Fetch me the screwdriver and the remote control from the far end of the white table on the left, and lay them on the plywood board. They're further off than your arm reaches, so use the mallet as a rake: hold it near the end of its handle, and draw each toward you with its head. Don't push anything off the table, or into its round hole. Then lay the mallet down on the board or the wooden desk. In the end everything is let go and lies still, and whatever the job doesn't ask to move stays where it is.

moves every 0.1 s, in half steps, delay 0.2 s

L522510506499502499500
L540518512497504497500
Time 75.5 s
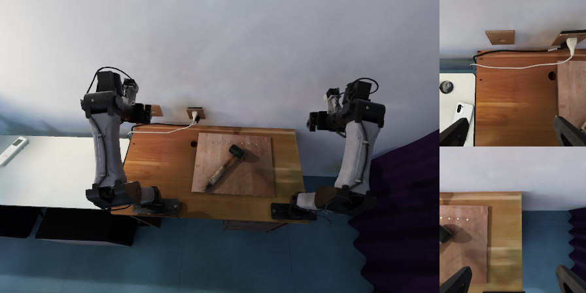C562 R600660360501589545600501498092 L421656367500587550600503496092

L583540512494510495494
L614556513490516494494
L633568501488518495492
L638566492490518496495
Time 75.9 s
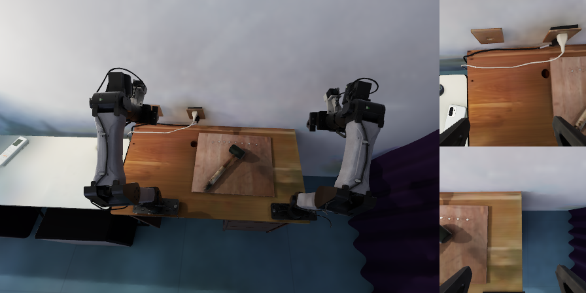C562 R600660360501589545600501498092 L427659368504588548600501491090

L636570477491516498492
L633570466493514499495
L626572449494512500493
L620570438496512502495
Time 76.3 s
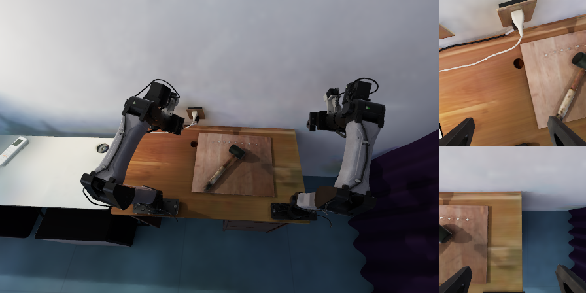C562 R600660360501589545600501498092 L452671364513592537596497473080

L609570423497512503493
L601568414499512504495
L589570400502514504492
L582570393503514503495
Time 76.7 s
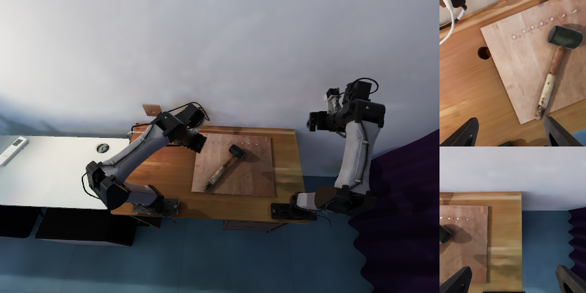C562 R600660360501589545600501498092 L474684352517594528590497457071

L564584401504512501494
L550592414507510498500
L527594446506504500500
L514588472506500500500
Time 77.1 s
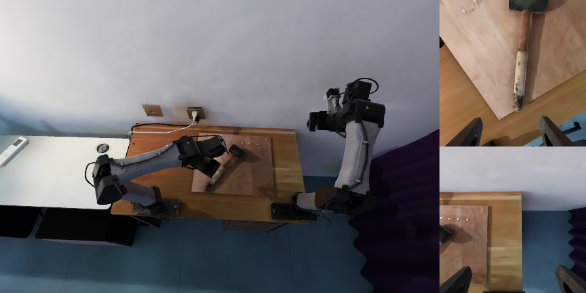C562 R600660360501589545600501498092 L490699329518596523581499442062

L507562495507496498500
L502544504507494501500
L503520505506496500500
L502510507506496500500
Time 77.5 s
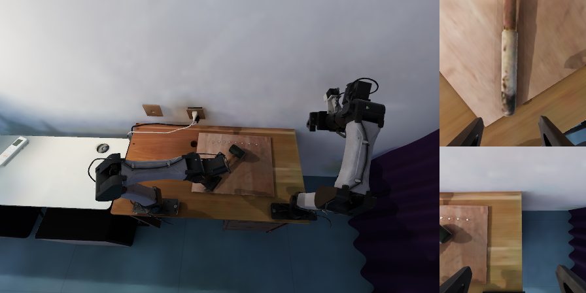C562 R600660360501589545600501498092 L491713322516596522579500439061

L497506506506498503500
L493508505504498504500
L492508503504498504500
L492508503504498504500
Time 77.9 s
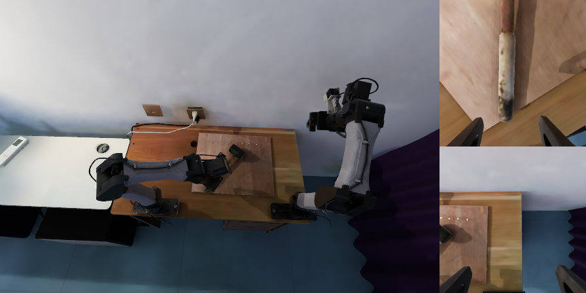C562 R600660360501589545600501498092 L492714323518596523580499440061

L492506503
L496504502
L496502502
hold
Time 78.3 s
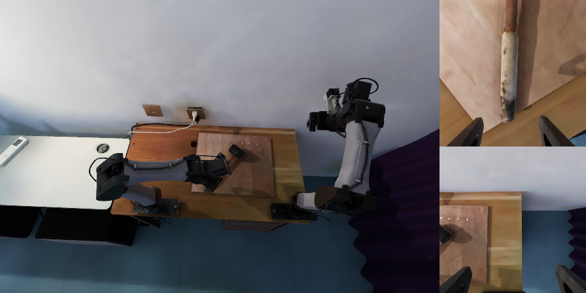C562 R600660360501589545600501498092 L491714323517596524580501440061

hold
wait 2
L507520504501504496500
L515542508502506491500
L506568508501508493494
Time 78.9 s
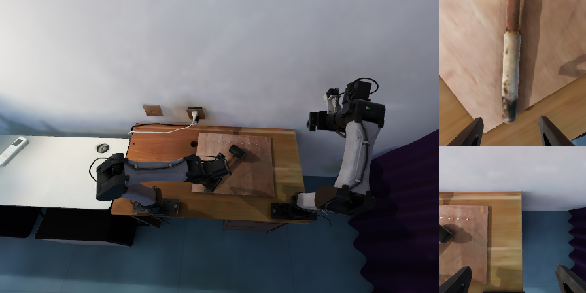C562 R600660360501589545600501498092 L491715323516595525580502441061

L500578508501510496494
L505562507501510496500
L510544509500506494500
L515526510498504493500
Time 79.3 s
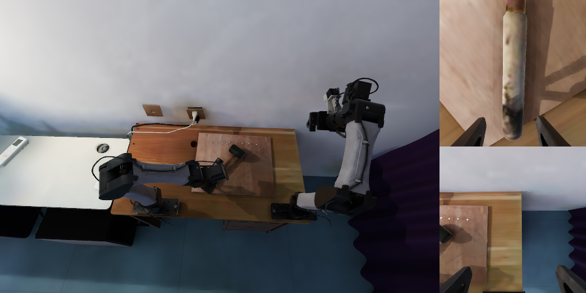C562 R600660360501589545600501498092 L488727323515596525579504438056

L512520508500502494500
L507512504
L506506503
L507500504
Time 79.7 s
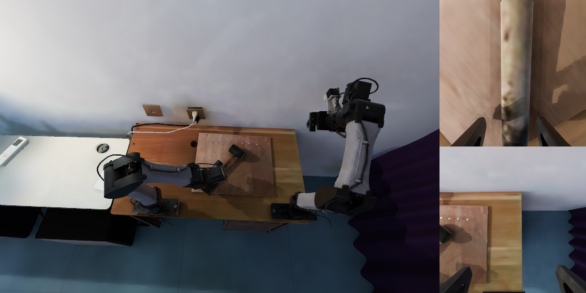C562 R600660360501589545600501498092 L488732324516596525578504438056

L506500503
hold
hold
hold
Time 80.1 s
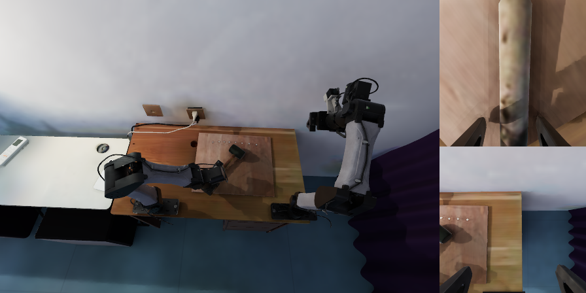C562 R600660360501589545600501498092 L489732324517595525578503438056

hold
hold
hold
hold
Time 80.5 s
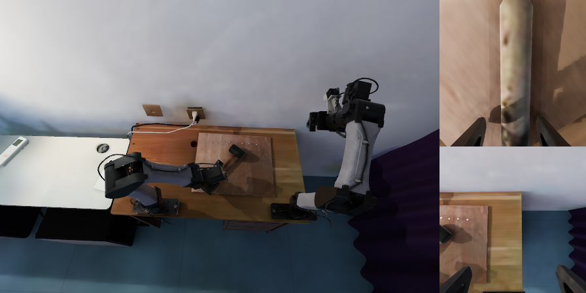C562 R600660360501589545600501498092 L489732324517595525578503437056

hold
hold
hold
hold
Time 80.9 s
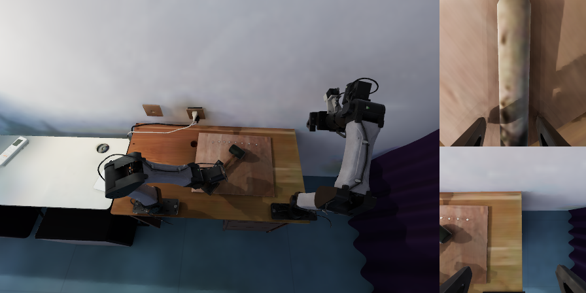C562 R600660360501589545600501498092 L489733324517595524577502437056

L501500501500500500466
L500500500500500500466
L501498501500500500482
L499498501500500500493
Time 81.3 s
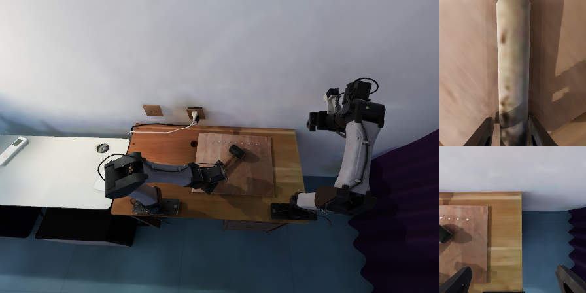C562 R600660360501589545600501498092 L489733324517596524577502437034

L499498501500500500493
L499498501500500500493
L493474502503500503490
L487450502504500504490
L496412510510500498504
L505378515515500492500
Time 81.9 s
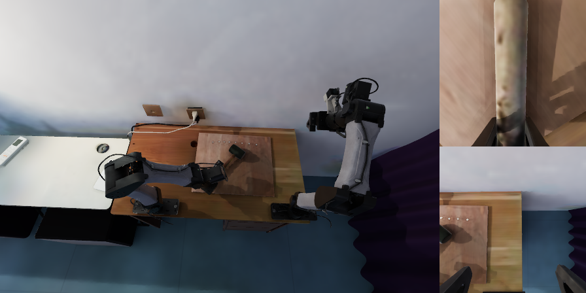C562 R600660360501589545600501498092 L489732324517596524577502437028

L519360527519500485490
L523356534523500483490
L529362542525500484490
L535362550526502483490
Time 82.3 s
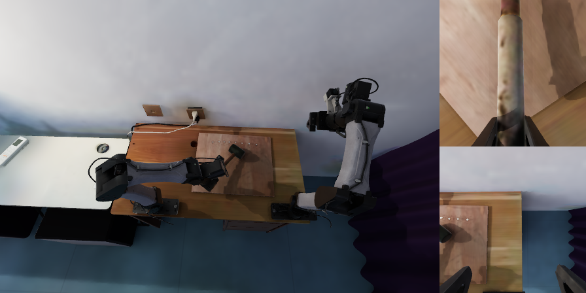C562 R600660360501589545600501498092 L490718325519595526577502437029

L543364560526502480490
L551368567527502479504
L554380569529500480500
L555394568526500483490
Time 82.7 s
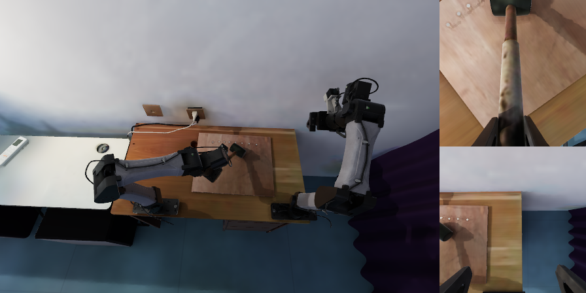C562 R600660360501589545600501498092 L496701331525591532577501437029

L541422553520500486490
L534438543518498489490
L525452533516498488504
L520460526515498489500
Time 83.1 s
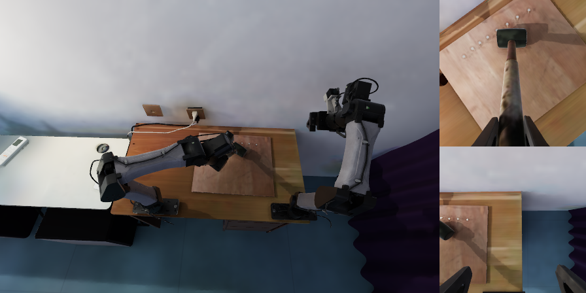C562 R600660360501589545600501498092 L502690339530587538577501436029

L518464522513498488490
L518464522513496488490
L518464522513496488490
L518464522513496488490
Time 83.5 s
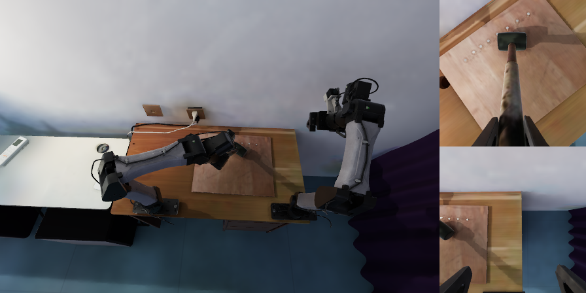C562 R600660360501589545600501498092 L502689339530587538576502436028

L518464522513496488490
L508442515512496489490
L499424507512496492490
L493410496509498492490
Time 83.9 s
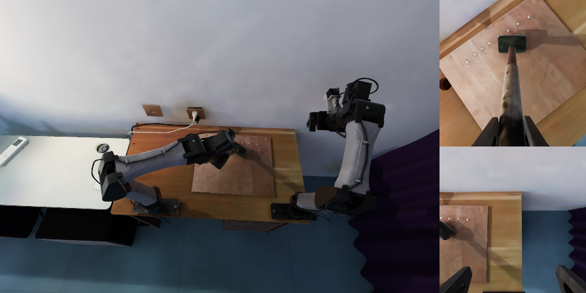C562 R600660360501589545600501498092 L503687340531586540577502436029

L484414485
L480438480
L480458480499500501490
L485486481
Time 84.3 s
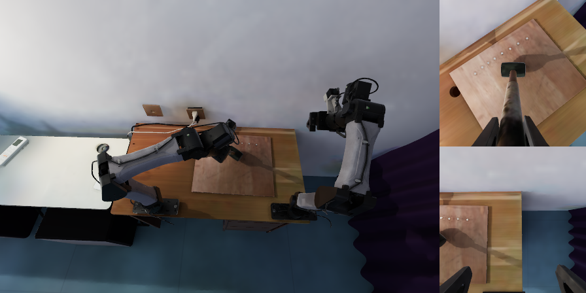C562 R600660360501589545600501498092 L504673343535581546578502438028

L488502481496502504490
L492500482
L495498482
L496496483
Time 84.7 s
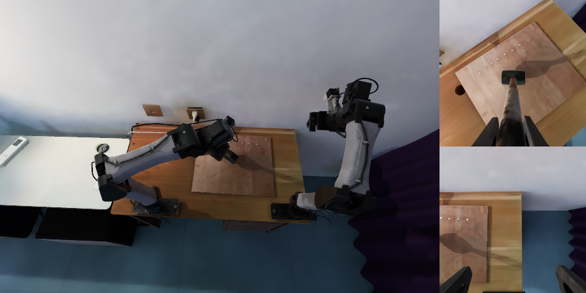C562 R600660360501589545600501498092 L503670342534582546578502438028

L496496483
L496496486
L495496490
L495494493
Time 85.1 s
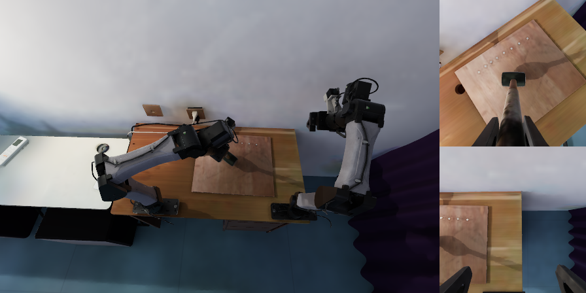C562 R600660360501589545600501498092 L503670341534582546578503437028

L496494496
L497494497
L499492499
L499494499
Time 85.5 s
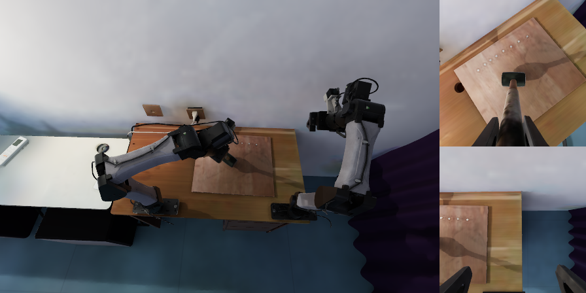C562 R600660360501589545600501498092 L502670340533583545578503437028

hold
hold
hold
hold
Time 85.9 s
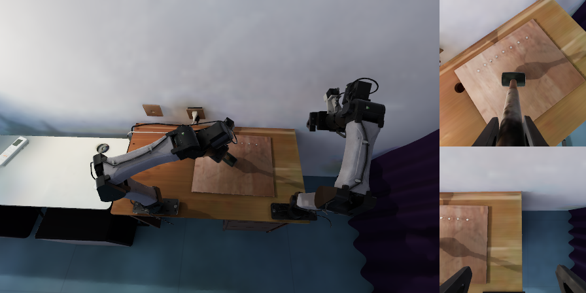C562 R600660360501589545600501498092 L502669340534582546578502437028

L488494505500502497490
L471486512500506494490
L439466526505506486490
L412456539510506480490
L392456540519504479490
L396456536526506477490
L423464523527510481490
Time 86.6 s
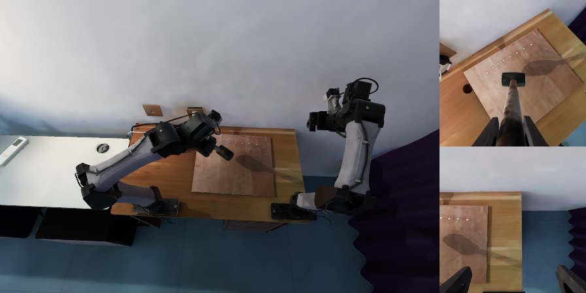C562 R600660360501589545600501498092 L490662344540577550580497439028

L447468517527512484490
L482478514522514487490
L502486515516514488490
L519492517511514491490
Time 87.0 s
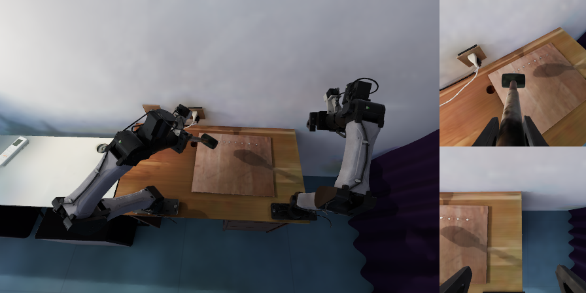C562 R600660360501589545600501498092 L471655347543568560582498443028

L529494518508512491490
L532494518508512491490
L532494518508510491490
L531494519508510491490
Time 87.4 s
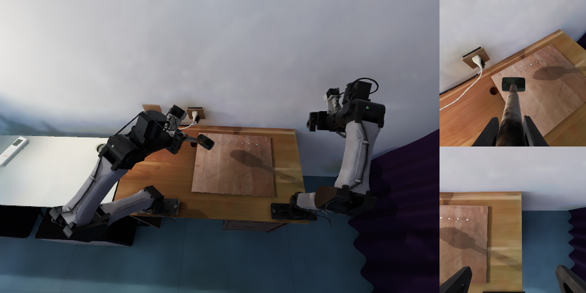C562 R600660360501589545600501498092 L467654346544565562582500442028

L531494519508510491490
L528490517507508493490
L522486517507504493490
L516486515505502494490
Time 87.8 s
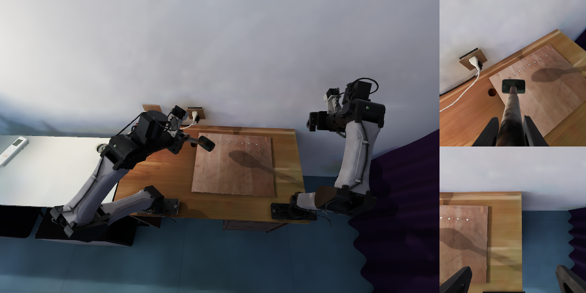C562 R600660360501589545600501498092 L469655347546564561580499440028

L512490513504500496490
L506496508
L502500504
hold
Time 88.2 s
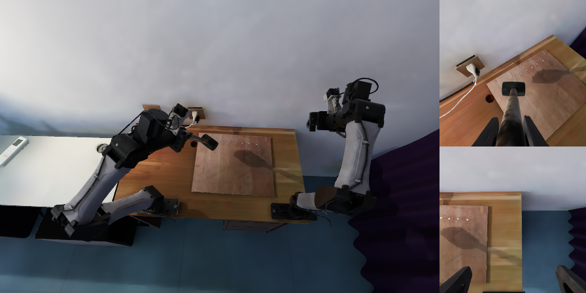C562 R600660360501589545600501498092 L472653348550561562579499438028

L497504500
L497504500
L497504500
L497504500
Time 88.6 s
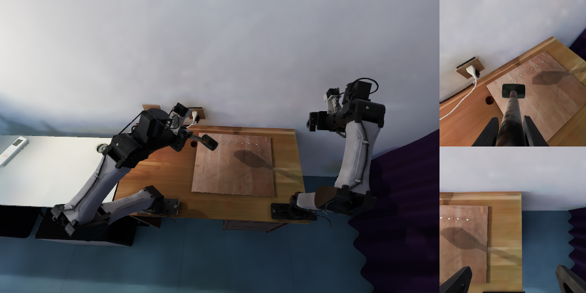C562 R600660360501589545600501498092 L472653349550560562579499438028

L496504499
L496504499
L499504499
L499504499
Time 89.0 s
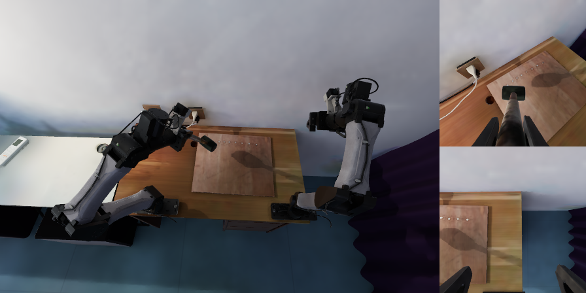C562 R600660360501589545600501498092 L472653349550561562579499438028

L499502499
hold
hold
hold
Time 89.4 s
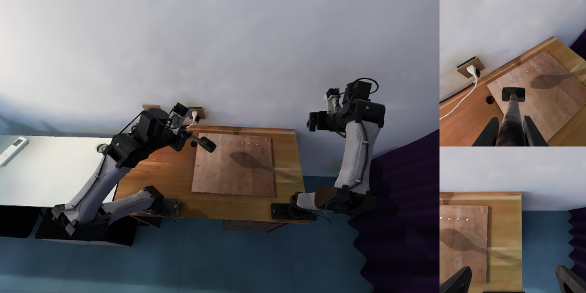C562 R600660360501589545600501498092 L472653349550561562579499439028

hold
hold
hold
hold
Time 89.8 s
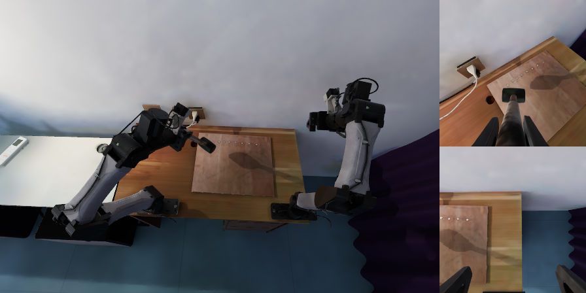C562 R600660360501589545600501498092 L472653349550561562579499439028

hold
hold
hold
hold
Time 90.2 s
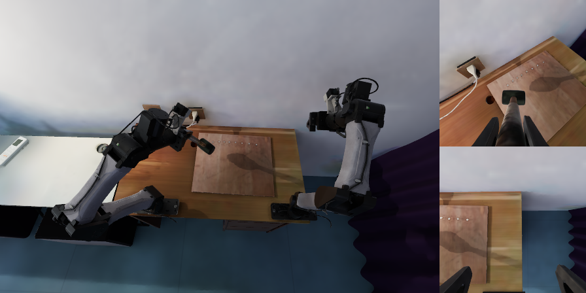C562 R600660360501589545600501498092 L472653349550561562579499439028

L475504510505502515490
L453508522513502530490
L408504543521498551490
L377496554528498568490
L349484553527496578490
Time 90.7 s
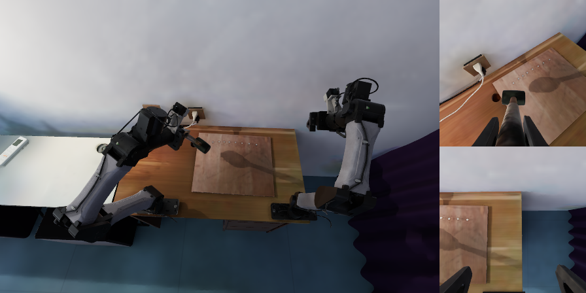C562 R600660360501589545600501498092 L467655352544563564580505440028

L338474543525498584490
L333472528516494581490
L333474519509490577490
L330478507501480568490
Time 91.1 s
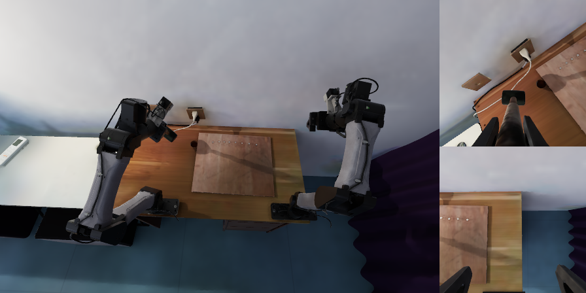C562 R600660360501589545600501498092 L442654361515566574579537451028

L328478497498474560490
L326476484497466551490
L326470479498460544490
L327460480505460539490
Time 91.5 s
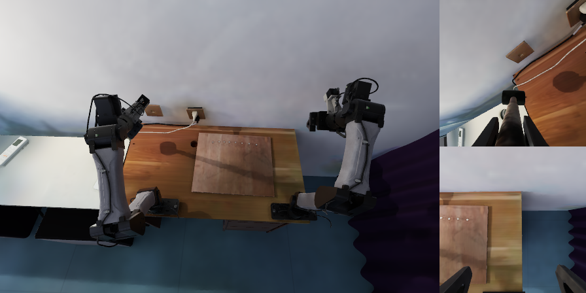C562 R600660360501589545600501498092 L417653363487566574573557462028

L325448486508460539490
L324434501514468539490
L324424517516476539490
L324416538521488540490
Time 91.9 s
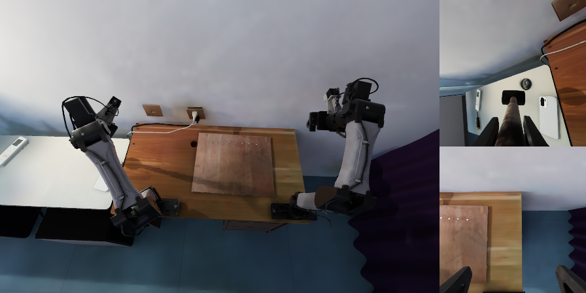C562 R600660360501589545600501498092 L385654356456566561573566482028

L326412557522498541490
L333414579525508541490
L337416590526516542490
L339422590528520544490
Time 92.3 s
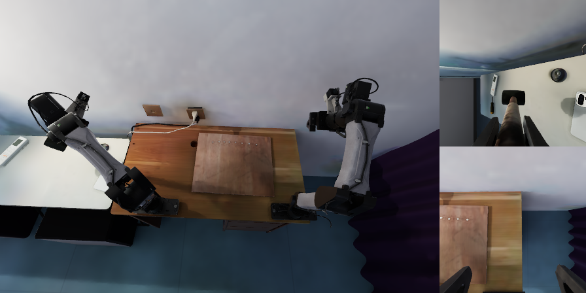C562 R600660360501589545600501498092 L356652359442560554569572494028

L338428586527520545490
L337438574525520550490
L337442566524520551490
L337454553523520553490
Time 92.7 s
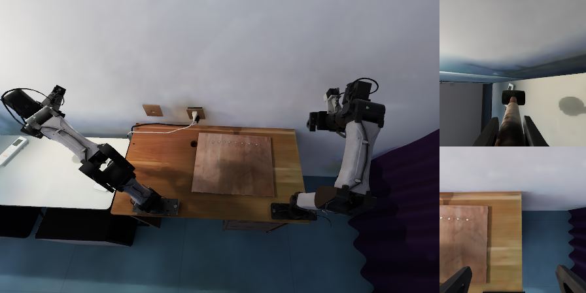C562 R600660360501589545600501498092 L330653370440552561563577497028

L338460543521520554490
L342470530520520556490
L345478520519520557490
L354490507517520559490
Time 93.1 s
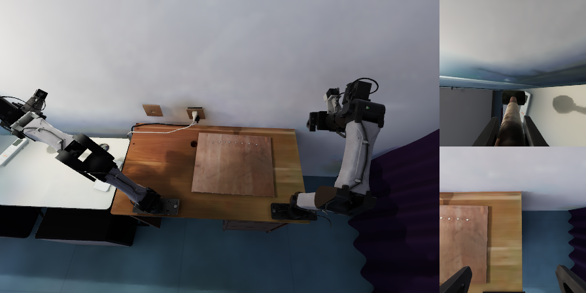C562 R600660360501589545600501498092 L303661376438542566556583500028

L362498498516520560490
L376510486515520561490
L383516478512520564490
L402522472509518562490
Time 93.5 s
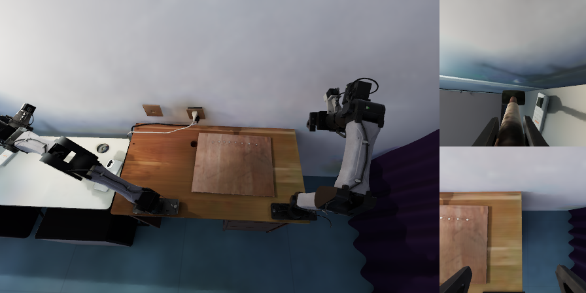C562 R600660360501589545600501498092 L279676374436531570546589503028

L416522465508518560490
L440506471505516555490
L456488477503514551490
L475458491504514547490
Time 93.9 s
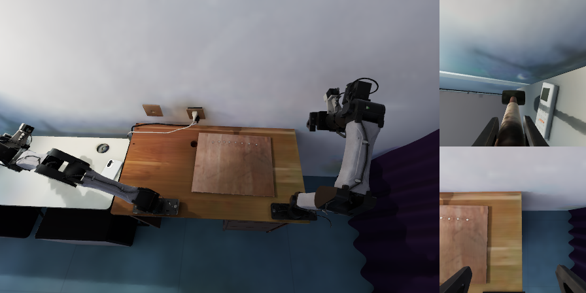C562 R600660360501589545600501498092 L262696365435523572537593504028

L488436505503514545490
L495420514504514544490
L498416517504512541490
L498422514502510537490
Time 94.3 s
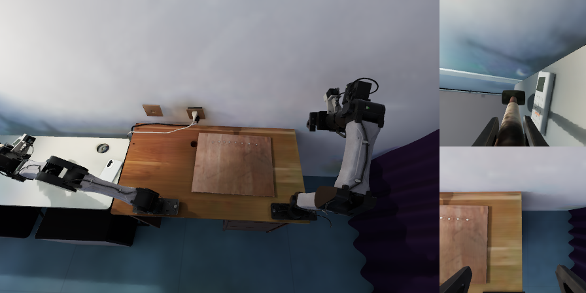C562 R600660360501589545600501498092 L258704361435519573533594504028

L499432513502508534490
L499438513502508531490
L499440513500508530490
L499442510502508528490
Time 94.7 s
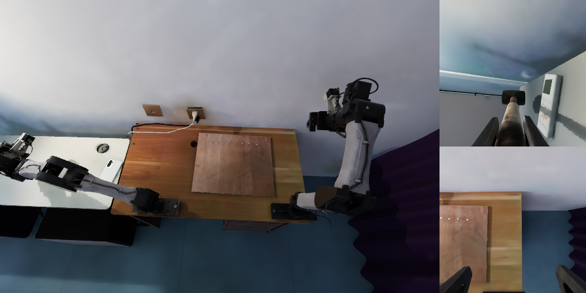C562 R600660360501589545600501498092 L258701362435516574529596505028

L499454507500506524490
L500472506501502517490
L500490503499500507490
L499504499
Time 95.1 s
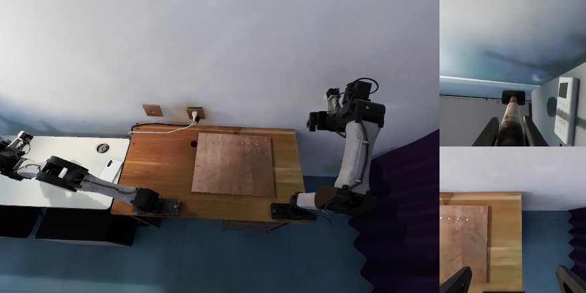C562 R600660360501589545600501498092 L257694363437508577518598504028

L499512499
L500512500
L500512500
L500512500
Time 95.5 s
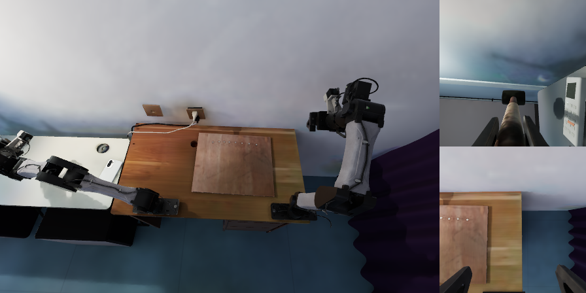C562 R600660360501589545600501498092 L257692363437506577514599504028

L500512500
L499512499
L499512499
L499510499
L499508499
L499506499
L499504499
hold
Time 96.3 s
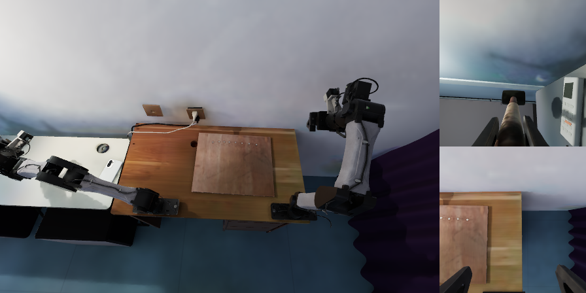C562 R600660360501589545600501498092 L257693363437507577516599504028

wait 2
L495520514509500481490
L492538530516498464490
L486550536533494454490
L487554539545490449490
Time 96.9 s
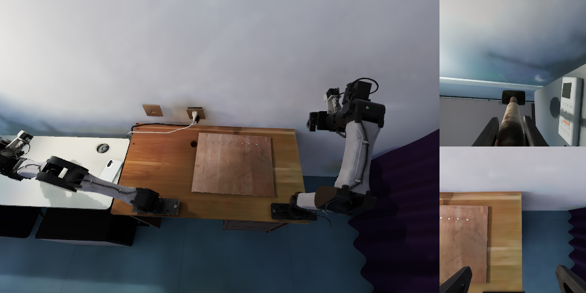C562 R600660360501589545600501498092 L257693363437508577517598504028

L489558530559484446490
L487548521569478446490
L483522498581466449490
L480520480592458442490
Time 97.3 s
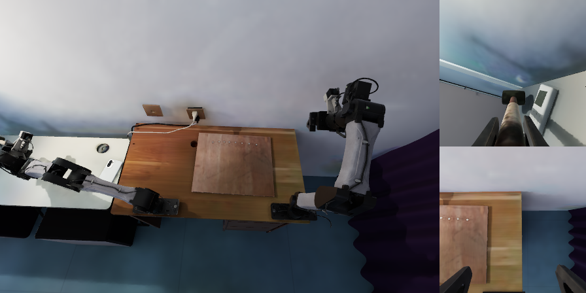C562 R600660360501589545600501498092 L254707366434511574542587525028

L483538471598450438490
L484552467602448430490
L490566469599448431490
L493580472595450429490
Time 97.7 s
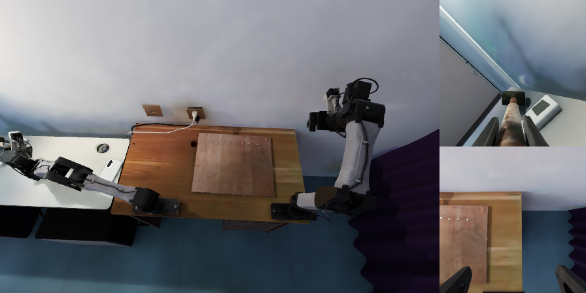C562 R600660360501589545600501498092 L251706363421497561547560564028

L499582480580458435490
L502582489566466441490
L506580500545478449490
L507578507530486454490
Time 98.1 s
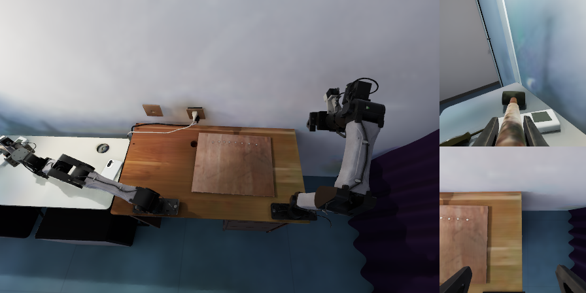C562 R600660360501589545600501498092 L249706358408490538536517592028

L508576512516494461490
L511574515508500464490
L509572516504502466490
L511572518502504467490
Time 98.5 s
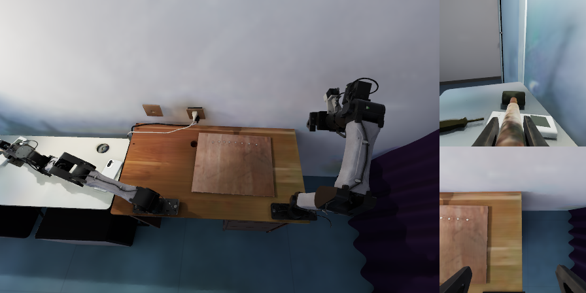C562 R600660360501589545600501498092 L249707356404490528528500596028

L511572518500504467490
L510570519498506469490
L507564519497506470490
L507562519496508472490
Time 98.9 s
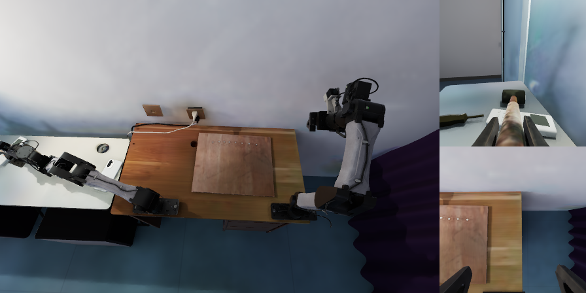C562 R600660360501589545600501498092 L249708356404491526527497596028

L505560521494508473490
L504558520493508478490
L505556518493508481490
L504550517493506483490
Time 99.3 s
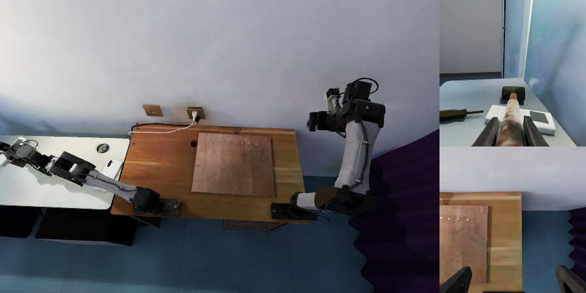C562 R600660360501589545600501498092 L249709355404494526526494596028

L503540511494506486490
L502532507494506489490
L502522504495504493490
L500514500
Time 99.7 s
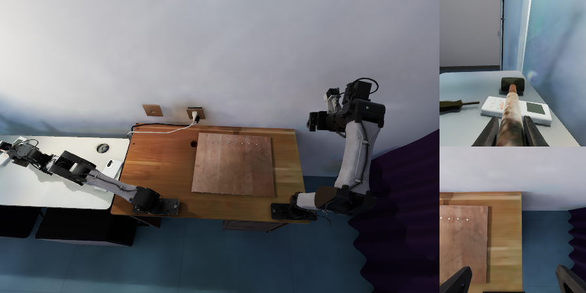C562 R600660360501589545600501498092 L250714357404501527527493596028

L499504499
L500498497
L498494496500500506490
L498492496499500507490
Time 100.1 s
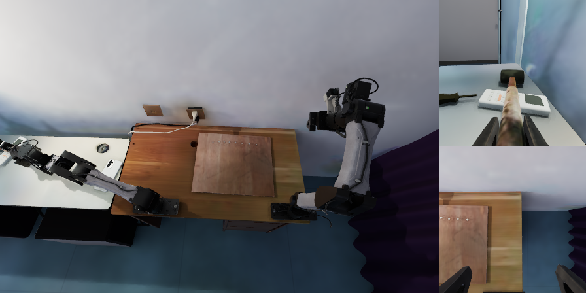C562 R600660360501589545600501498092 L250717358404506529528493596028

L498492496500500506490
L513448485501498517490
L528402474501498525490
L544392472500498518490
L542356474501496517490
L544336478501492517490
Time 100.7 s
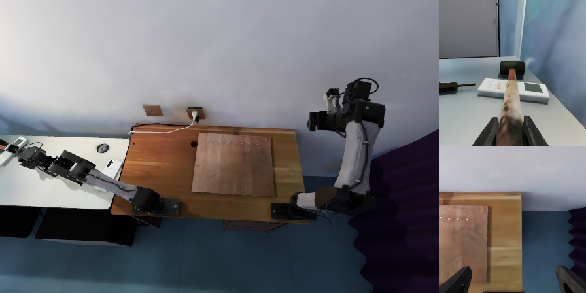C562 R600660360501589545600501498092 L255723358405511531530495595028

L544338480502488515490
L550348483502484513490
L551354482501480511490
L565360481500476506490
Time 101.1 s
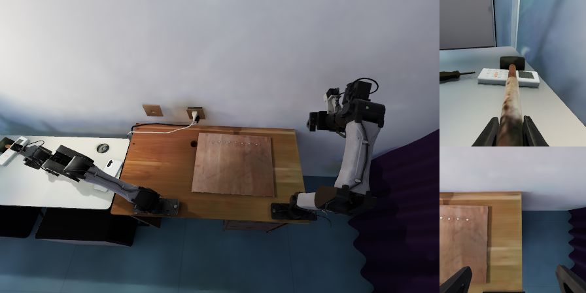C562 R600660360501589545600501498092 L266720357408521533533496594028

L575364476500472503490
L585370474501468499490
L586376472501466496490
L583380470500466494490
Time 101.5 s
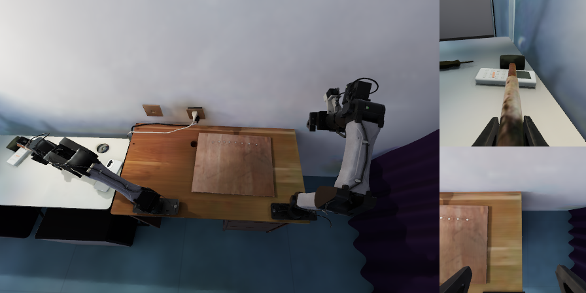C562 R600660360501589545600501498092 L278715359410530531532497595028

L582384466498466493490
L571388459498468493490
L566394457498468493490
L555398453498468493490
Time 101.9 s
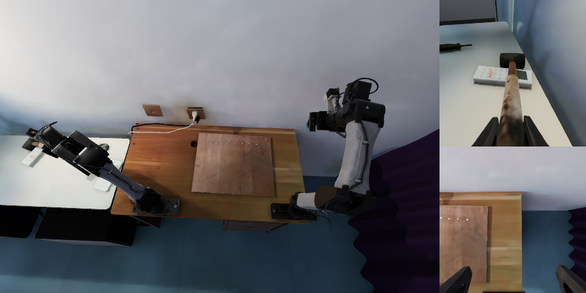C562 R600660360501589545600501498092 L299707363415546526528497596028

L550402453495470493490
L544406454495470493490
L536408457494472492490
L529406459494474492490
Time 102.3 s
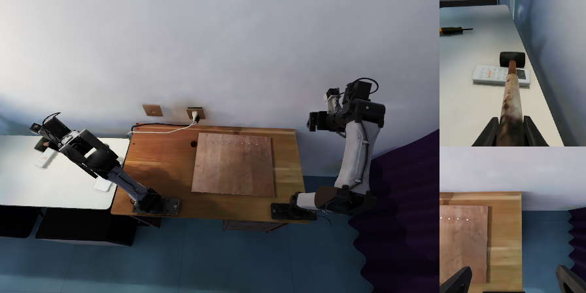C562 R600660360501589545600501498092 L311702363421558522524496597028

L529406459491476492490
L529404459491476492490
L529402459491478492490
L529400459491478492490
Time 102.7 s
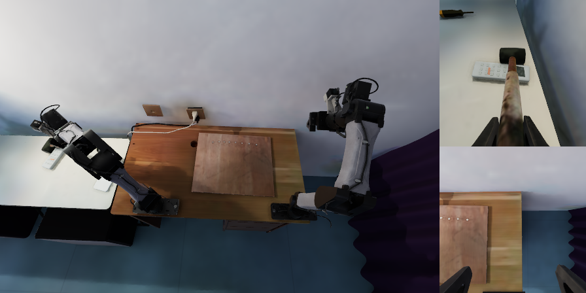C562 R600660360501589545600501498092 L319698363429568518521496598028

L529400456491480492490
L519396461494482497490
L507392468497482503490
L487382470496486507490
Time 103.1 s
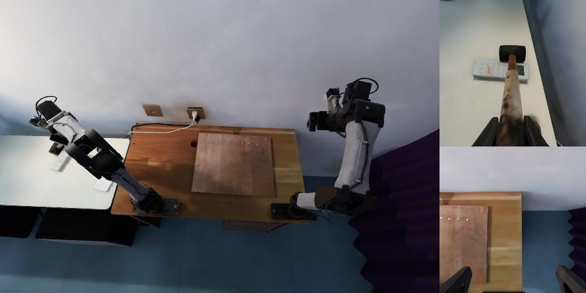C562 R600660360501589545600501498092 L326693362439578513518498598028

L471370472495490512490
L441348485493506526490
L422338492489522536490
L421354489479548548490
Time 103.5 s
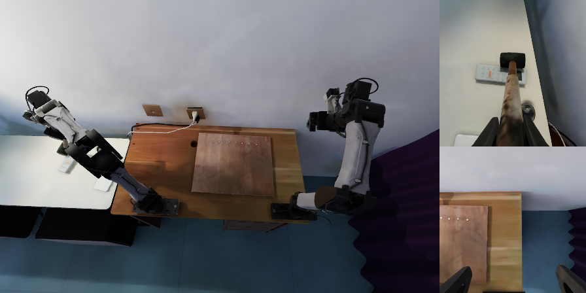C562 R600660360501589545600501498092 L329682363445583513519497598028

L426370474469568556490
L441398461458582559490
L447400461456592565490
L437392471459596576490
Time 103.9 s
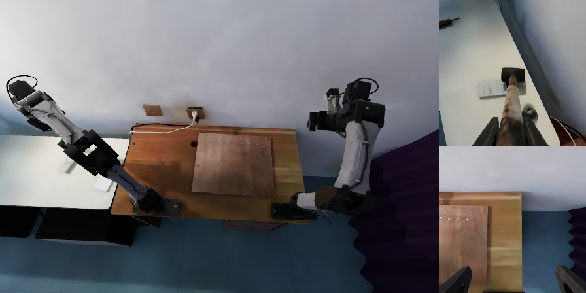C562 R600660360501589545600501498092 L324671366445581523546506588028

L431378478465600584490
L385370478474584598490
L346374475482566607490
L317390474490540607490
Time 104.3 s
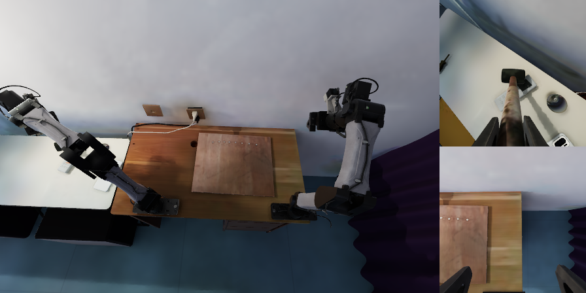C562 R600660360501589545600501498092 L321673364451580535581527552028

L305414476496522601490
L307438473497510594490
L315442464498504589490
L327430450499500591490
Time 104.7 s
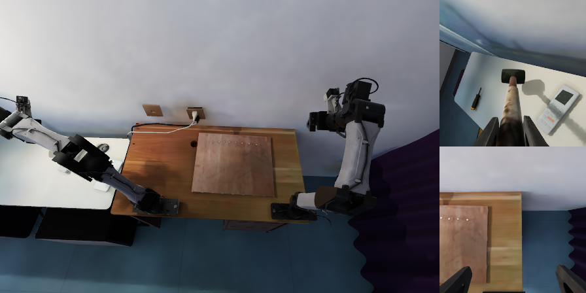C562 R600660360501589545600501498092 L302671362440565546580553529028

L329414439501498595490
L339402428500496599490
L344398422497494602490
L356400415494492602490
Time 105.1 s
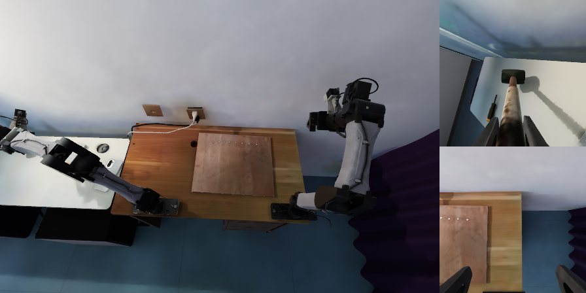C562 R600660360501589545600501498092 L284683358432555548571567523028

L366400410493490604490
L380402403490490604490
L389398396487488604490
L406398392486486600490
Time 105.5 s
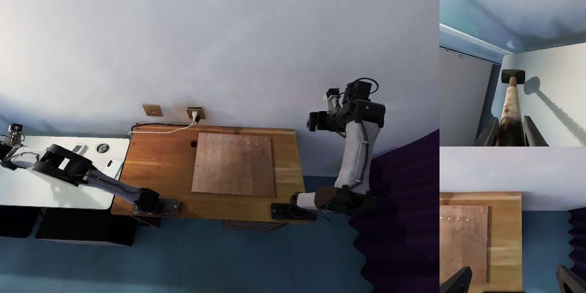C562 R600660360501589545600501498092 L268691350422541548555582519028

L417396389486484597490
L434388403489484587490
L447378418492484578490
L461364438495486568490
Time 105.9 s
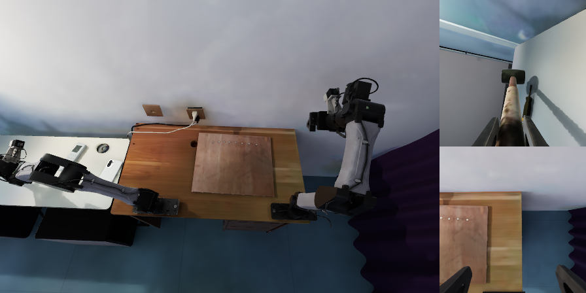C562 R600660360501589545600501498092 L258701339416529546538591514028

L469354454497488564490
L469350459499488561490
L471354458499486558490
L471358455499486558490
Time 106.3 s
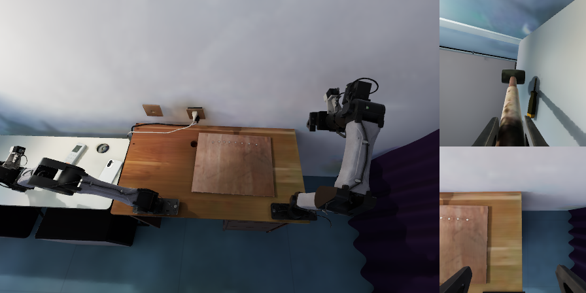C562 R600660360501589545600501498092 L256703335414524545533594511028

L471360455500486557490
L472362456500486554490
L474370460501486549490
L479380473503488545490
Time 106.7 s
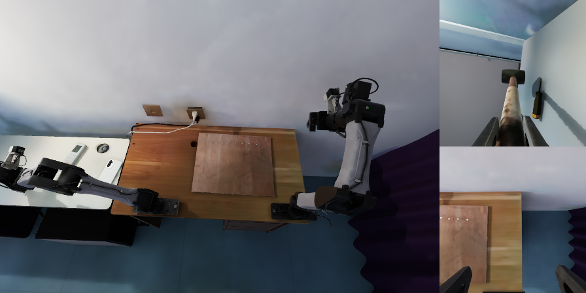C562 R600660360501589545600501498092 L256701335413521546528595510028

L485390487504492541490
L492402500503498535490
L498420509503500530490
L502438510503502521490
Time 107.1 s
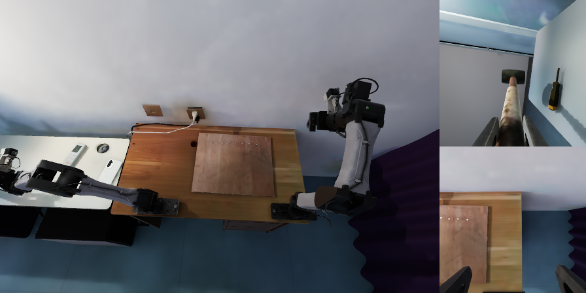C562 R600660360501589545600501498092 L253694329409512540518598511028

L503454511502502515490
L503466508502502510490
L503474505502502507490
L503480503
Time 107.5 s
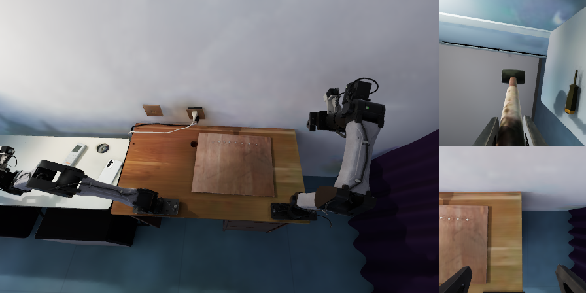C562 R600660360501589545600501498092 L252688329408504540510599511028

L503484503
L503488503
L501490501
L503490500
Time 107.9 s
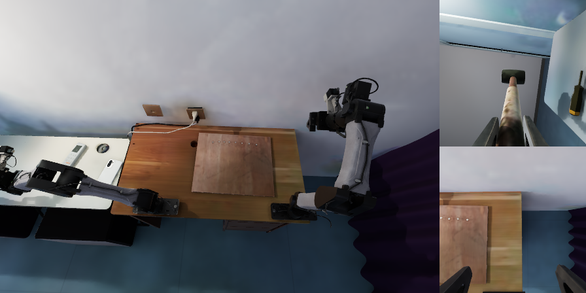C562 R600660360501589545600501498092 L252687329408502540507599512028

L503490500
L503490500
L501494501
hold
L500508500
L500510500
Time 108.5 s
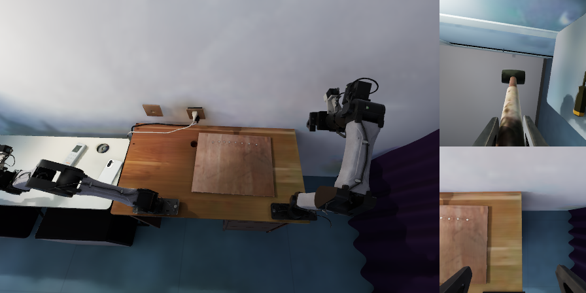C562 R600660360501589545600501498092 L252684329408501540506599512028

L500510500
L496544504505490483490
L490578505510482468490
L487610518520476456490
L485638529527476446490
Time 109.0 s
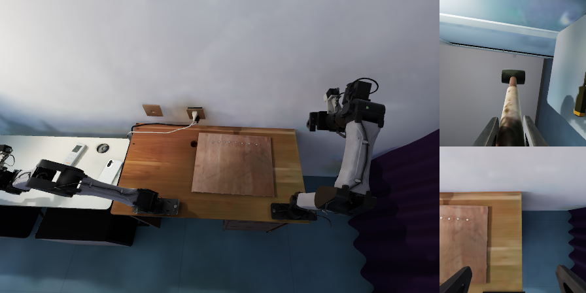C562 R600660360501589545600501498092 L252684329408501539507599513028

L484656526549474442490
L483678519569474438490
L487702494591466434490
L491718471605458427490
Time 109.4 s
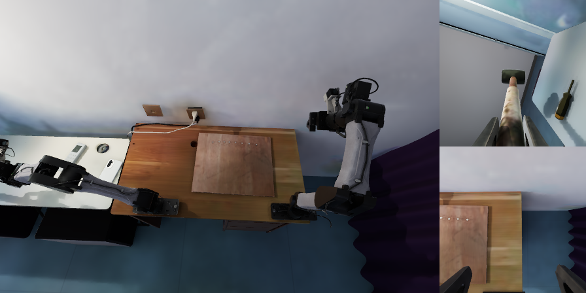C562 R600660360501589545600501498092 L251687334406508532518593531028

L499708456614448430490
L504688447620442435490
L511676446616438440490
L518682447610436440490
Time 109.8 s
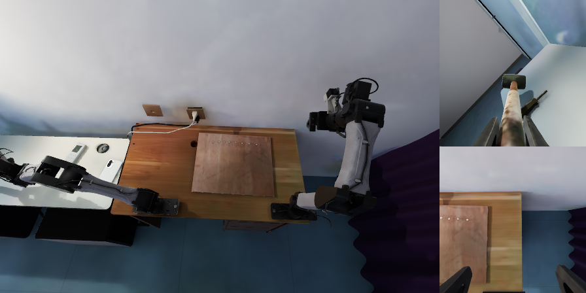C562 R600660360501589545600501498092 L249698332404514525528567569028

L534682458587450438490
L549680472569462435490
L574668483543478431490
L593652492524492425490
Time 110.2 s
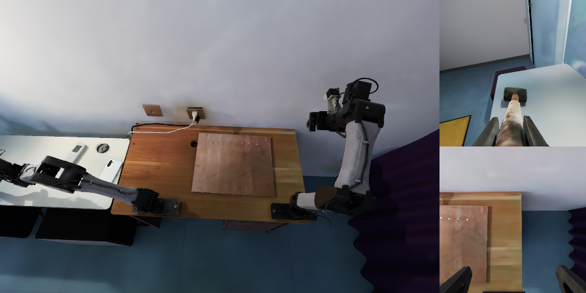C562 R600660360501589545600501498092 L248698322401514504505514599028

L616638496511498424490
L627628496503502425490
L644624492500502425490
L654622490497502425490
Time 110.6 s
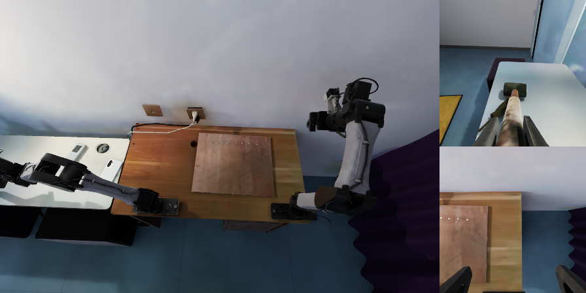C562 R600660360501589545600501498092 L255698319403523500500498600028

L662618489496500424490
L665614486496500424490
L666610485494500422490
L666608482494500420490
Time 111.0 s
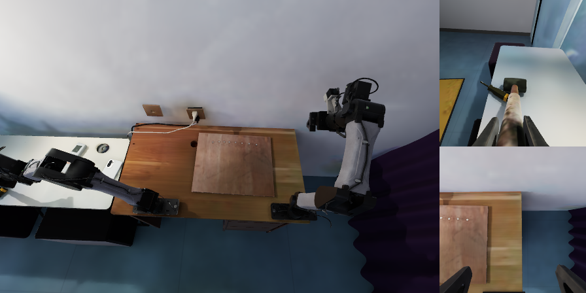C562 R600660360501589545600501498092 L272694318407537501500496600028

L660604482494498420490
L655600483494498420490
L647602486493498418490
L640600488493498418490
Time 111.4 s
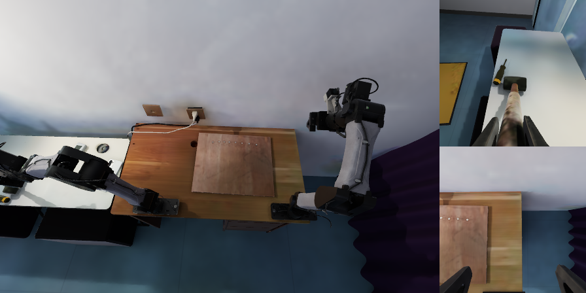C562 R600660360501589545600501498092 L291688315415552501499496600028

L630596487491500417490
L624588487492500415490
L622580486492498415490
L624574484493498418490
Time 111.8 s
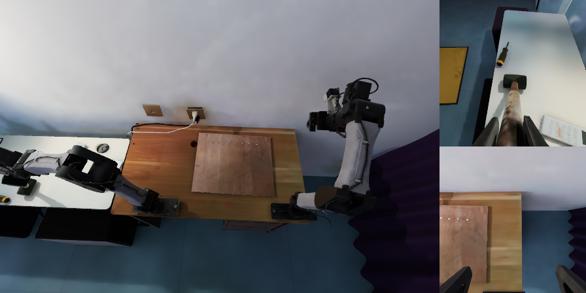C562 R600660360501589545600501498092 L301684314423564501498497600028

L612568485493498424490
L597560487493498432490
L577546489494498438490
L556532491492500442490
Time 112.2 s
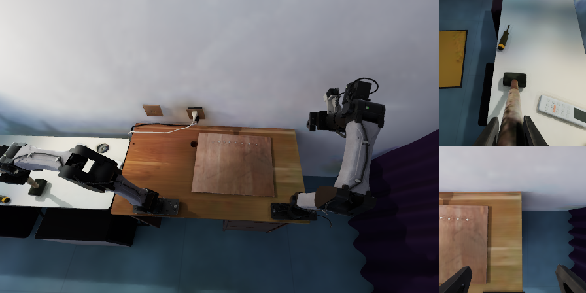C562 R600660360501589545600501498092 L309681314434576501498498600028

L532522494494502447490
L514530499493506448490
L522536509493518451490
L535538515492528452490
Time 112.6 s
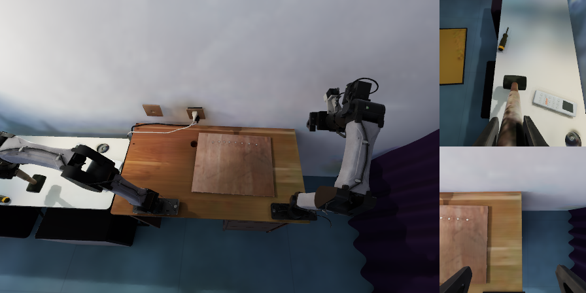C562 R600660360501589545600501498092 L309665315436577502500497600028

L595556523489544452490
L640570529489558452490
L689584535487568451490
L715562542489576455490
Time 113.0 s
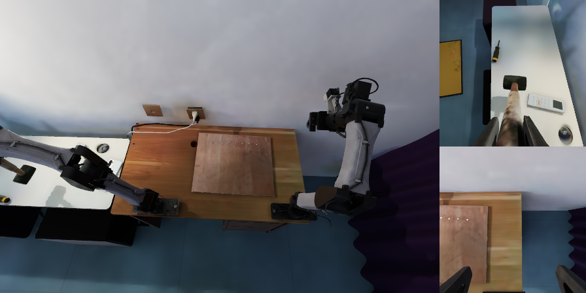C562 R600660360501589545600501498092 L310654318435575510513499599028

L718542553492582464490
L713538567494588468490
L708560576492594464490
L706580579489600461490
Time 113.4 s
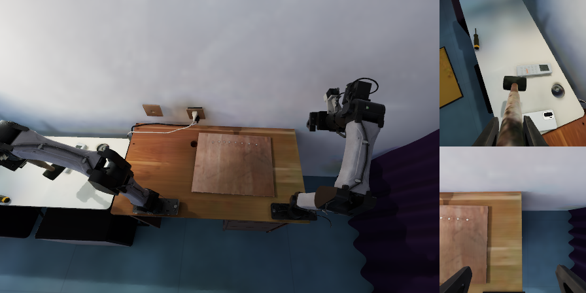C562 R600660360501589545600501498092 L337651323442577526544504589028

L703598579486604458490
L701602578483608458490
L701602581482610460490
L700600582481612461490
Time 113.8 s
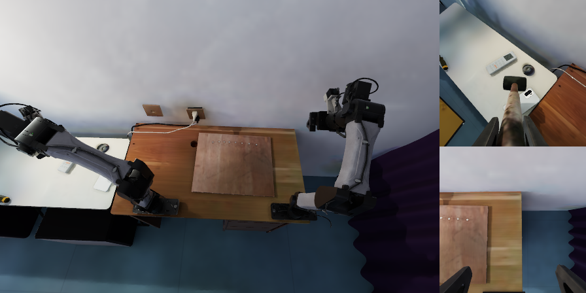C562 R600660360501589545600501498092 L363649336455576547580511559028

L699600581481612461490
L695598575477610463490
L679596563474600463490
L663594554473590468490
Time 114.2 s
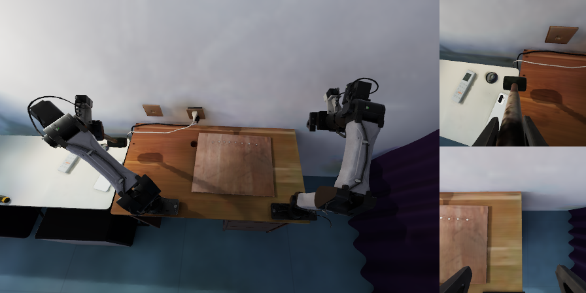C562 R600660360501589545600501498092 L390654352484577562599516506028

L628600534471568469490
L600610523470552471490
L571612504467534468490
L556606491466524469490
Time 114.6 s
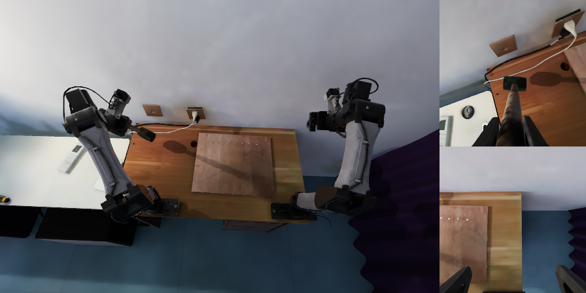C562 R600660360501589545600501498092 L412659363511577563591517463028

L545586486466516469490
L540572482467512471490
L537564479467510471490
L537564479467510471490
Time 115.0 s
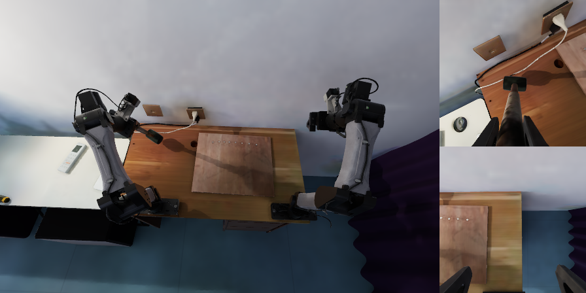C562 R600660360501589545600501498092 L415665365517578560588516455028

L538566475466510469490
L538566475466510469490
L535564475466508472490
L531552474469506475490
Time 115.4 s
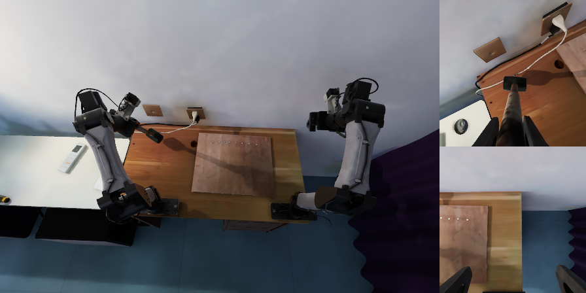C562 R600660360501589545600501498092 L416665366517577561587517454028

L525536469473502482490
L521520468481500486490
L515512471485500490490
L514510475487500494490
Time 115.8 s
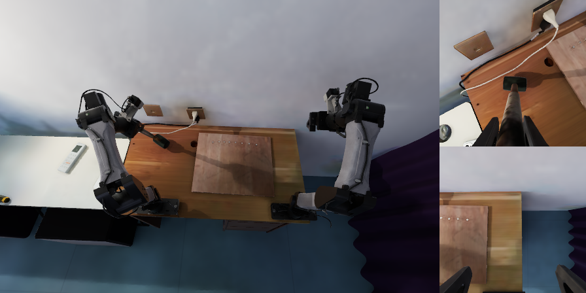C562 R600660360501589545600501498092 L418671366526580553586505450028

L509508481488498495490
L504506487493498496490
L501504493
hold
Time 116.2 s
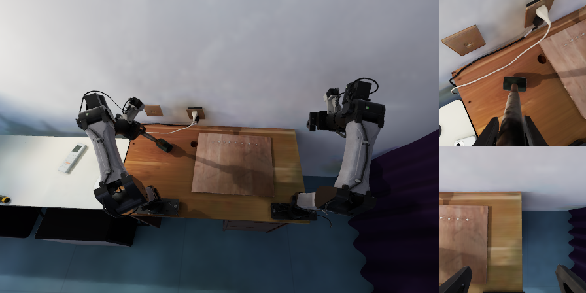C562 R600660360501589545600501498092 L420672363529582549586499449028

hold
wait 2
L494508489500500500490
L487514478500502500490
L484520467
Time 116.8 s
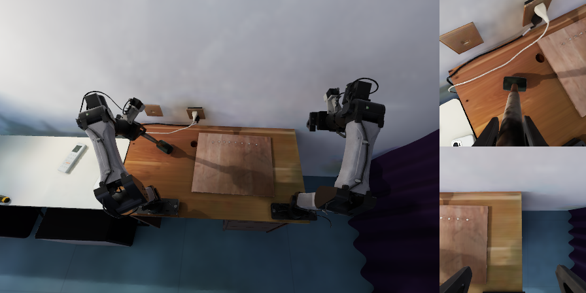C562 R600660360501589545600501498092 L420673363530582548586498450028

L479516460503504503490
L477522447502506504490
L474528436497508506490
L464540414489506509490
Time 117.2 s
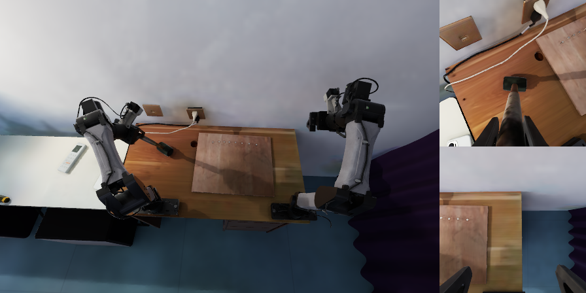C562 R600660360501589545600501498092 L419675360532581549586496450028

L457552395481506510490
L451562384475508513490
L451568378474512514490
L451574381474516517490
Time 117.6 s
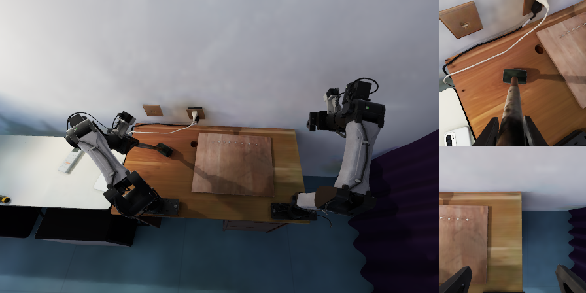C562 R600660360501589545600501498092 L412679351534579551587495451028

L448580381470516519490
L447590385466518520490
L444596388462518522490
L446604393460518524490
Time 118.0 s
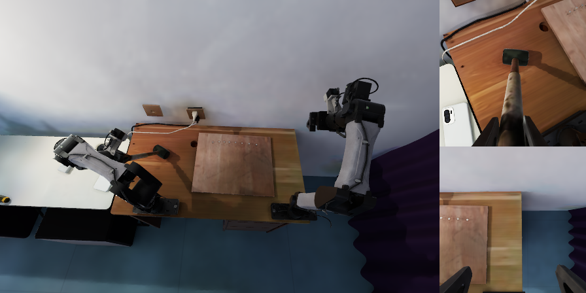C562 R600660360501589545600501498092 L404687337530582549588496452028

L443610396459516525490
L441618401456514528490
L435622410455514532490
L437624420457512534490
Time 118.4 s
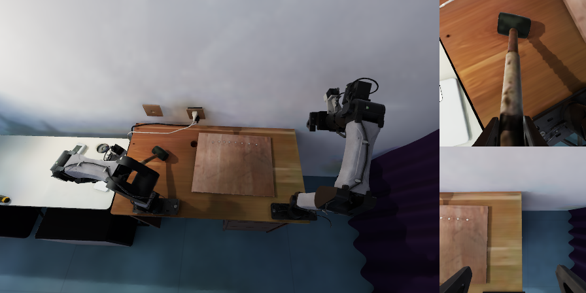C562 R600660360501589545600501498092 L400700324528588539587494451028

L439620427457510534490
L448614435456508531490
L454608440458506529490
L463588448463506523490
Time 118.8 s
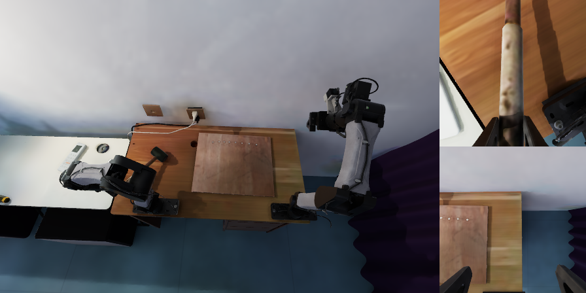C562 R600660360501589545600501498092 L395716317521594527585496448028

L466568454467504519490
L474550458471502514490
L479542457474502511490
L481530459475502510490
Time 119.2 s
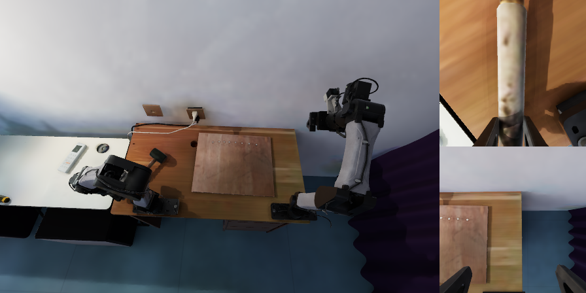C562 R600660360501589545600501498092 L394730314516597520584497446027

L482522460474502509490
L484518461475502507530
L484518461475502507530
L491516462476500506520
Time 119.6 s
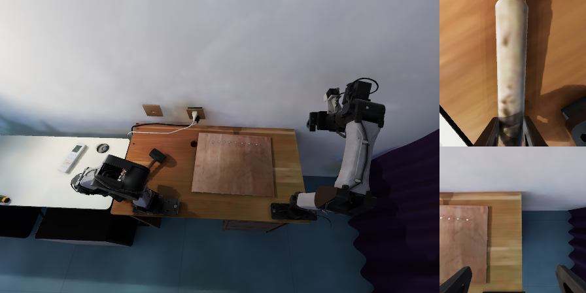C562 R600660360501589545600501498092 L394732314515597519584498446027

L507512466477502498500
L513510471480500495500
L513508477486500495500
L523478480488498489500
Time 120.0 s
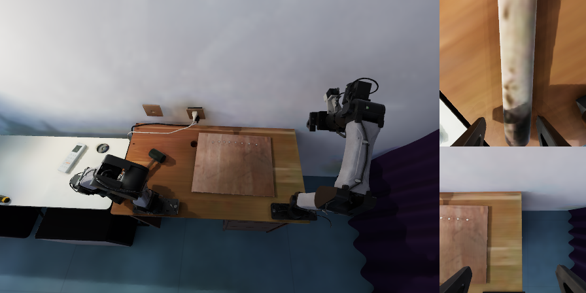C562 R600660360501589545600501498092 L389734312509599514584500446056

L532448485492498485500
L497402497497488495500
L452364511502476510500
L389372522507456525500
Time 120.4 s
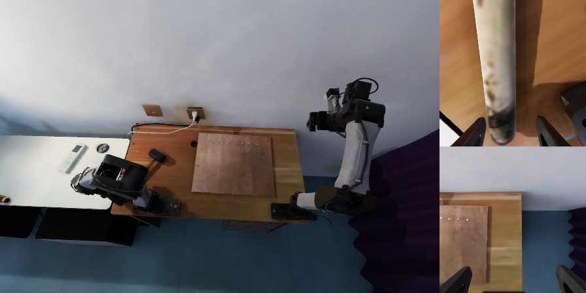C562 R600660360501589545600501498092 L392732308513599507584492447056

L360400525513438530500
L344446522519426527500
L331474521523420526500
L311482522530418532500
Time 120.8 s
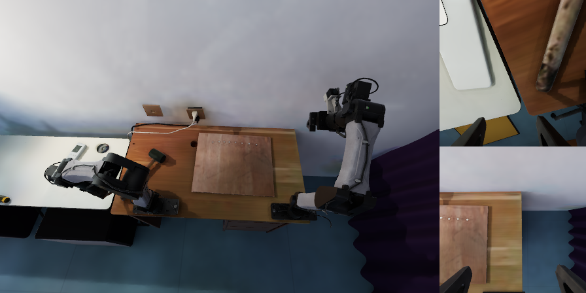C562 R600660360501589545600501498092 L376715311498599510592506460056

L294476523535418539500
L283468521541418544500
L279466517544418547500
L278464511549420547500
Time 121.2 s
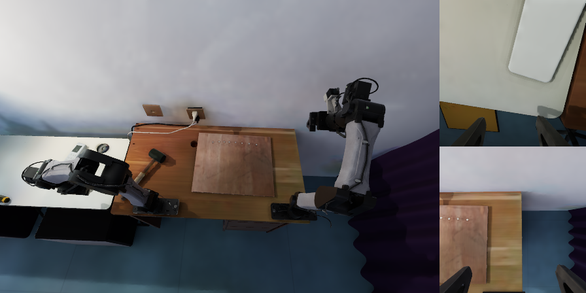C562 R600660360501589545600501498092 L349716311483598512598517504056

L276462504554422548500
L275458497558424549500
L274456492561424552500
L275452482567426554500
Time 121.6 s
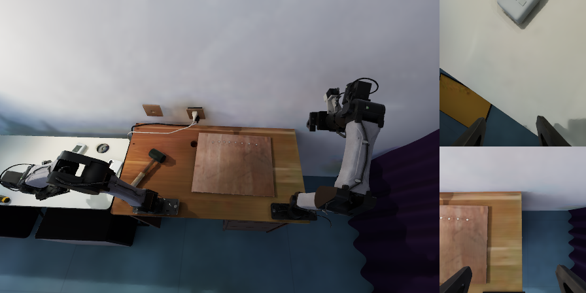C562 R600660360501589545600501498092 L320717310462591516584527546056

L276448474571428555500
L286454470570436554500
L296460468567442551500
L320476482555458544500
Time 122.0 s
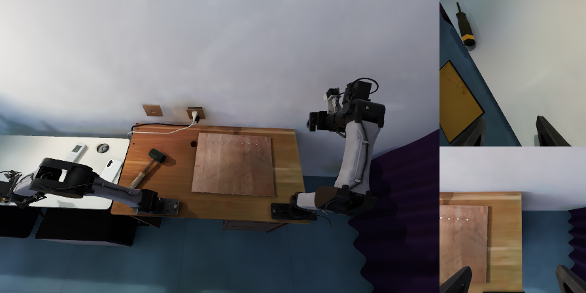C562 R600660360501589545600501498092 L296720306444581518559524577056

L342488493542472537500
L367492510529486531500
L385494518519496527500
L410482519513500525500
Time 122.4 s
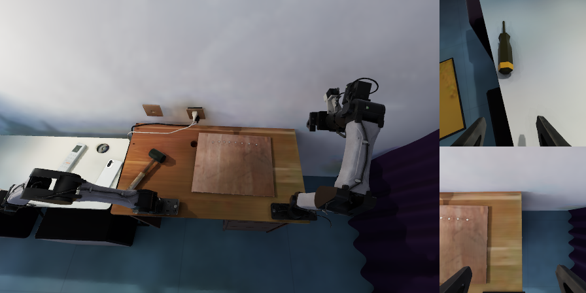C562 R600660360501589545600501498092 L269727301429568517530508595056

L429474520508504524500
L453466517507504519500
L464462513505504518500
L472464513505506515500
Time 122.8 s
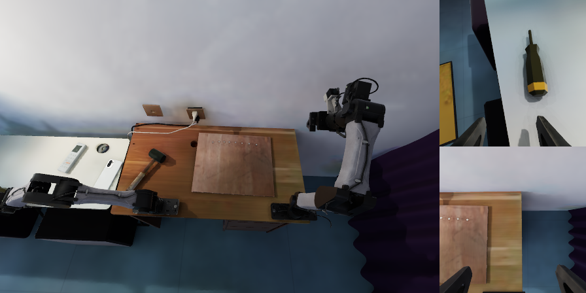C562 R600660360501589545600501498092 L258731301425564517526506596056

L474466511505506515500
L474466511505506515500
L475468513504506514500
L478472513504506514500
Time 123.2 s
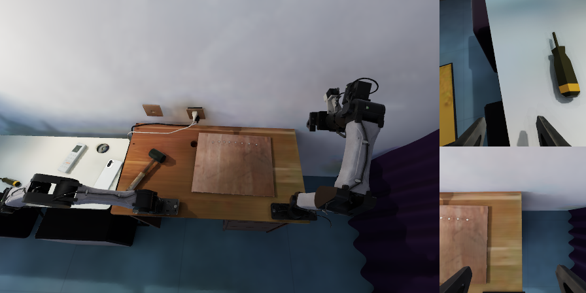C562 R600660360501589545600501498092 L257730301424563517526505596056

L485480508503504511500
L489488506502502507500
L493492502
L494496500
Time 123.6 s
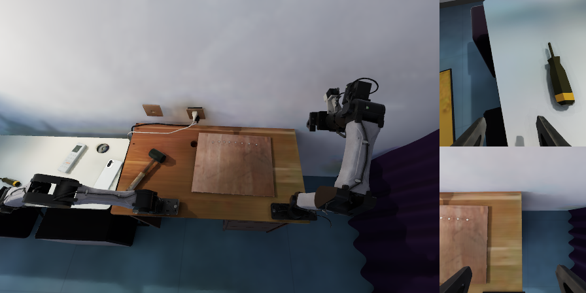C562 R600660360501589545600501498092 L255727302422559520528505596056

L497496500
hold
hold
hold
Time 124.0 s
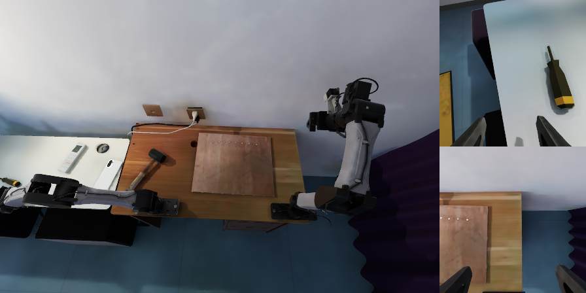C562 R600660360501589545600501498092 L254726302421558520528505596056

hold
L497500524501498501500
L494502546503496503500
L491504583506496503500
L488508607506496503500
L483518606
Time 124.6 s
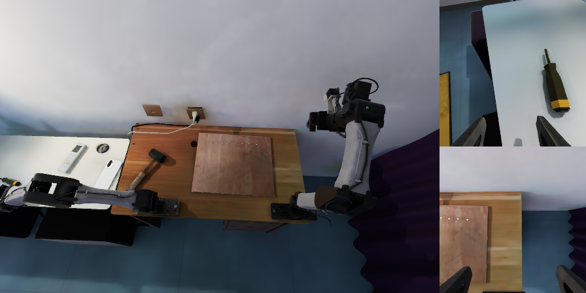C562 R600660360501589545600501498092 L254726306421557521528503596056

L480526589501496501500
L474538544500494500500
L471546509499492499500
L480548490497490497500
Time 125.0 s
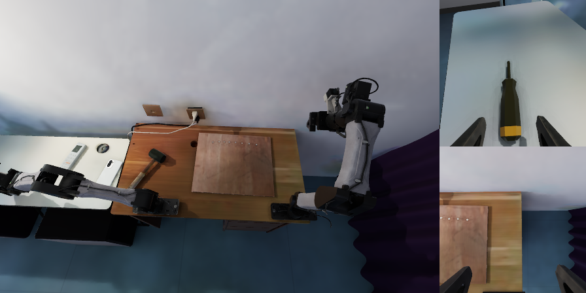C562 R600660360501589545600501498092 L251728326420554527532500595056

L489546479495490493500
L497542479495490490500
L496534480495492493500
L500526482495492493500
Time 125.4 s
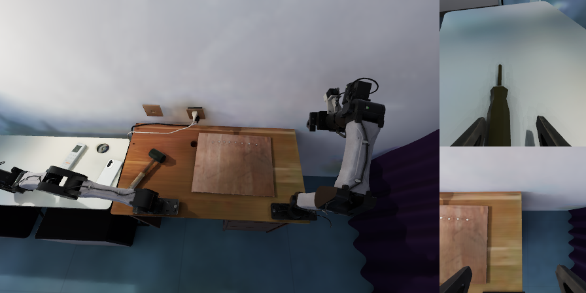C562 R600660360501589545600501498092 L247733329419552528532500595056

L505524480495492493500
L505520480494492492500
L505518480494492492500
L505516480495492493500
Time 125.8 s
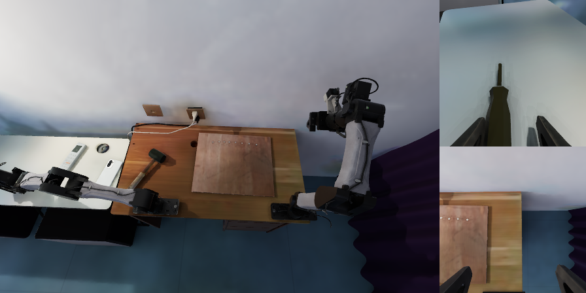C562 R600660360501589545600501498092 L246735329419552527532500595056

L506520481494492492500
L506518481495494493500
L506516487497496495500
L504512490
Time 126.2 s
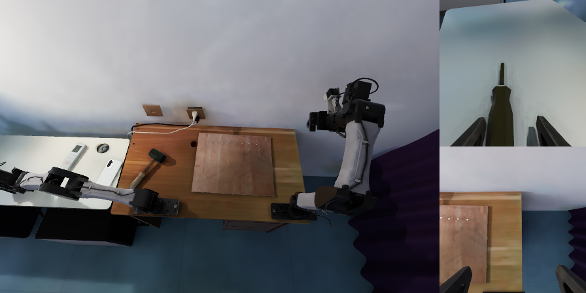C562 R600660360501589545600501498092 L246735328419553525530501595056

L504510493
L504508493
L503508494
L501504496
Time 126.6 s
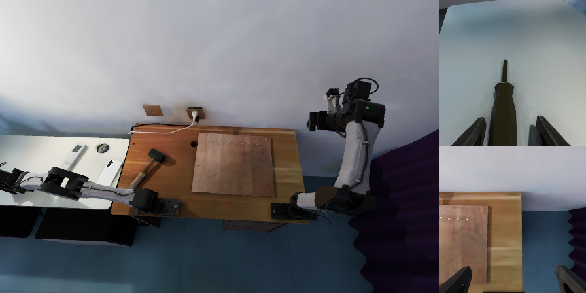C562 R600660360501589545600501498092 L246736328419554524529501596056

hold
hold
L500496503
L500496503
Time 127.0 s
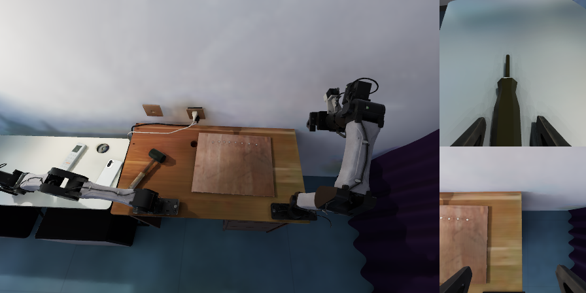C562 R600660360501589545600501498092 L247737326420555523529501596056

L500496503
L497490503
L497490503
L497490503
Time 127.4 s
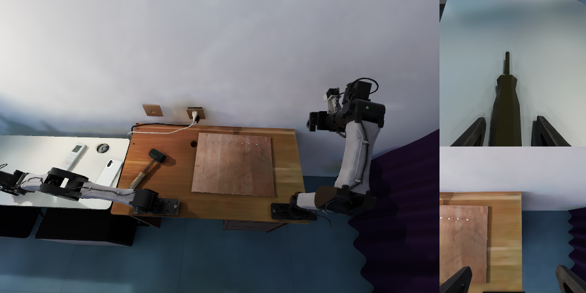C562 R600660360501589545600501498092 L247738326420556523529501596056

L497490503
L497490503
L497490503
L497490503
L497490503500500503460
L496490502500500503460
L497492503500500500463
L499492501500500500473
L499492501500500500473
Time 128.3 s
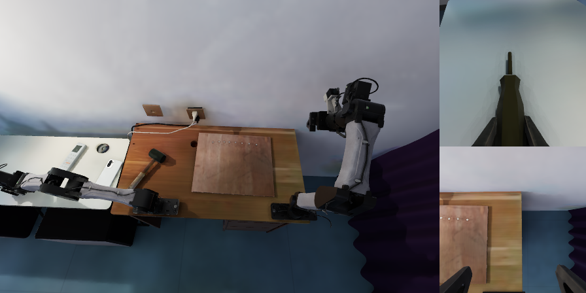C562 R600660360501589545600501498092 L247738326420555523528501596028

L499492501500500500473
L499492501
L499492501
L511468499
L524444494
L547414496
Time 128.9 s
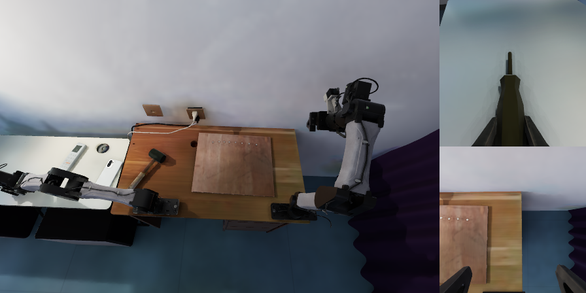C562 R600660360501589545600501498092 L247738326420556523528501596028

L557382500500502500490
L569352524500504506490
L578332545500506508490
L603338568500510506490
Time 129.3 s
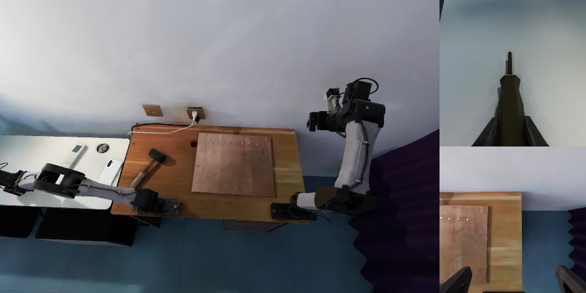C562 R600660360501589545600501498092 L255736325424562522528500596028

L621356592501514501490
L644386594500514494490
L658410582498512490490
L669432557497510489490
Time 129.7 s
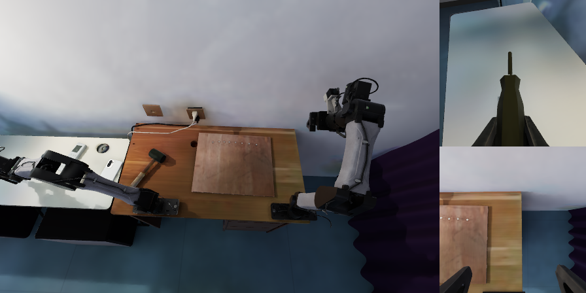C562 R600660360501589545600501498092 L271710335425560527534501594028

L674442540497508489490
L680454527495508490490
L684460519495510490490
L688476515494512489490
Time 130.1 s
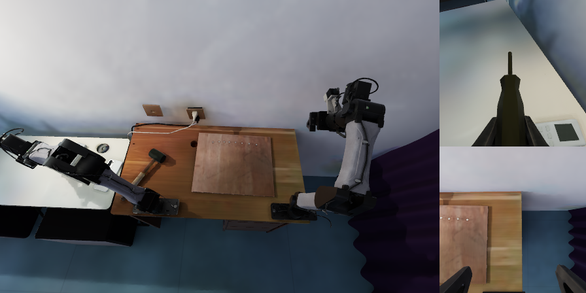C562 R600660360501589545600501498092 L297698346430564532542501591028

L689490513492514488490
L689506513491518486490
L693518515489522485490
L693522515488528484490
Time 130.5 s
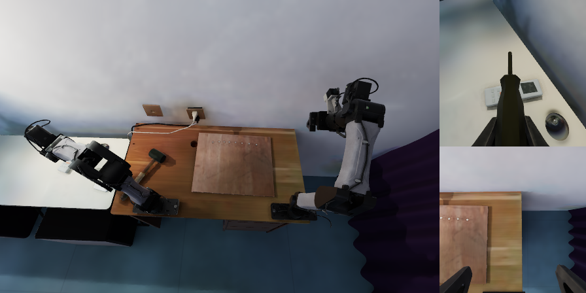C562 R600660360501589545600501498092 L327692351436567537551501586028

L692526516486532482490
L691524515485538484490
L692526513483542483490
L691522505481548483490
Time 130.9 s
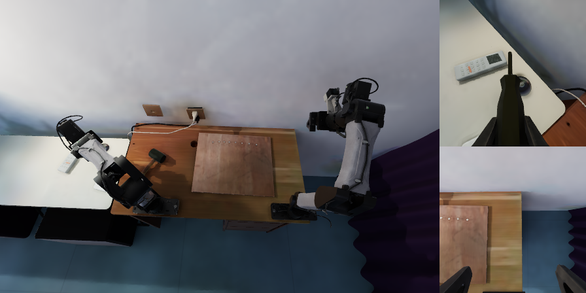C562 R600660360501589545600501498092 L357692357447572545566501575028

L688518499479552484490
L686518489478556488490
L686522484477560490490
L686524478481564494490
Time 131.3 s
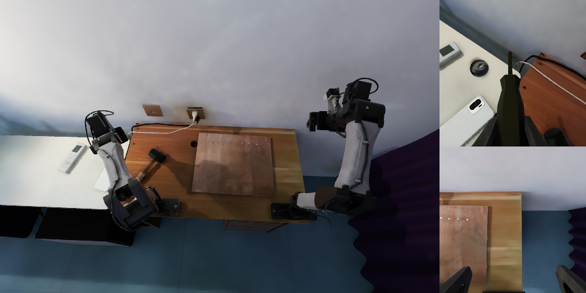C562 R600660360501589545600501498092 L388690363466576556586501551028

L680526476484568497490
L677528473489570498490
L674528473492572500490
L675530472497572500490
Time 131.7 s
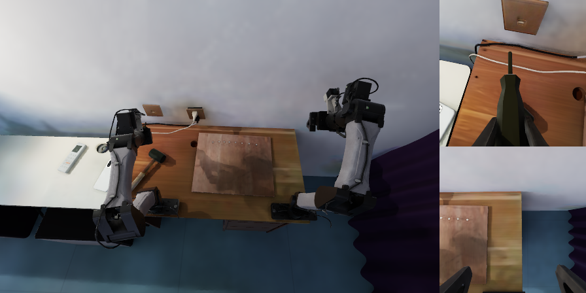C562 R600660360501589545600501498092 L420689365492579561599501512028

L673528472503572500490
L672530479510564498490
L674526492518560495490
L679534501523552489490
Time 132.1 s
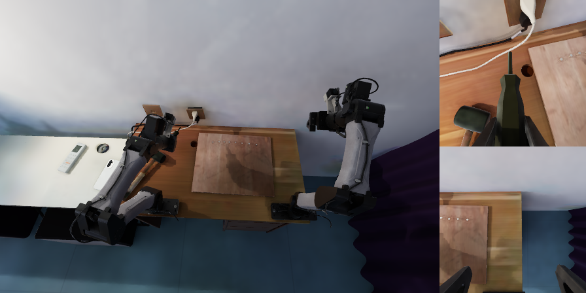C562 R600660360501589545600501498092 L451691361519580557594501467028

L677538506526544486490
L674544500529536480490
L675544496528530474490
L667546478528528469490
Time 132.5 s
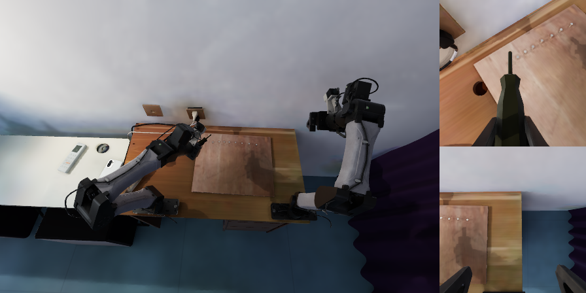C562 R600660360501589545600501498092 L481698357540576552577502437028

L661544464526526465490
L634540464525520463490
L613538472523514462490
L579538498522506463490
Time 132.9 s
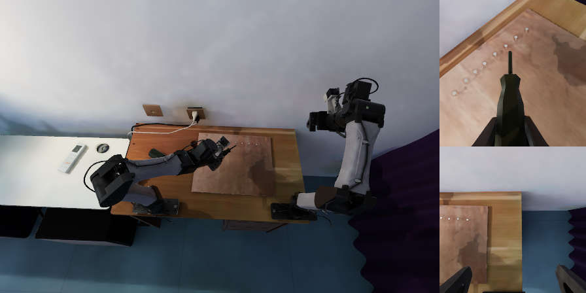C562 R600660360501589545600501498092 L503709351554569548564503423028

L559540515523500465490
L535540521517498472490
L522540514514498481490
L513522509512498484490
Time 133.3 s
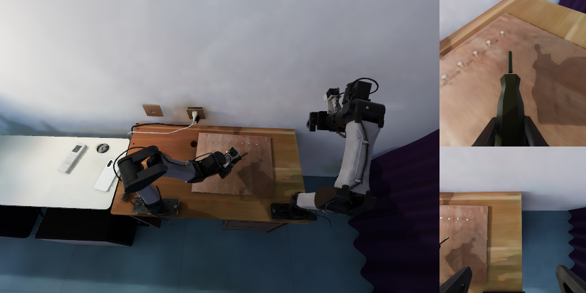C562 R600660360501589545600501498092 L517722347564560547558502418028

L507516507510498485490
L500518503508498491490
L496524499505498494490
L491518498
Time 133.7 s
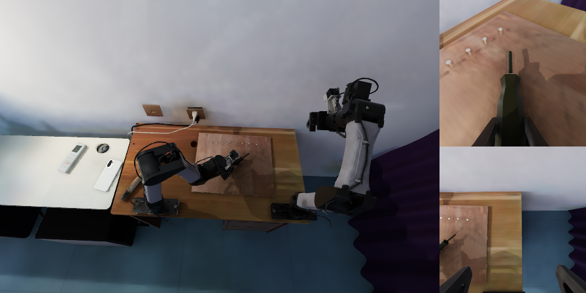C562 R600660360501589545600501498092 L520729349567555549558502419028

L490512496
L490504496
L490506496
L488508495
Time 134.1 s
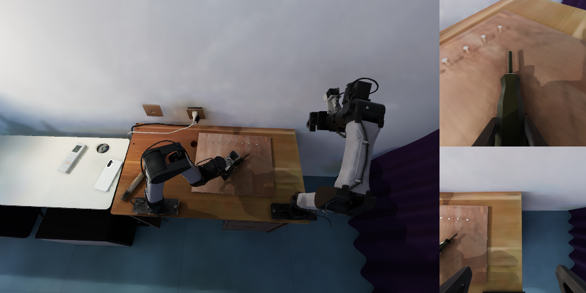C562 R600660360501589545600501498092 L521731349568554550558501419028

L488510495
L491510495
L496504496
hold
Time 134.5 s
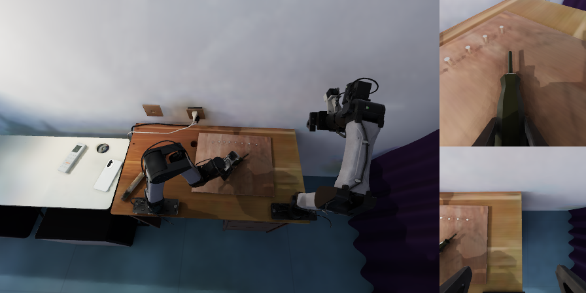C562 R600660360501589545600501498092 L520731349568553551559502419028

hold
hold
hold
hold
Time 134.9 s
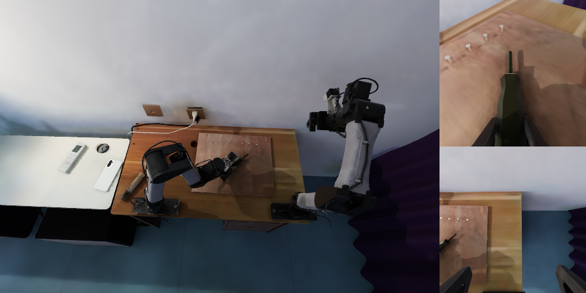C562 R600660360501589545600501498092 L519732349568552551559502419028

L500502500499500501524
L500502500499500501524
L500502500499500501522
hold
hold
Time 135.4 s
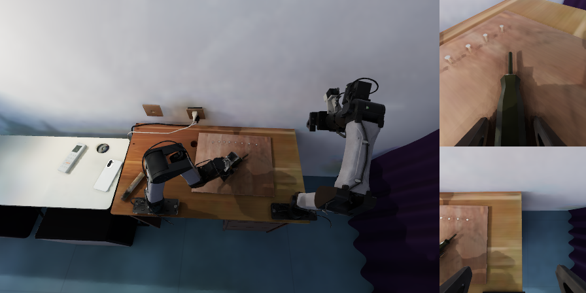C562 R600660360501589545600501498092 L519732349568552551559502419051

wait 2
L487488494496500507500
L477476487494500516500
L464440498494498516500
L459414509495498517500
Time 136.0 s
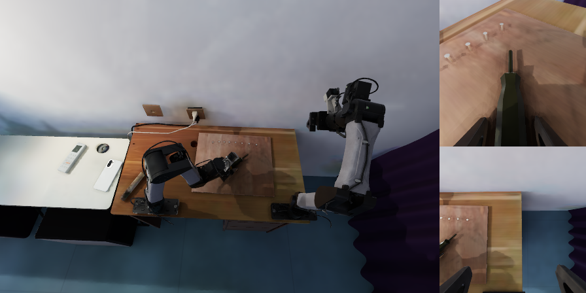C562 R600660360501589545600501498092 L519732349567554551559502419052

L433432551493490526505
L409462587489484536505
L371498602481478545507
L352518591474478550500
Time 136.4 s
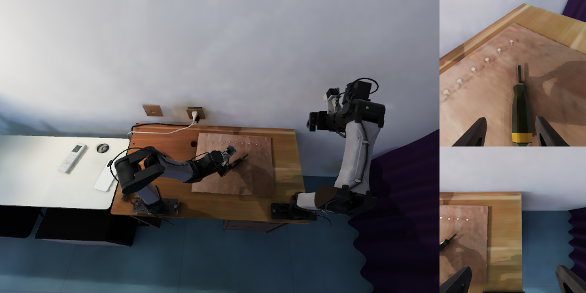C562 R600660360501589545600501498092 L513717353562556554563505422055

L344510567467482546506
L342494554465484539500
L335480532461484532507
L329476511458484526505
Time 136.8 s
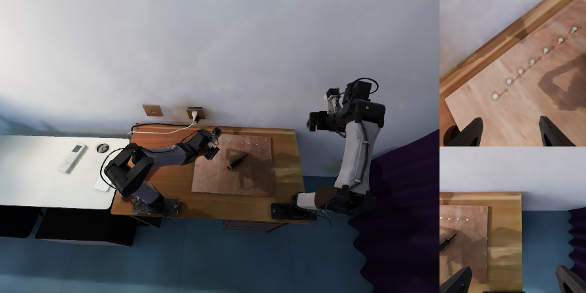C562 R600660360501589545600501498092 L490718372537573557575513435063

L329470490456486522507
L331464476454486518505
L335454468455488511508
L339446467458488508506
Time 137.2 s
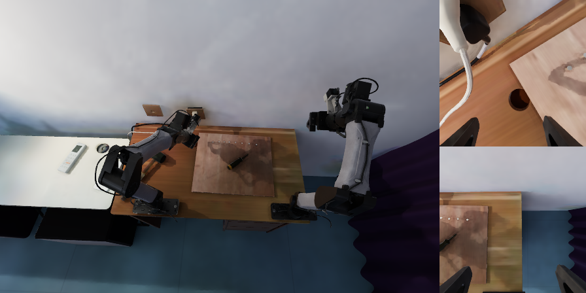C562 R600660360501589545600501498092 L461714380517586549583514446071

L342444469461490505505
L347448473463492502500
L347466482463494502500
L348476487466496502500
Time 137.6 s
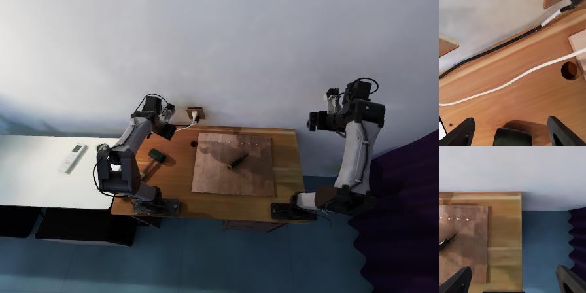C562 R600660360501589545600501498092 L432704383504592539590514458079

L350486494470500500500
L349492502476504500500
L348502496477506501500
L348510490479506500500
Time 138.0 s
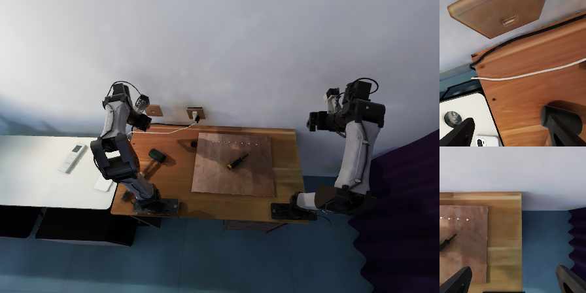C562 R600660360501589545600501498092 L402698387496595530593515466080

L348518475479506500500
L346522465479506500500
L347530446479506500500
L348534434477504498500
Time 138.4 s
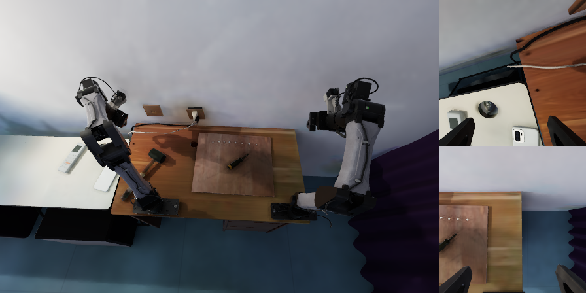C562 R600660360501589545600501498092 L373699390490596525593518468080

L355540416477504496500
L359544406477504496500
L371550393477504493500
L379554384478504491500
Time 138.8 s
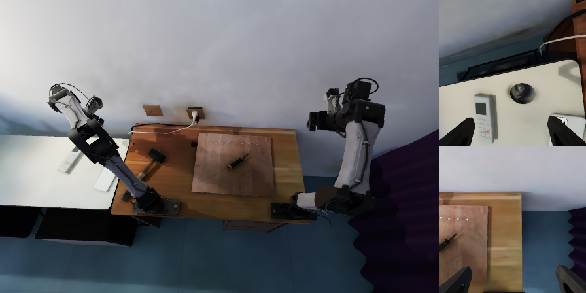C562 R600660360501589545600501498092 L345703383485597520593521470080

L386562382481504491500
L389568385484502494500
L418580411487502494500
L446586441491504492500
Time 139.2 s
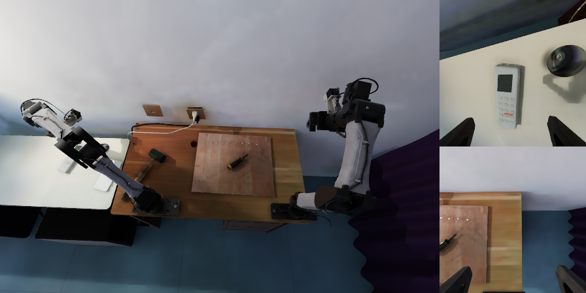C562 R600660360501589545600501498092 L320710368481597514593522471080

L478574470494506492500
L491558489497506492500
L501536493498504493500
L508530491497502492500
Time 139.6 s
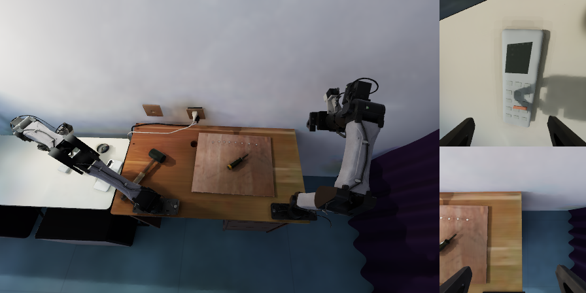C562 R600660360501589545600501498092 L310720359482598510594520472080

L511528491498502490500
L513528488497502489500
L515528486495502488500
L516530488495502488500
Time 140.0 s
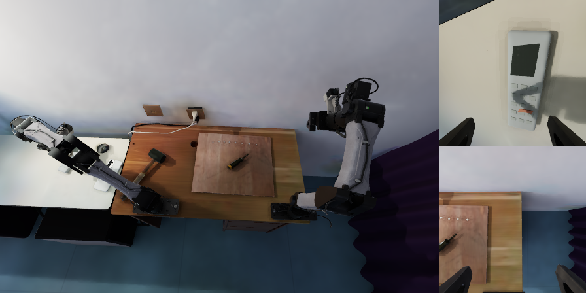C562 R600660360501589545600501498092 L308721359480597511593523471080

L518528489497502489500
L515518492498502490500
L512508495498502493500
L507500498
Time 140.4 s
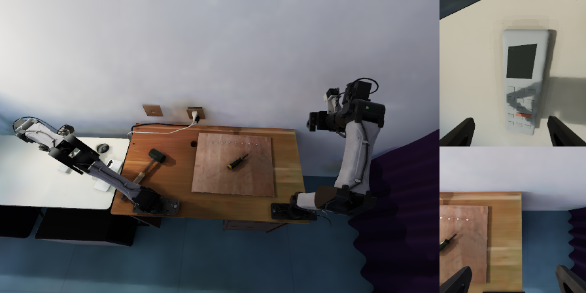C562 R600660360501589545600501498092 L309723359482598510593521470080

L507498498
L503496500
L501494501
L500494503
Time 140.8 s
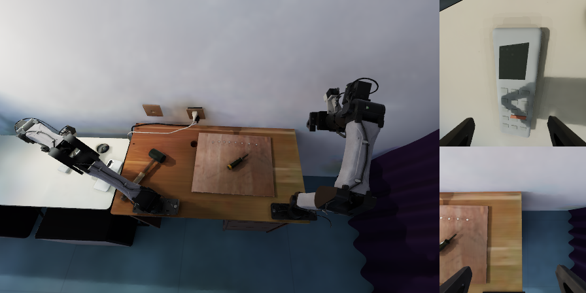C562 R600660360501589545600501498092 L310725358484598508593517469080

L497494503
L497494503
hold
hold
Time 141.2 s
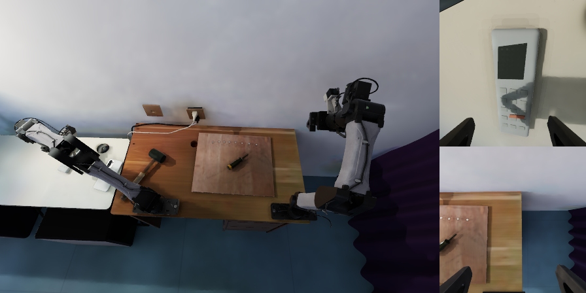C562 R600660360501589545600501498092 L311725358485598509593517469080

hold
L504522498497500492500
L507542498492502485500
L499552504492502488500
L495554506495502490500
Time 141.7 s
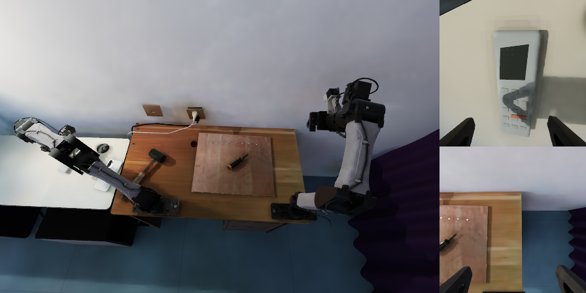C562 R600660360501589545600501498092 L310725359485599509593517469080

L500538503497502495500
L500522503
L503516500
L506520500499502499500
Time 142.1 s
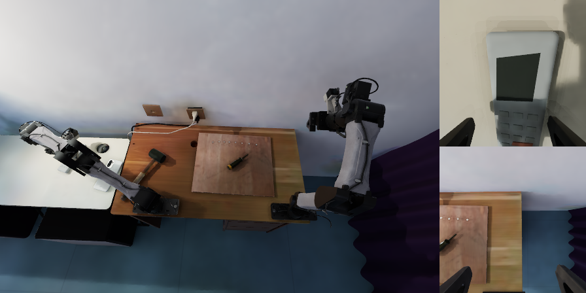C562 R600660360501589545600501498092 L309734360490599507594512468080

L503514500
L495498506
L492494506
L493494505
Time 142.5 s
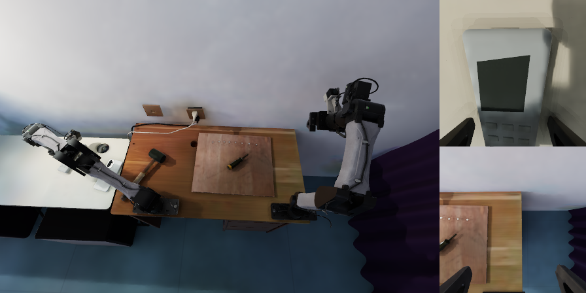C562 R600660360501589545600501498092 L310737359493600505594508468080

L493494505
L492494506
L495494506
L495494506
L488472513505502510500
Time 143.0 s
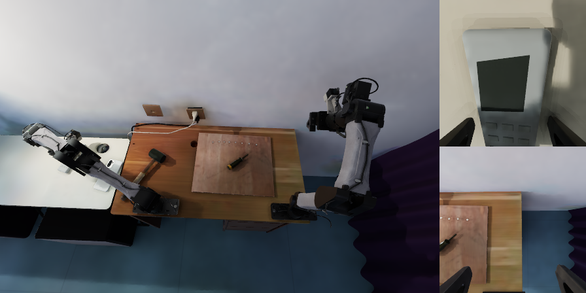C562 R600660360501589545600501498092 L310737359493600505594508467080

L482448524511502515500
L482448524511502515460
L481450521511502515460
L485450516508502512460
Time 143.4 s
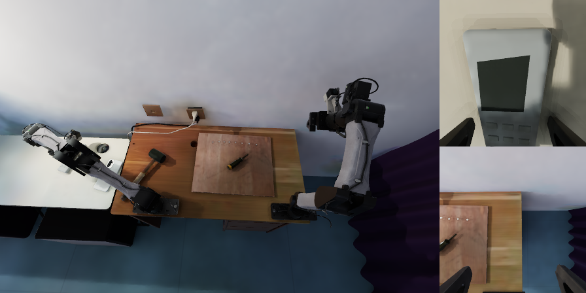C562 R600660360501589545600501498092 L310737359492600506594509467071

L489450512506500511460
L489450512506500511460
L489450512506500511460
L488452511506500511490
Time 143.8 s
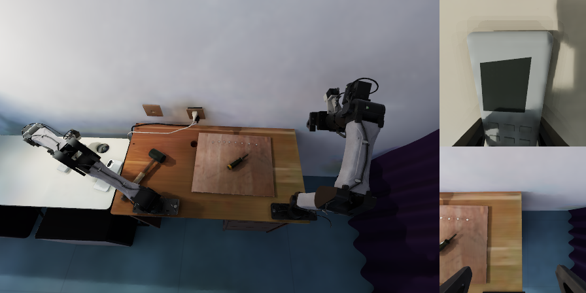C562 R600660360501589545600501498092 L309737360491599507594511467053

L491458508506500508490
L507452498502500504490
L522450487
L553436477496496499490
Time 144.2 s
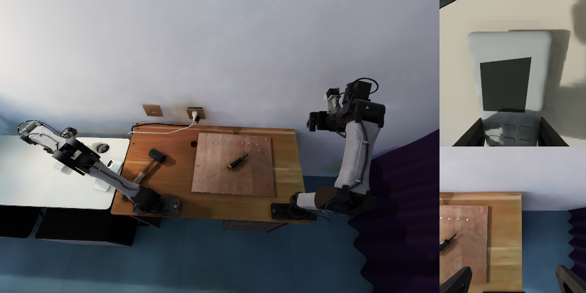C562 R600660360501589545600501498092 L308731361487599510593516468053

L576422474497494500490
L598436480497492503490
L604454494500492506490
L623482503499490504490
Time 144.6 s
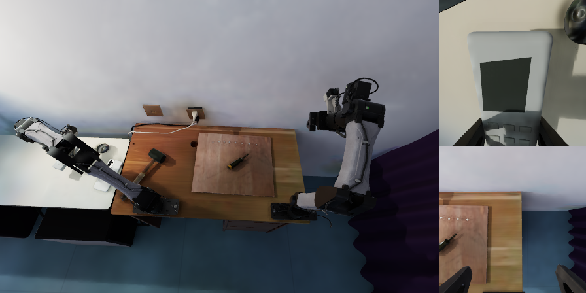C562 R600660360501589545600501498092 L318720356489599509594513468053

L636502504496486502490
L649506501494484500490
L651500498495482503490
L653496497495480503490
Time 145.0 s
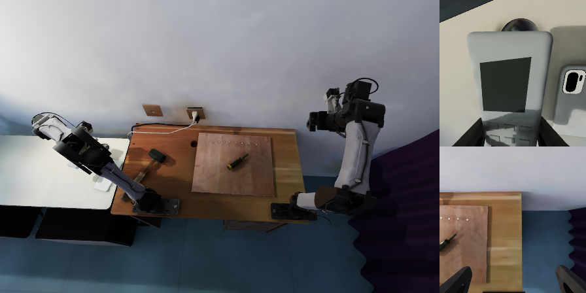C562 R600660360501589545600501498092 L342714356490599509594512469053

L653496494493476505490
L651498498492476503490
L654502501490474502490
L654506498490474502490
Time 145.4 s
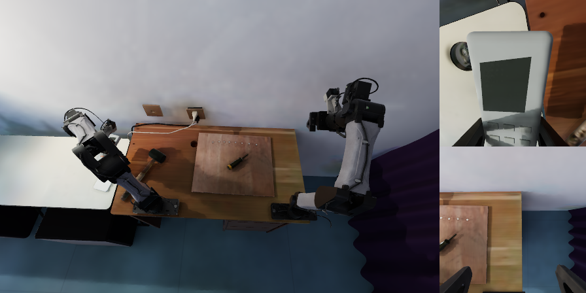C562 R600660360501589545600501498092 L371710357490599509595512472053

L657510490489472501490
L657512474486468501490
L655514464485466502490
L653516454483464504490
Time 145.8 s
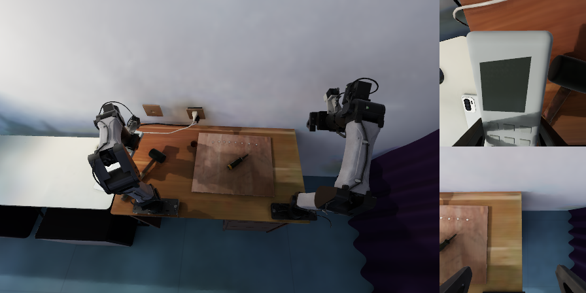C562 R600660360501589545600501498092 L400708361490599511596512474053

L650518449485464505490
L645520442486464509490
L641520438488462511490
L638520444488462513490
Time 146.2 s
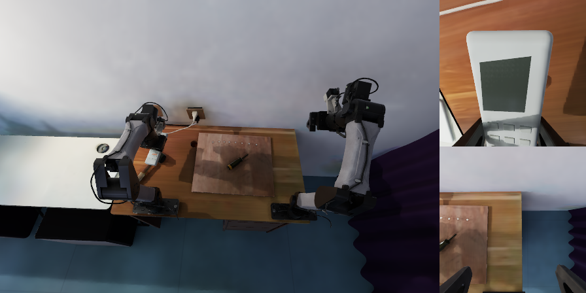C562 R600660360501589545600501498092 L430708357493599510597509478053

L636520453490462515490
L637522467490464518490
L643520481492466517490
L634534491498470514490
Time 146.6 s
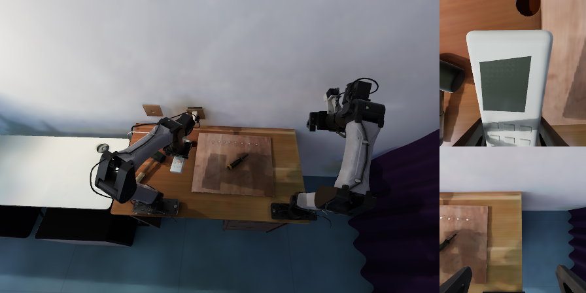C562 R600660360501589545600501498092 L458710349494600506598507482053

L620552495499476513490
L578582494499480513490
L549602499499484513490
L523596502499488513490
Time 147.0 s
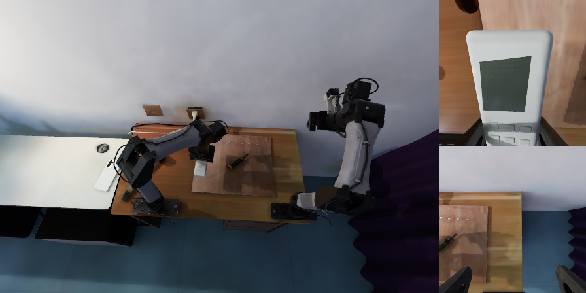C562 R600660360501589545600501498092 L482713345492600504599508488053

L504590498498490514490
L494578497498494514490
L491568498498496514490
L487562496497496516490
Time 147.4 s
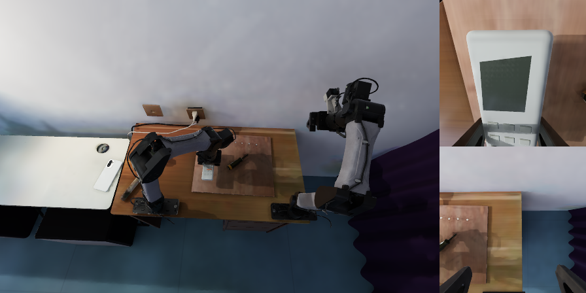C562 R600660360501589545600501498092 L487723345492600504599509492053

L483562495495498517490
L481554494495498517490
L481546494495498517490
L481540494495498517490
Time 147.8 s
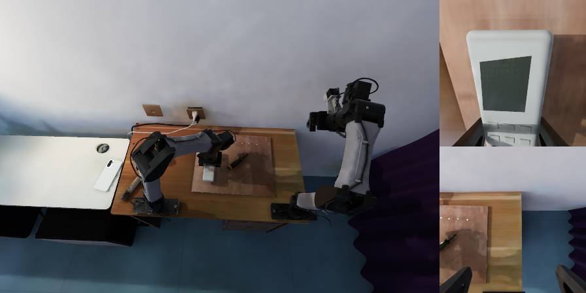C562 R600660360501589545600501498092 L488727345492600504599508493053

L481538494495498517490
L480538493495498517490
L480538493495498517490
L481534494497498516490
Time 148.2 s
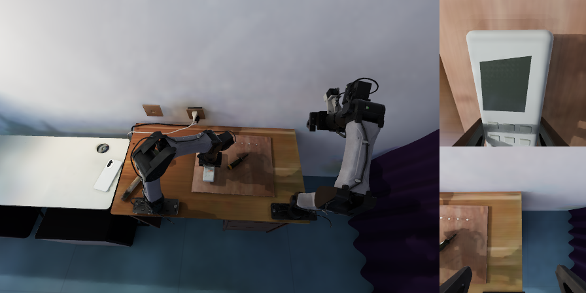C562 R600660360501589545600501498092 L488728345492600504599508493053

L484522497499498513490
L489510501500500508490
L492504503
L493502502
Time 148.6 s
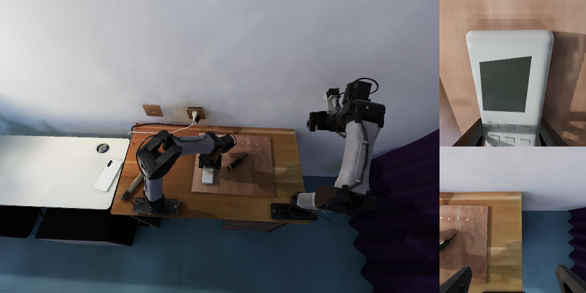C562 R600660360501589545600501498092 L487732344487599501599513494053

L494502500
L494502500
L496502499
L496500499
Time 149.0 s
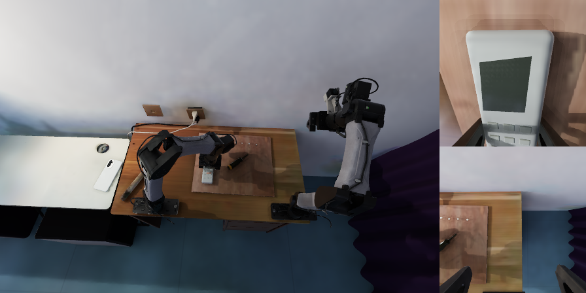C562 R600660360501589545600501498092 L486732344486599502599514494053

L496500499
L496500499
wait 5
L523488513506500490490
L548476527514502478490
L548476527513500479523
L547476528513500479523
L543476527513500479521
L537480522510500482500
L535482521510500482500
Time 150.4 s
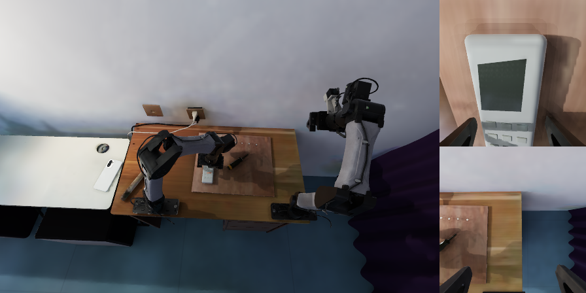C562 R600660360501589545600501498092 L487732345487599503599513494075

L534482519510500482500
L504456501501500496500
L472430480492500512500
L450386469488500516500
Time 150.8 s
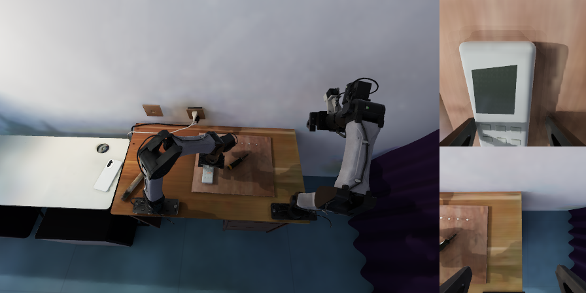C562 R600660360501589545600501498092 L489732347489599505599511494075

L433356461487500518500
L428356463491500513500
L433372464494502510500
L439412469494500510500
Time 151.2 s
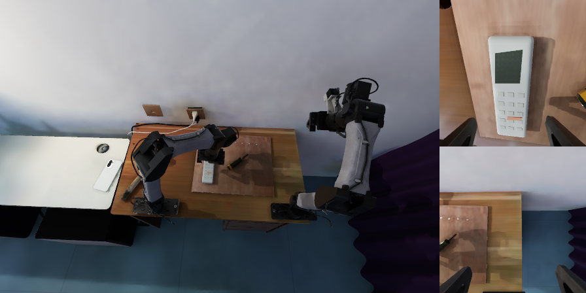C562 R600660360501589545600501498092 L488717346488599504599512494075

L449442479494500510500
L460468485495500509500
L468480490496500507500
L473482492
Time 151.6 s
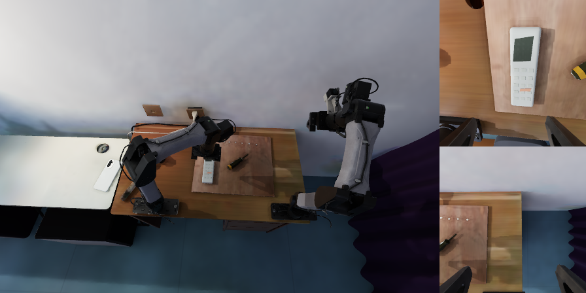C562 R600660360501589545600501498092 L484704343487599503599513494075

L477482493
L478484494
L478484494
L481484497
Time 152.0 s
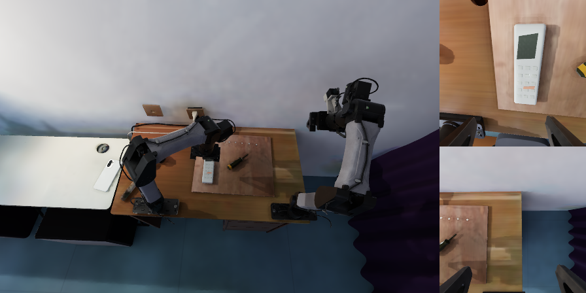C562 R600660360501589545600501498092 L482703342486599502599515493075

L487490496
L493496499
hold
hold
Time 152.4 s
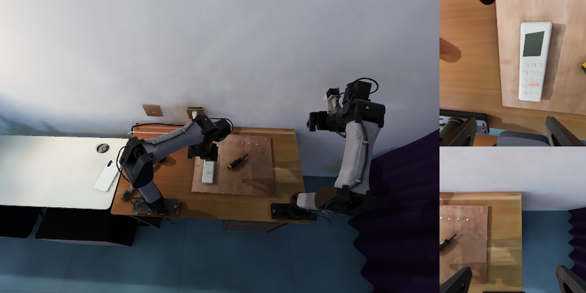C562 R600660360501589545600501498092 L480701342485599502599515493075

hold
hold
hold
hold
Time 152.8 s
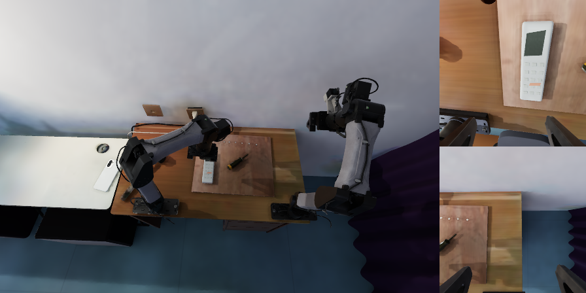C562 R600660360501589545600501498092 L480701342484599502598516493075

hold
hold
hold
hold
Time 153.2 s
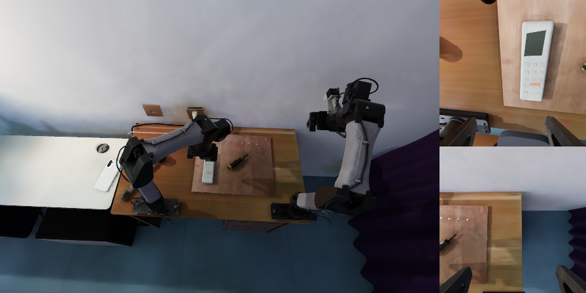C562 R600660360501589545600501498092 L480701342484599502599516493075

hold
hold
hold
hold
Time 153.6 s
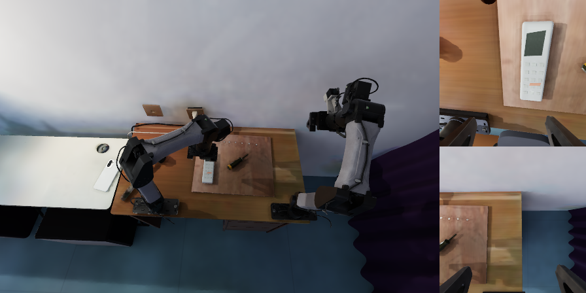C562 R600660360501589545600501498092 L480701342484599502599516493075

done
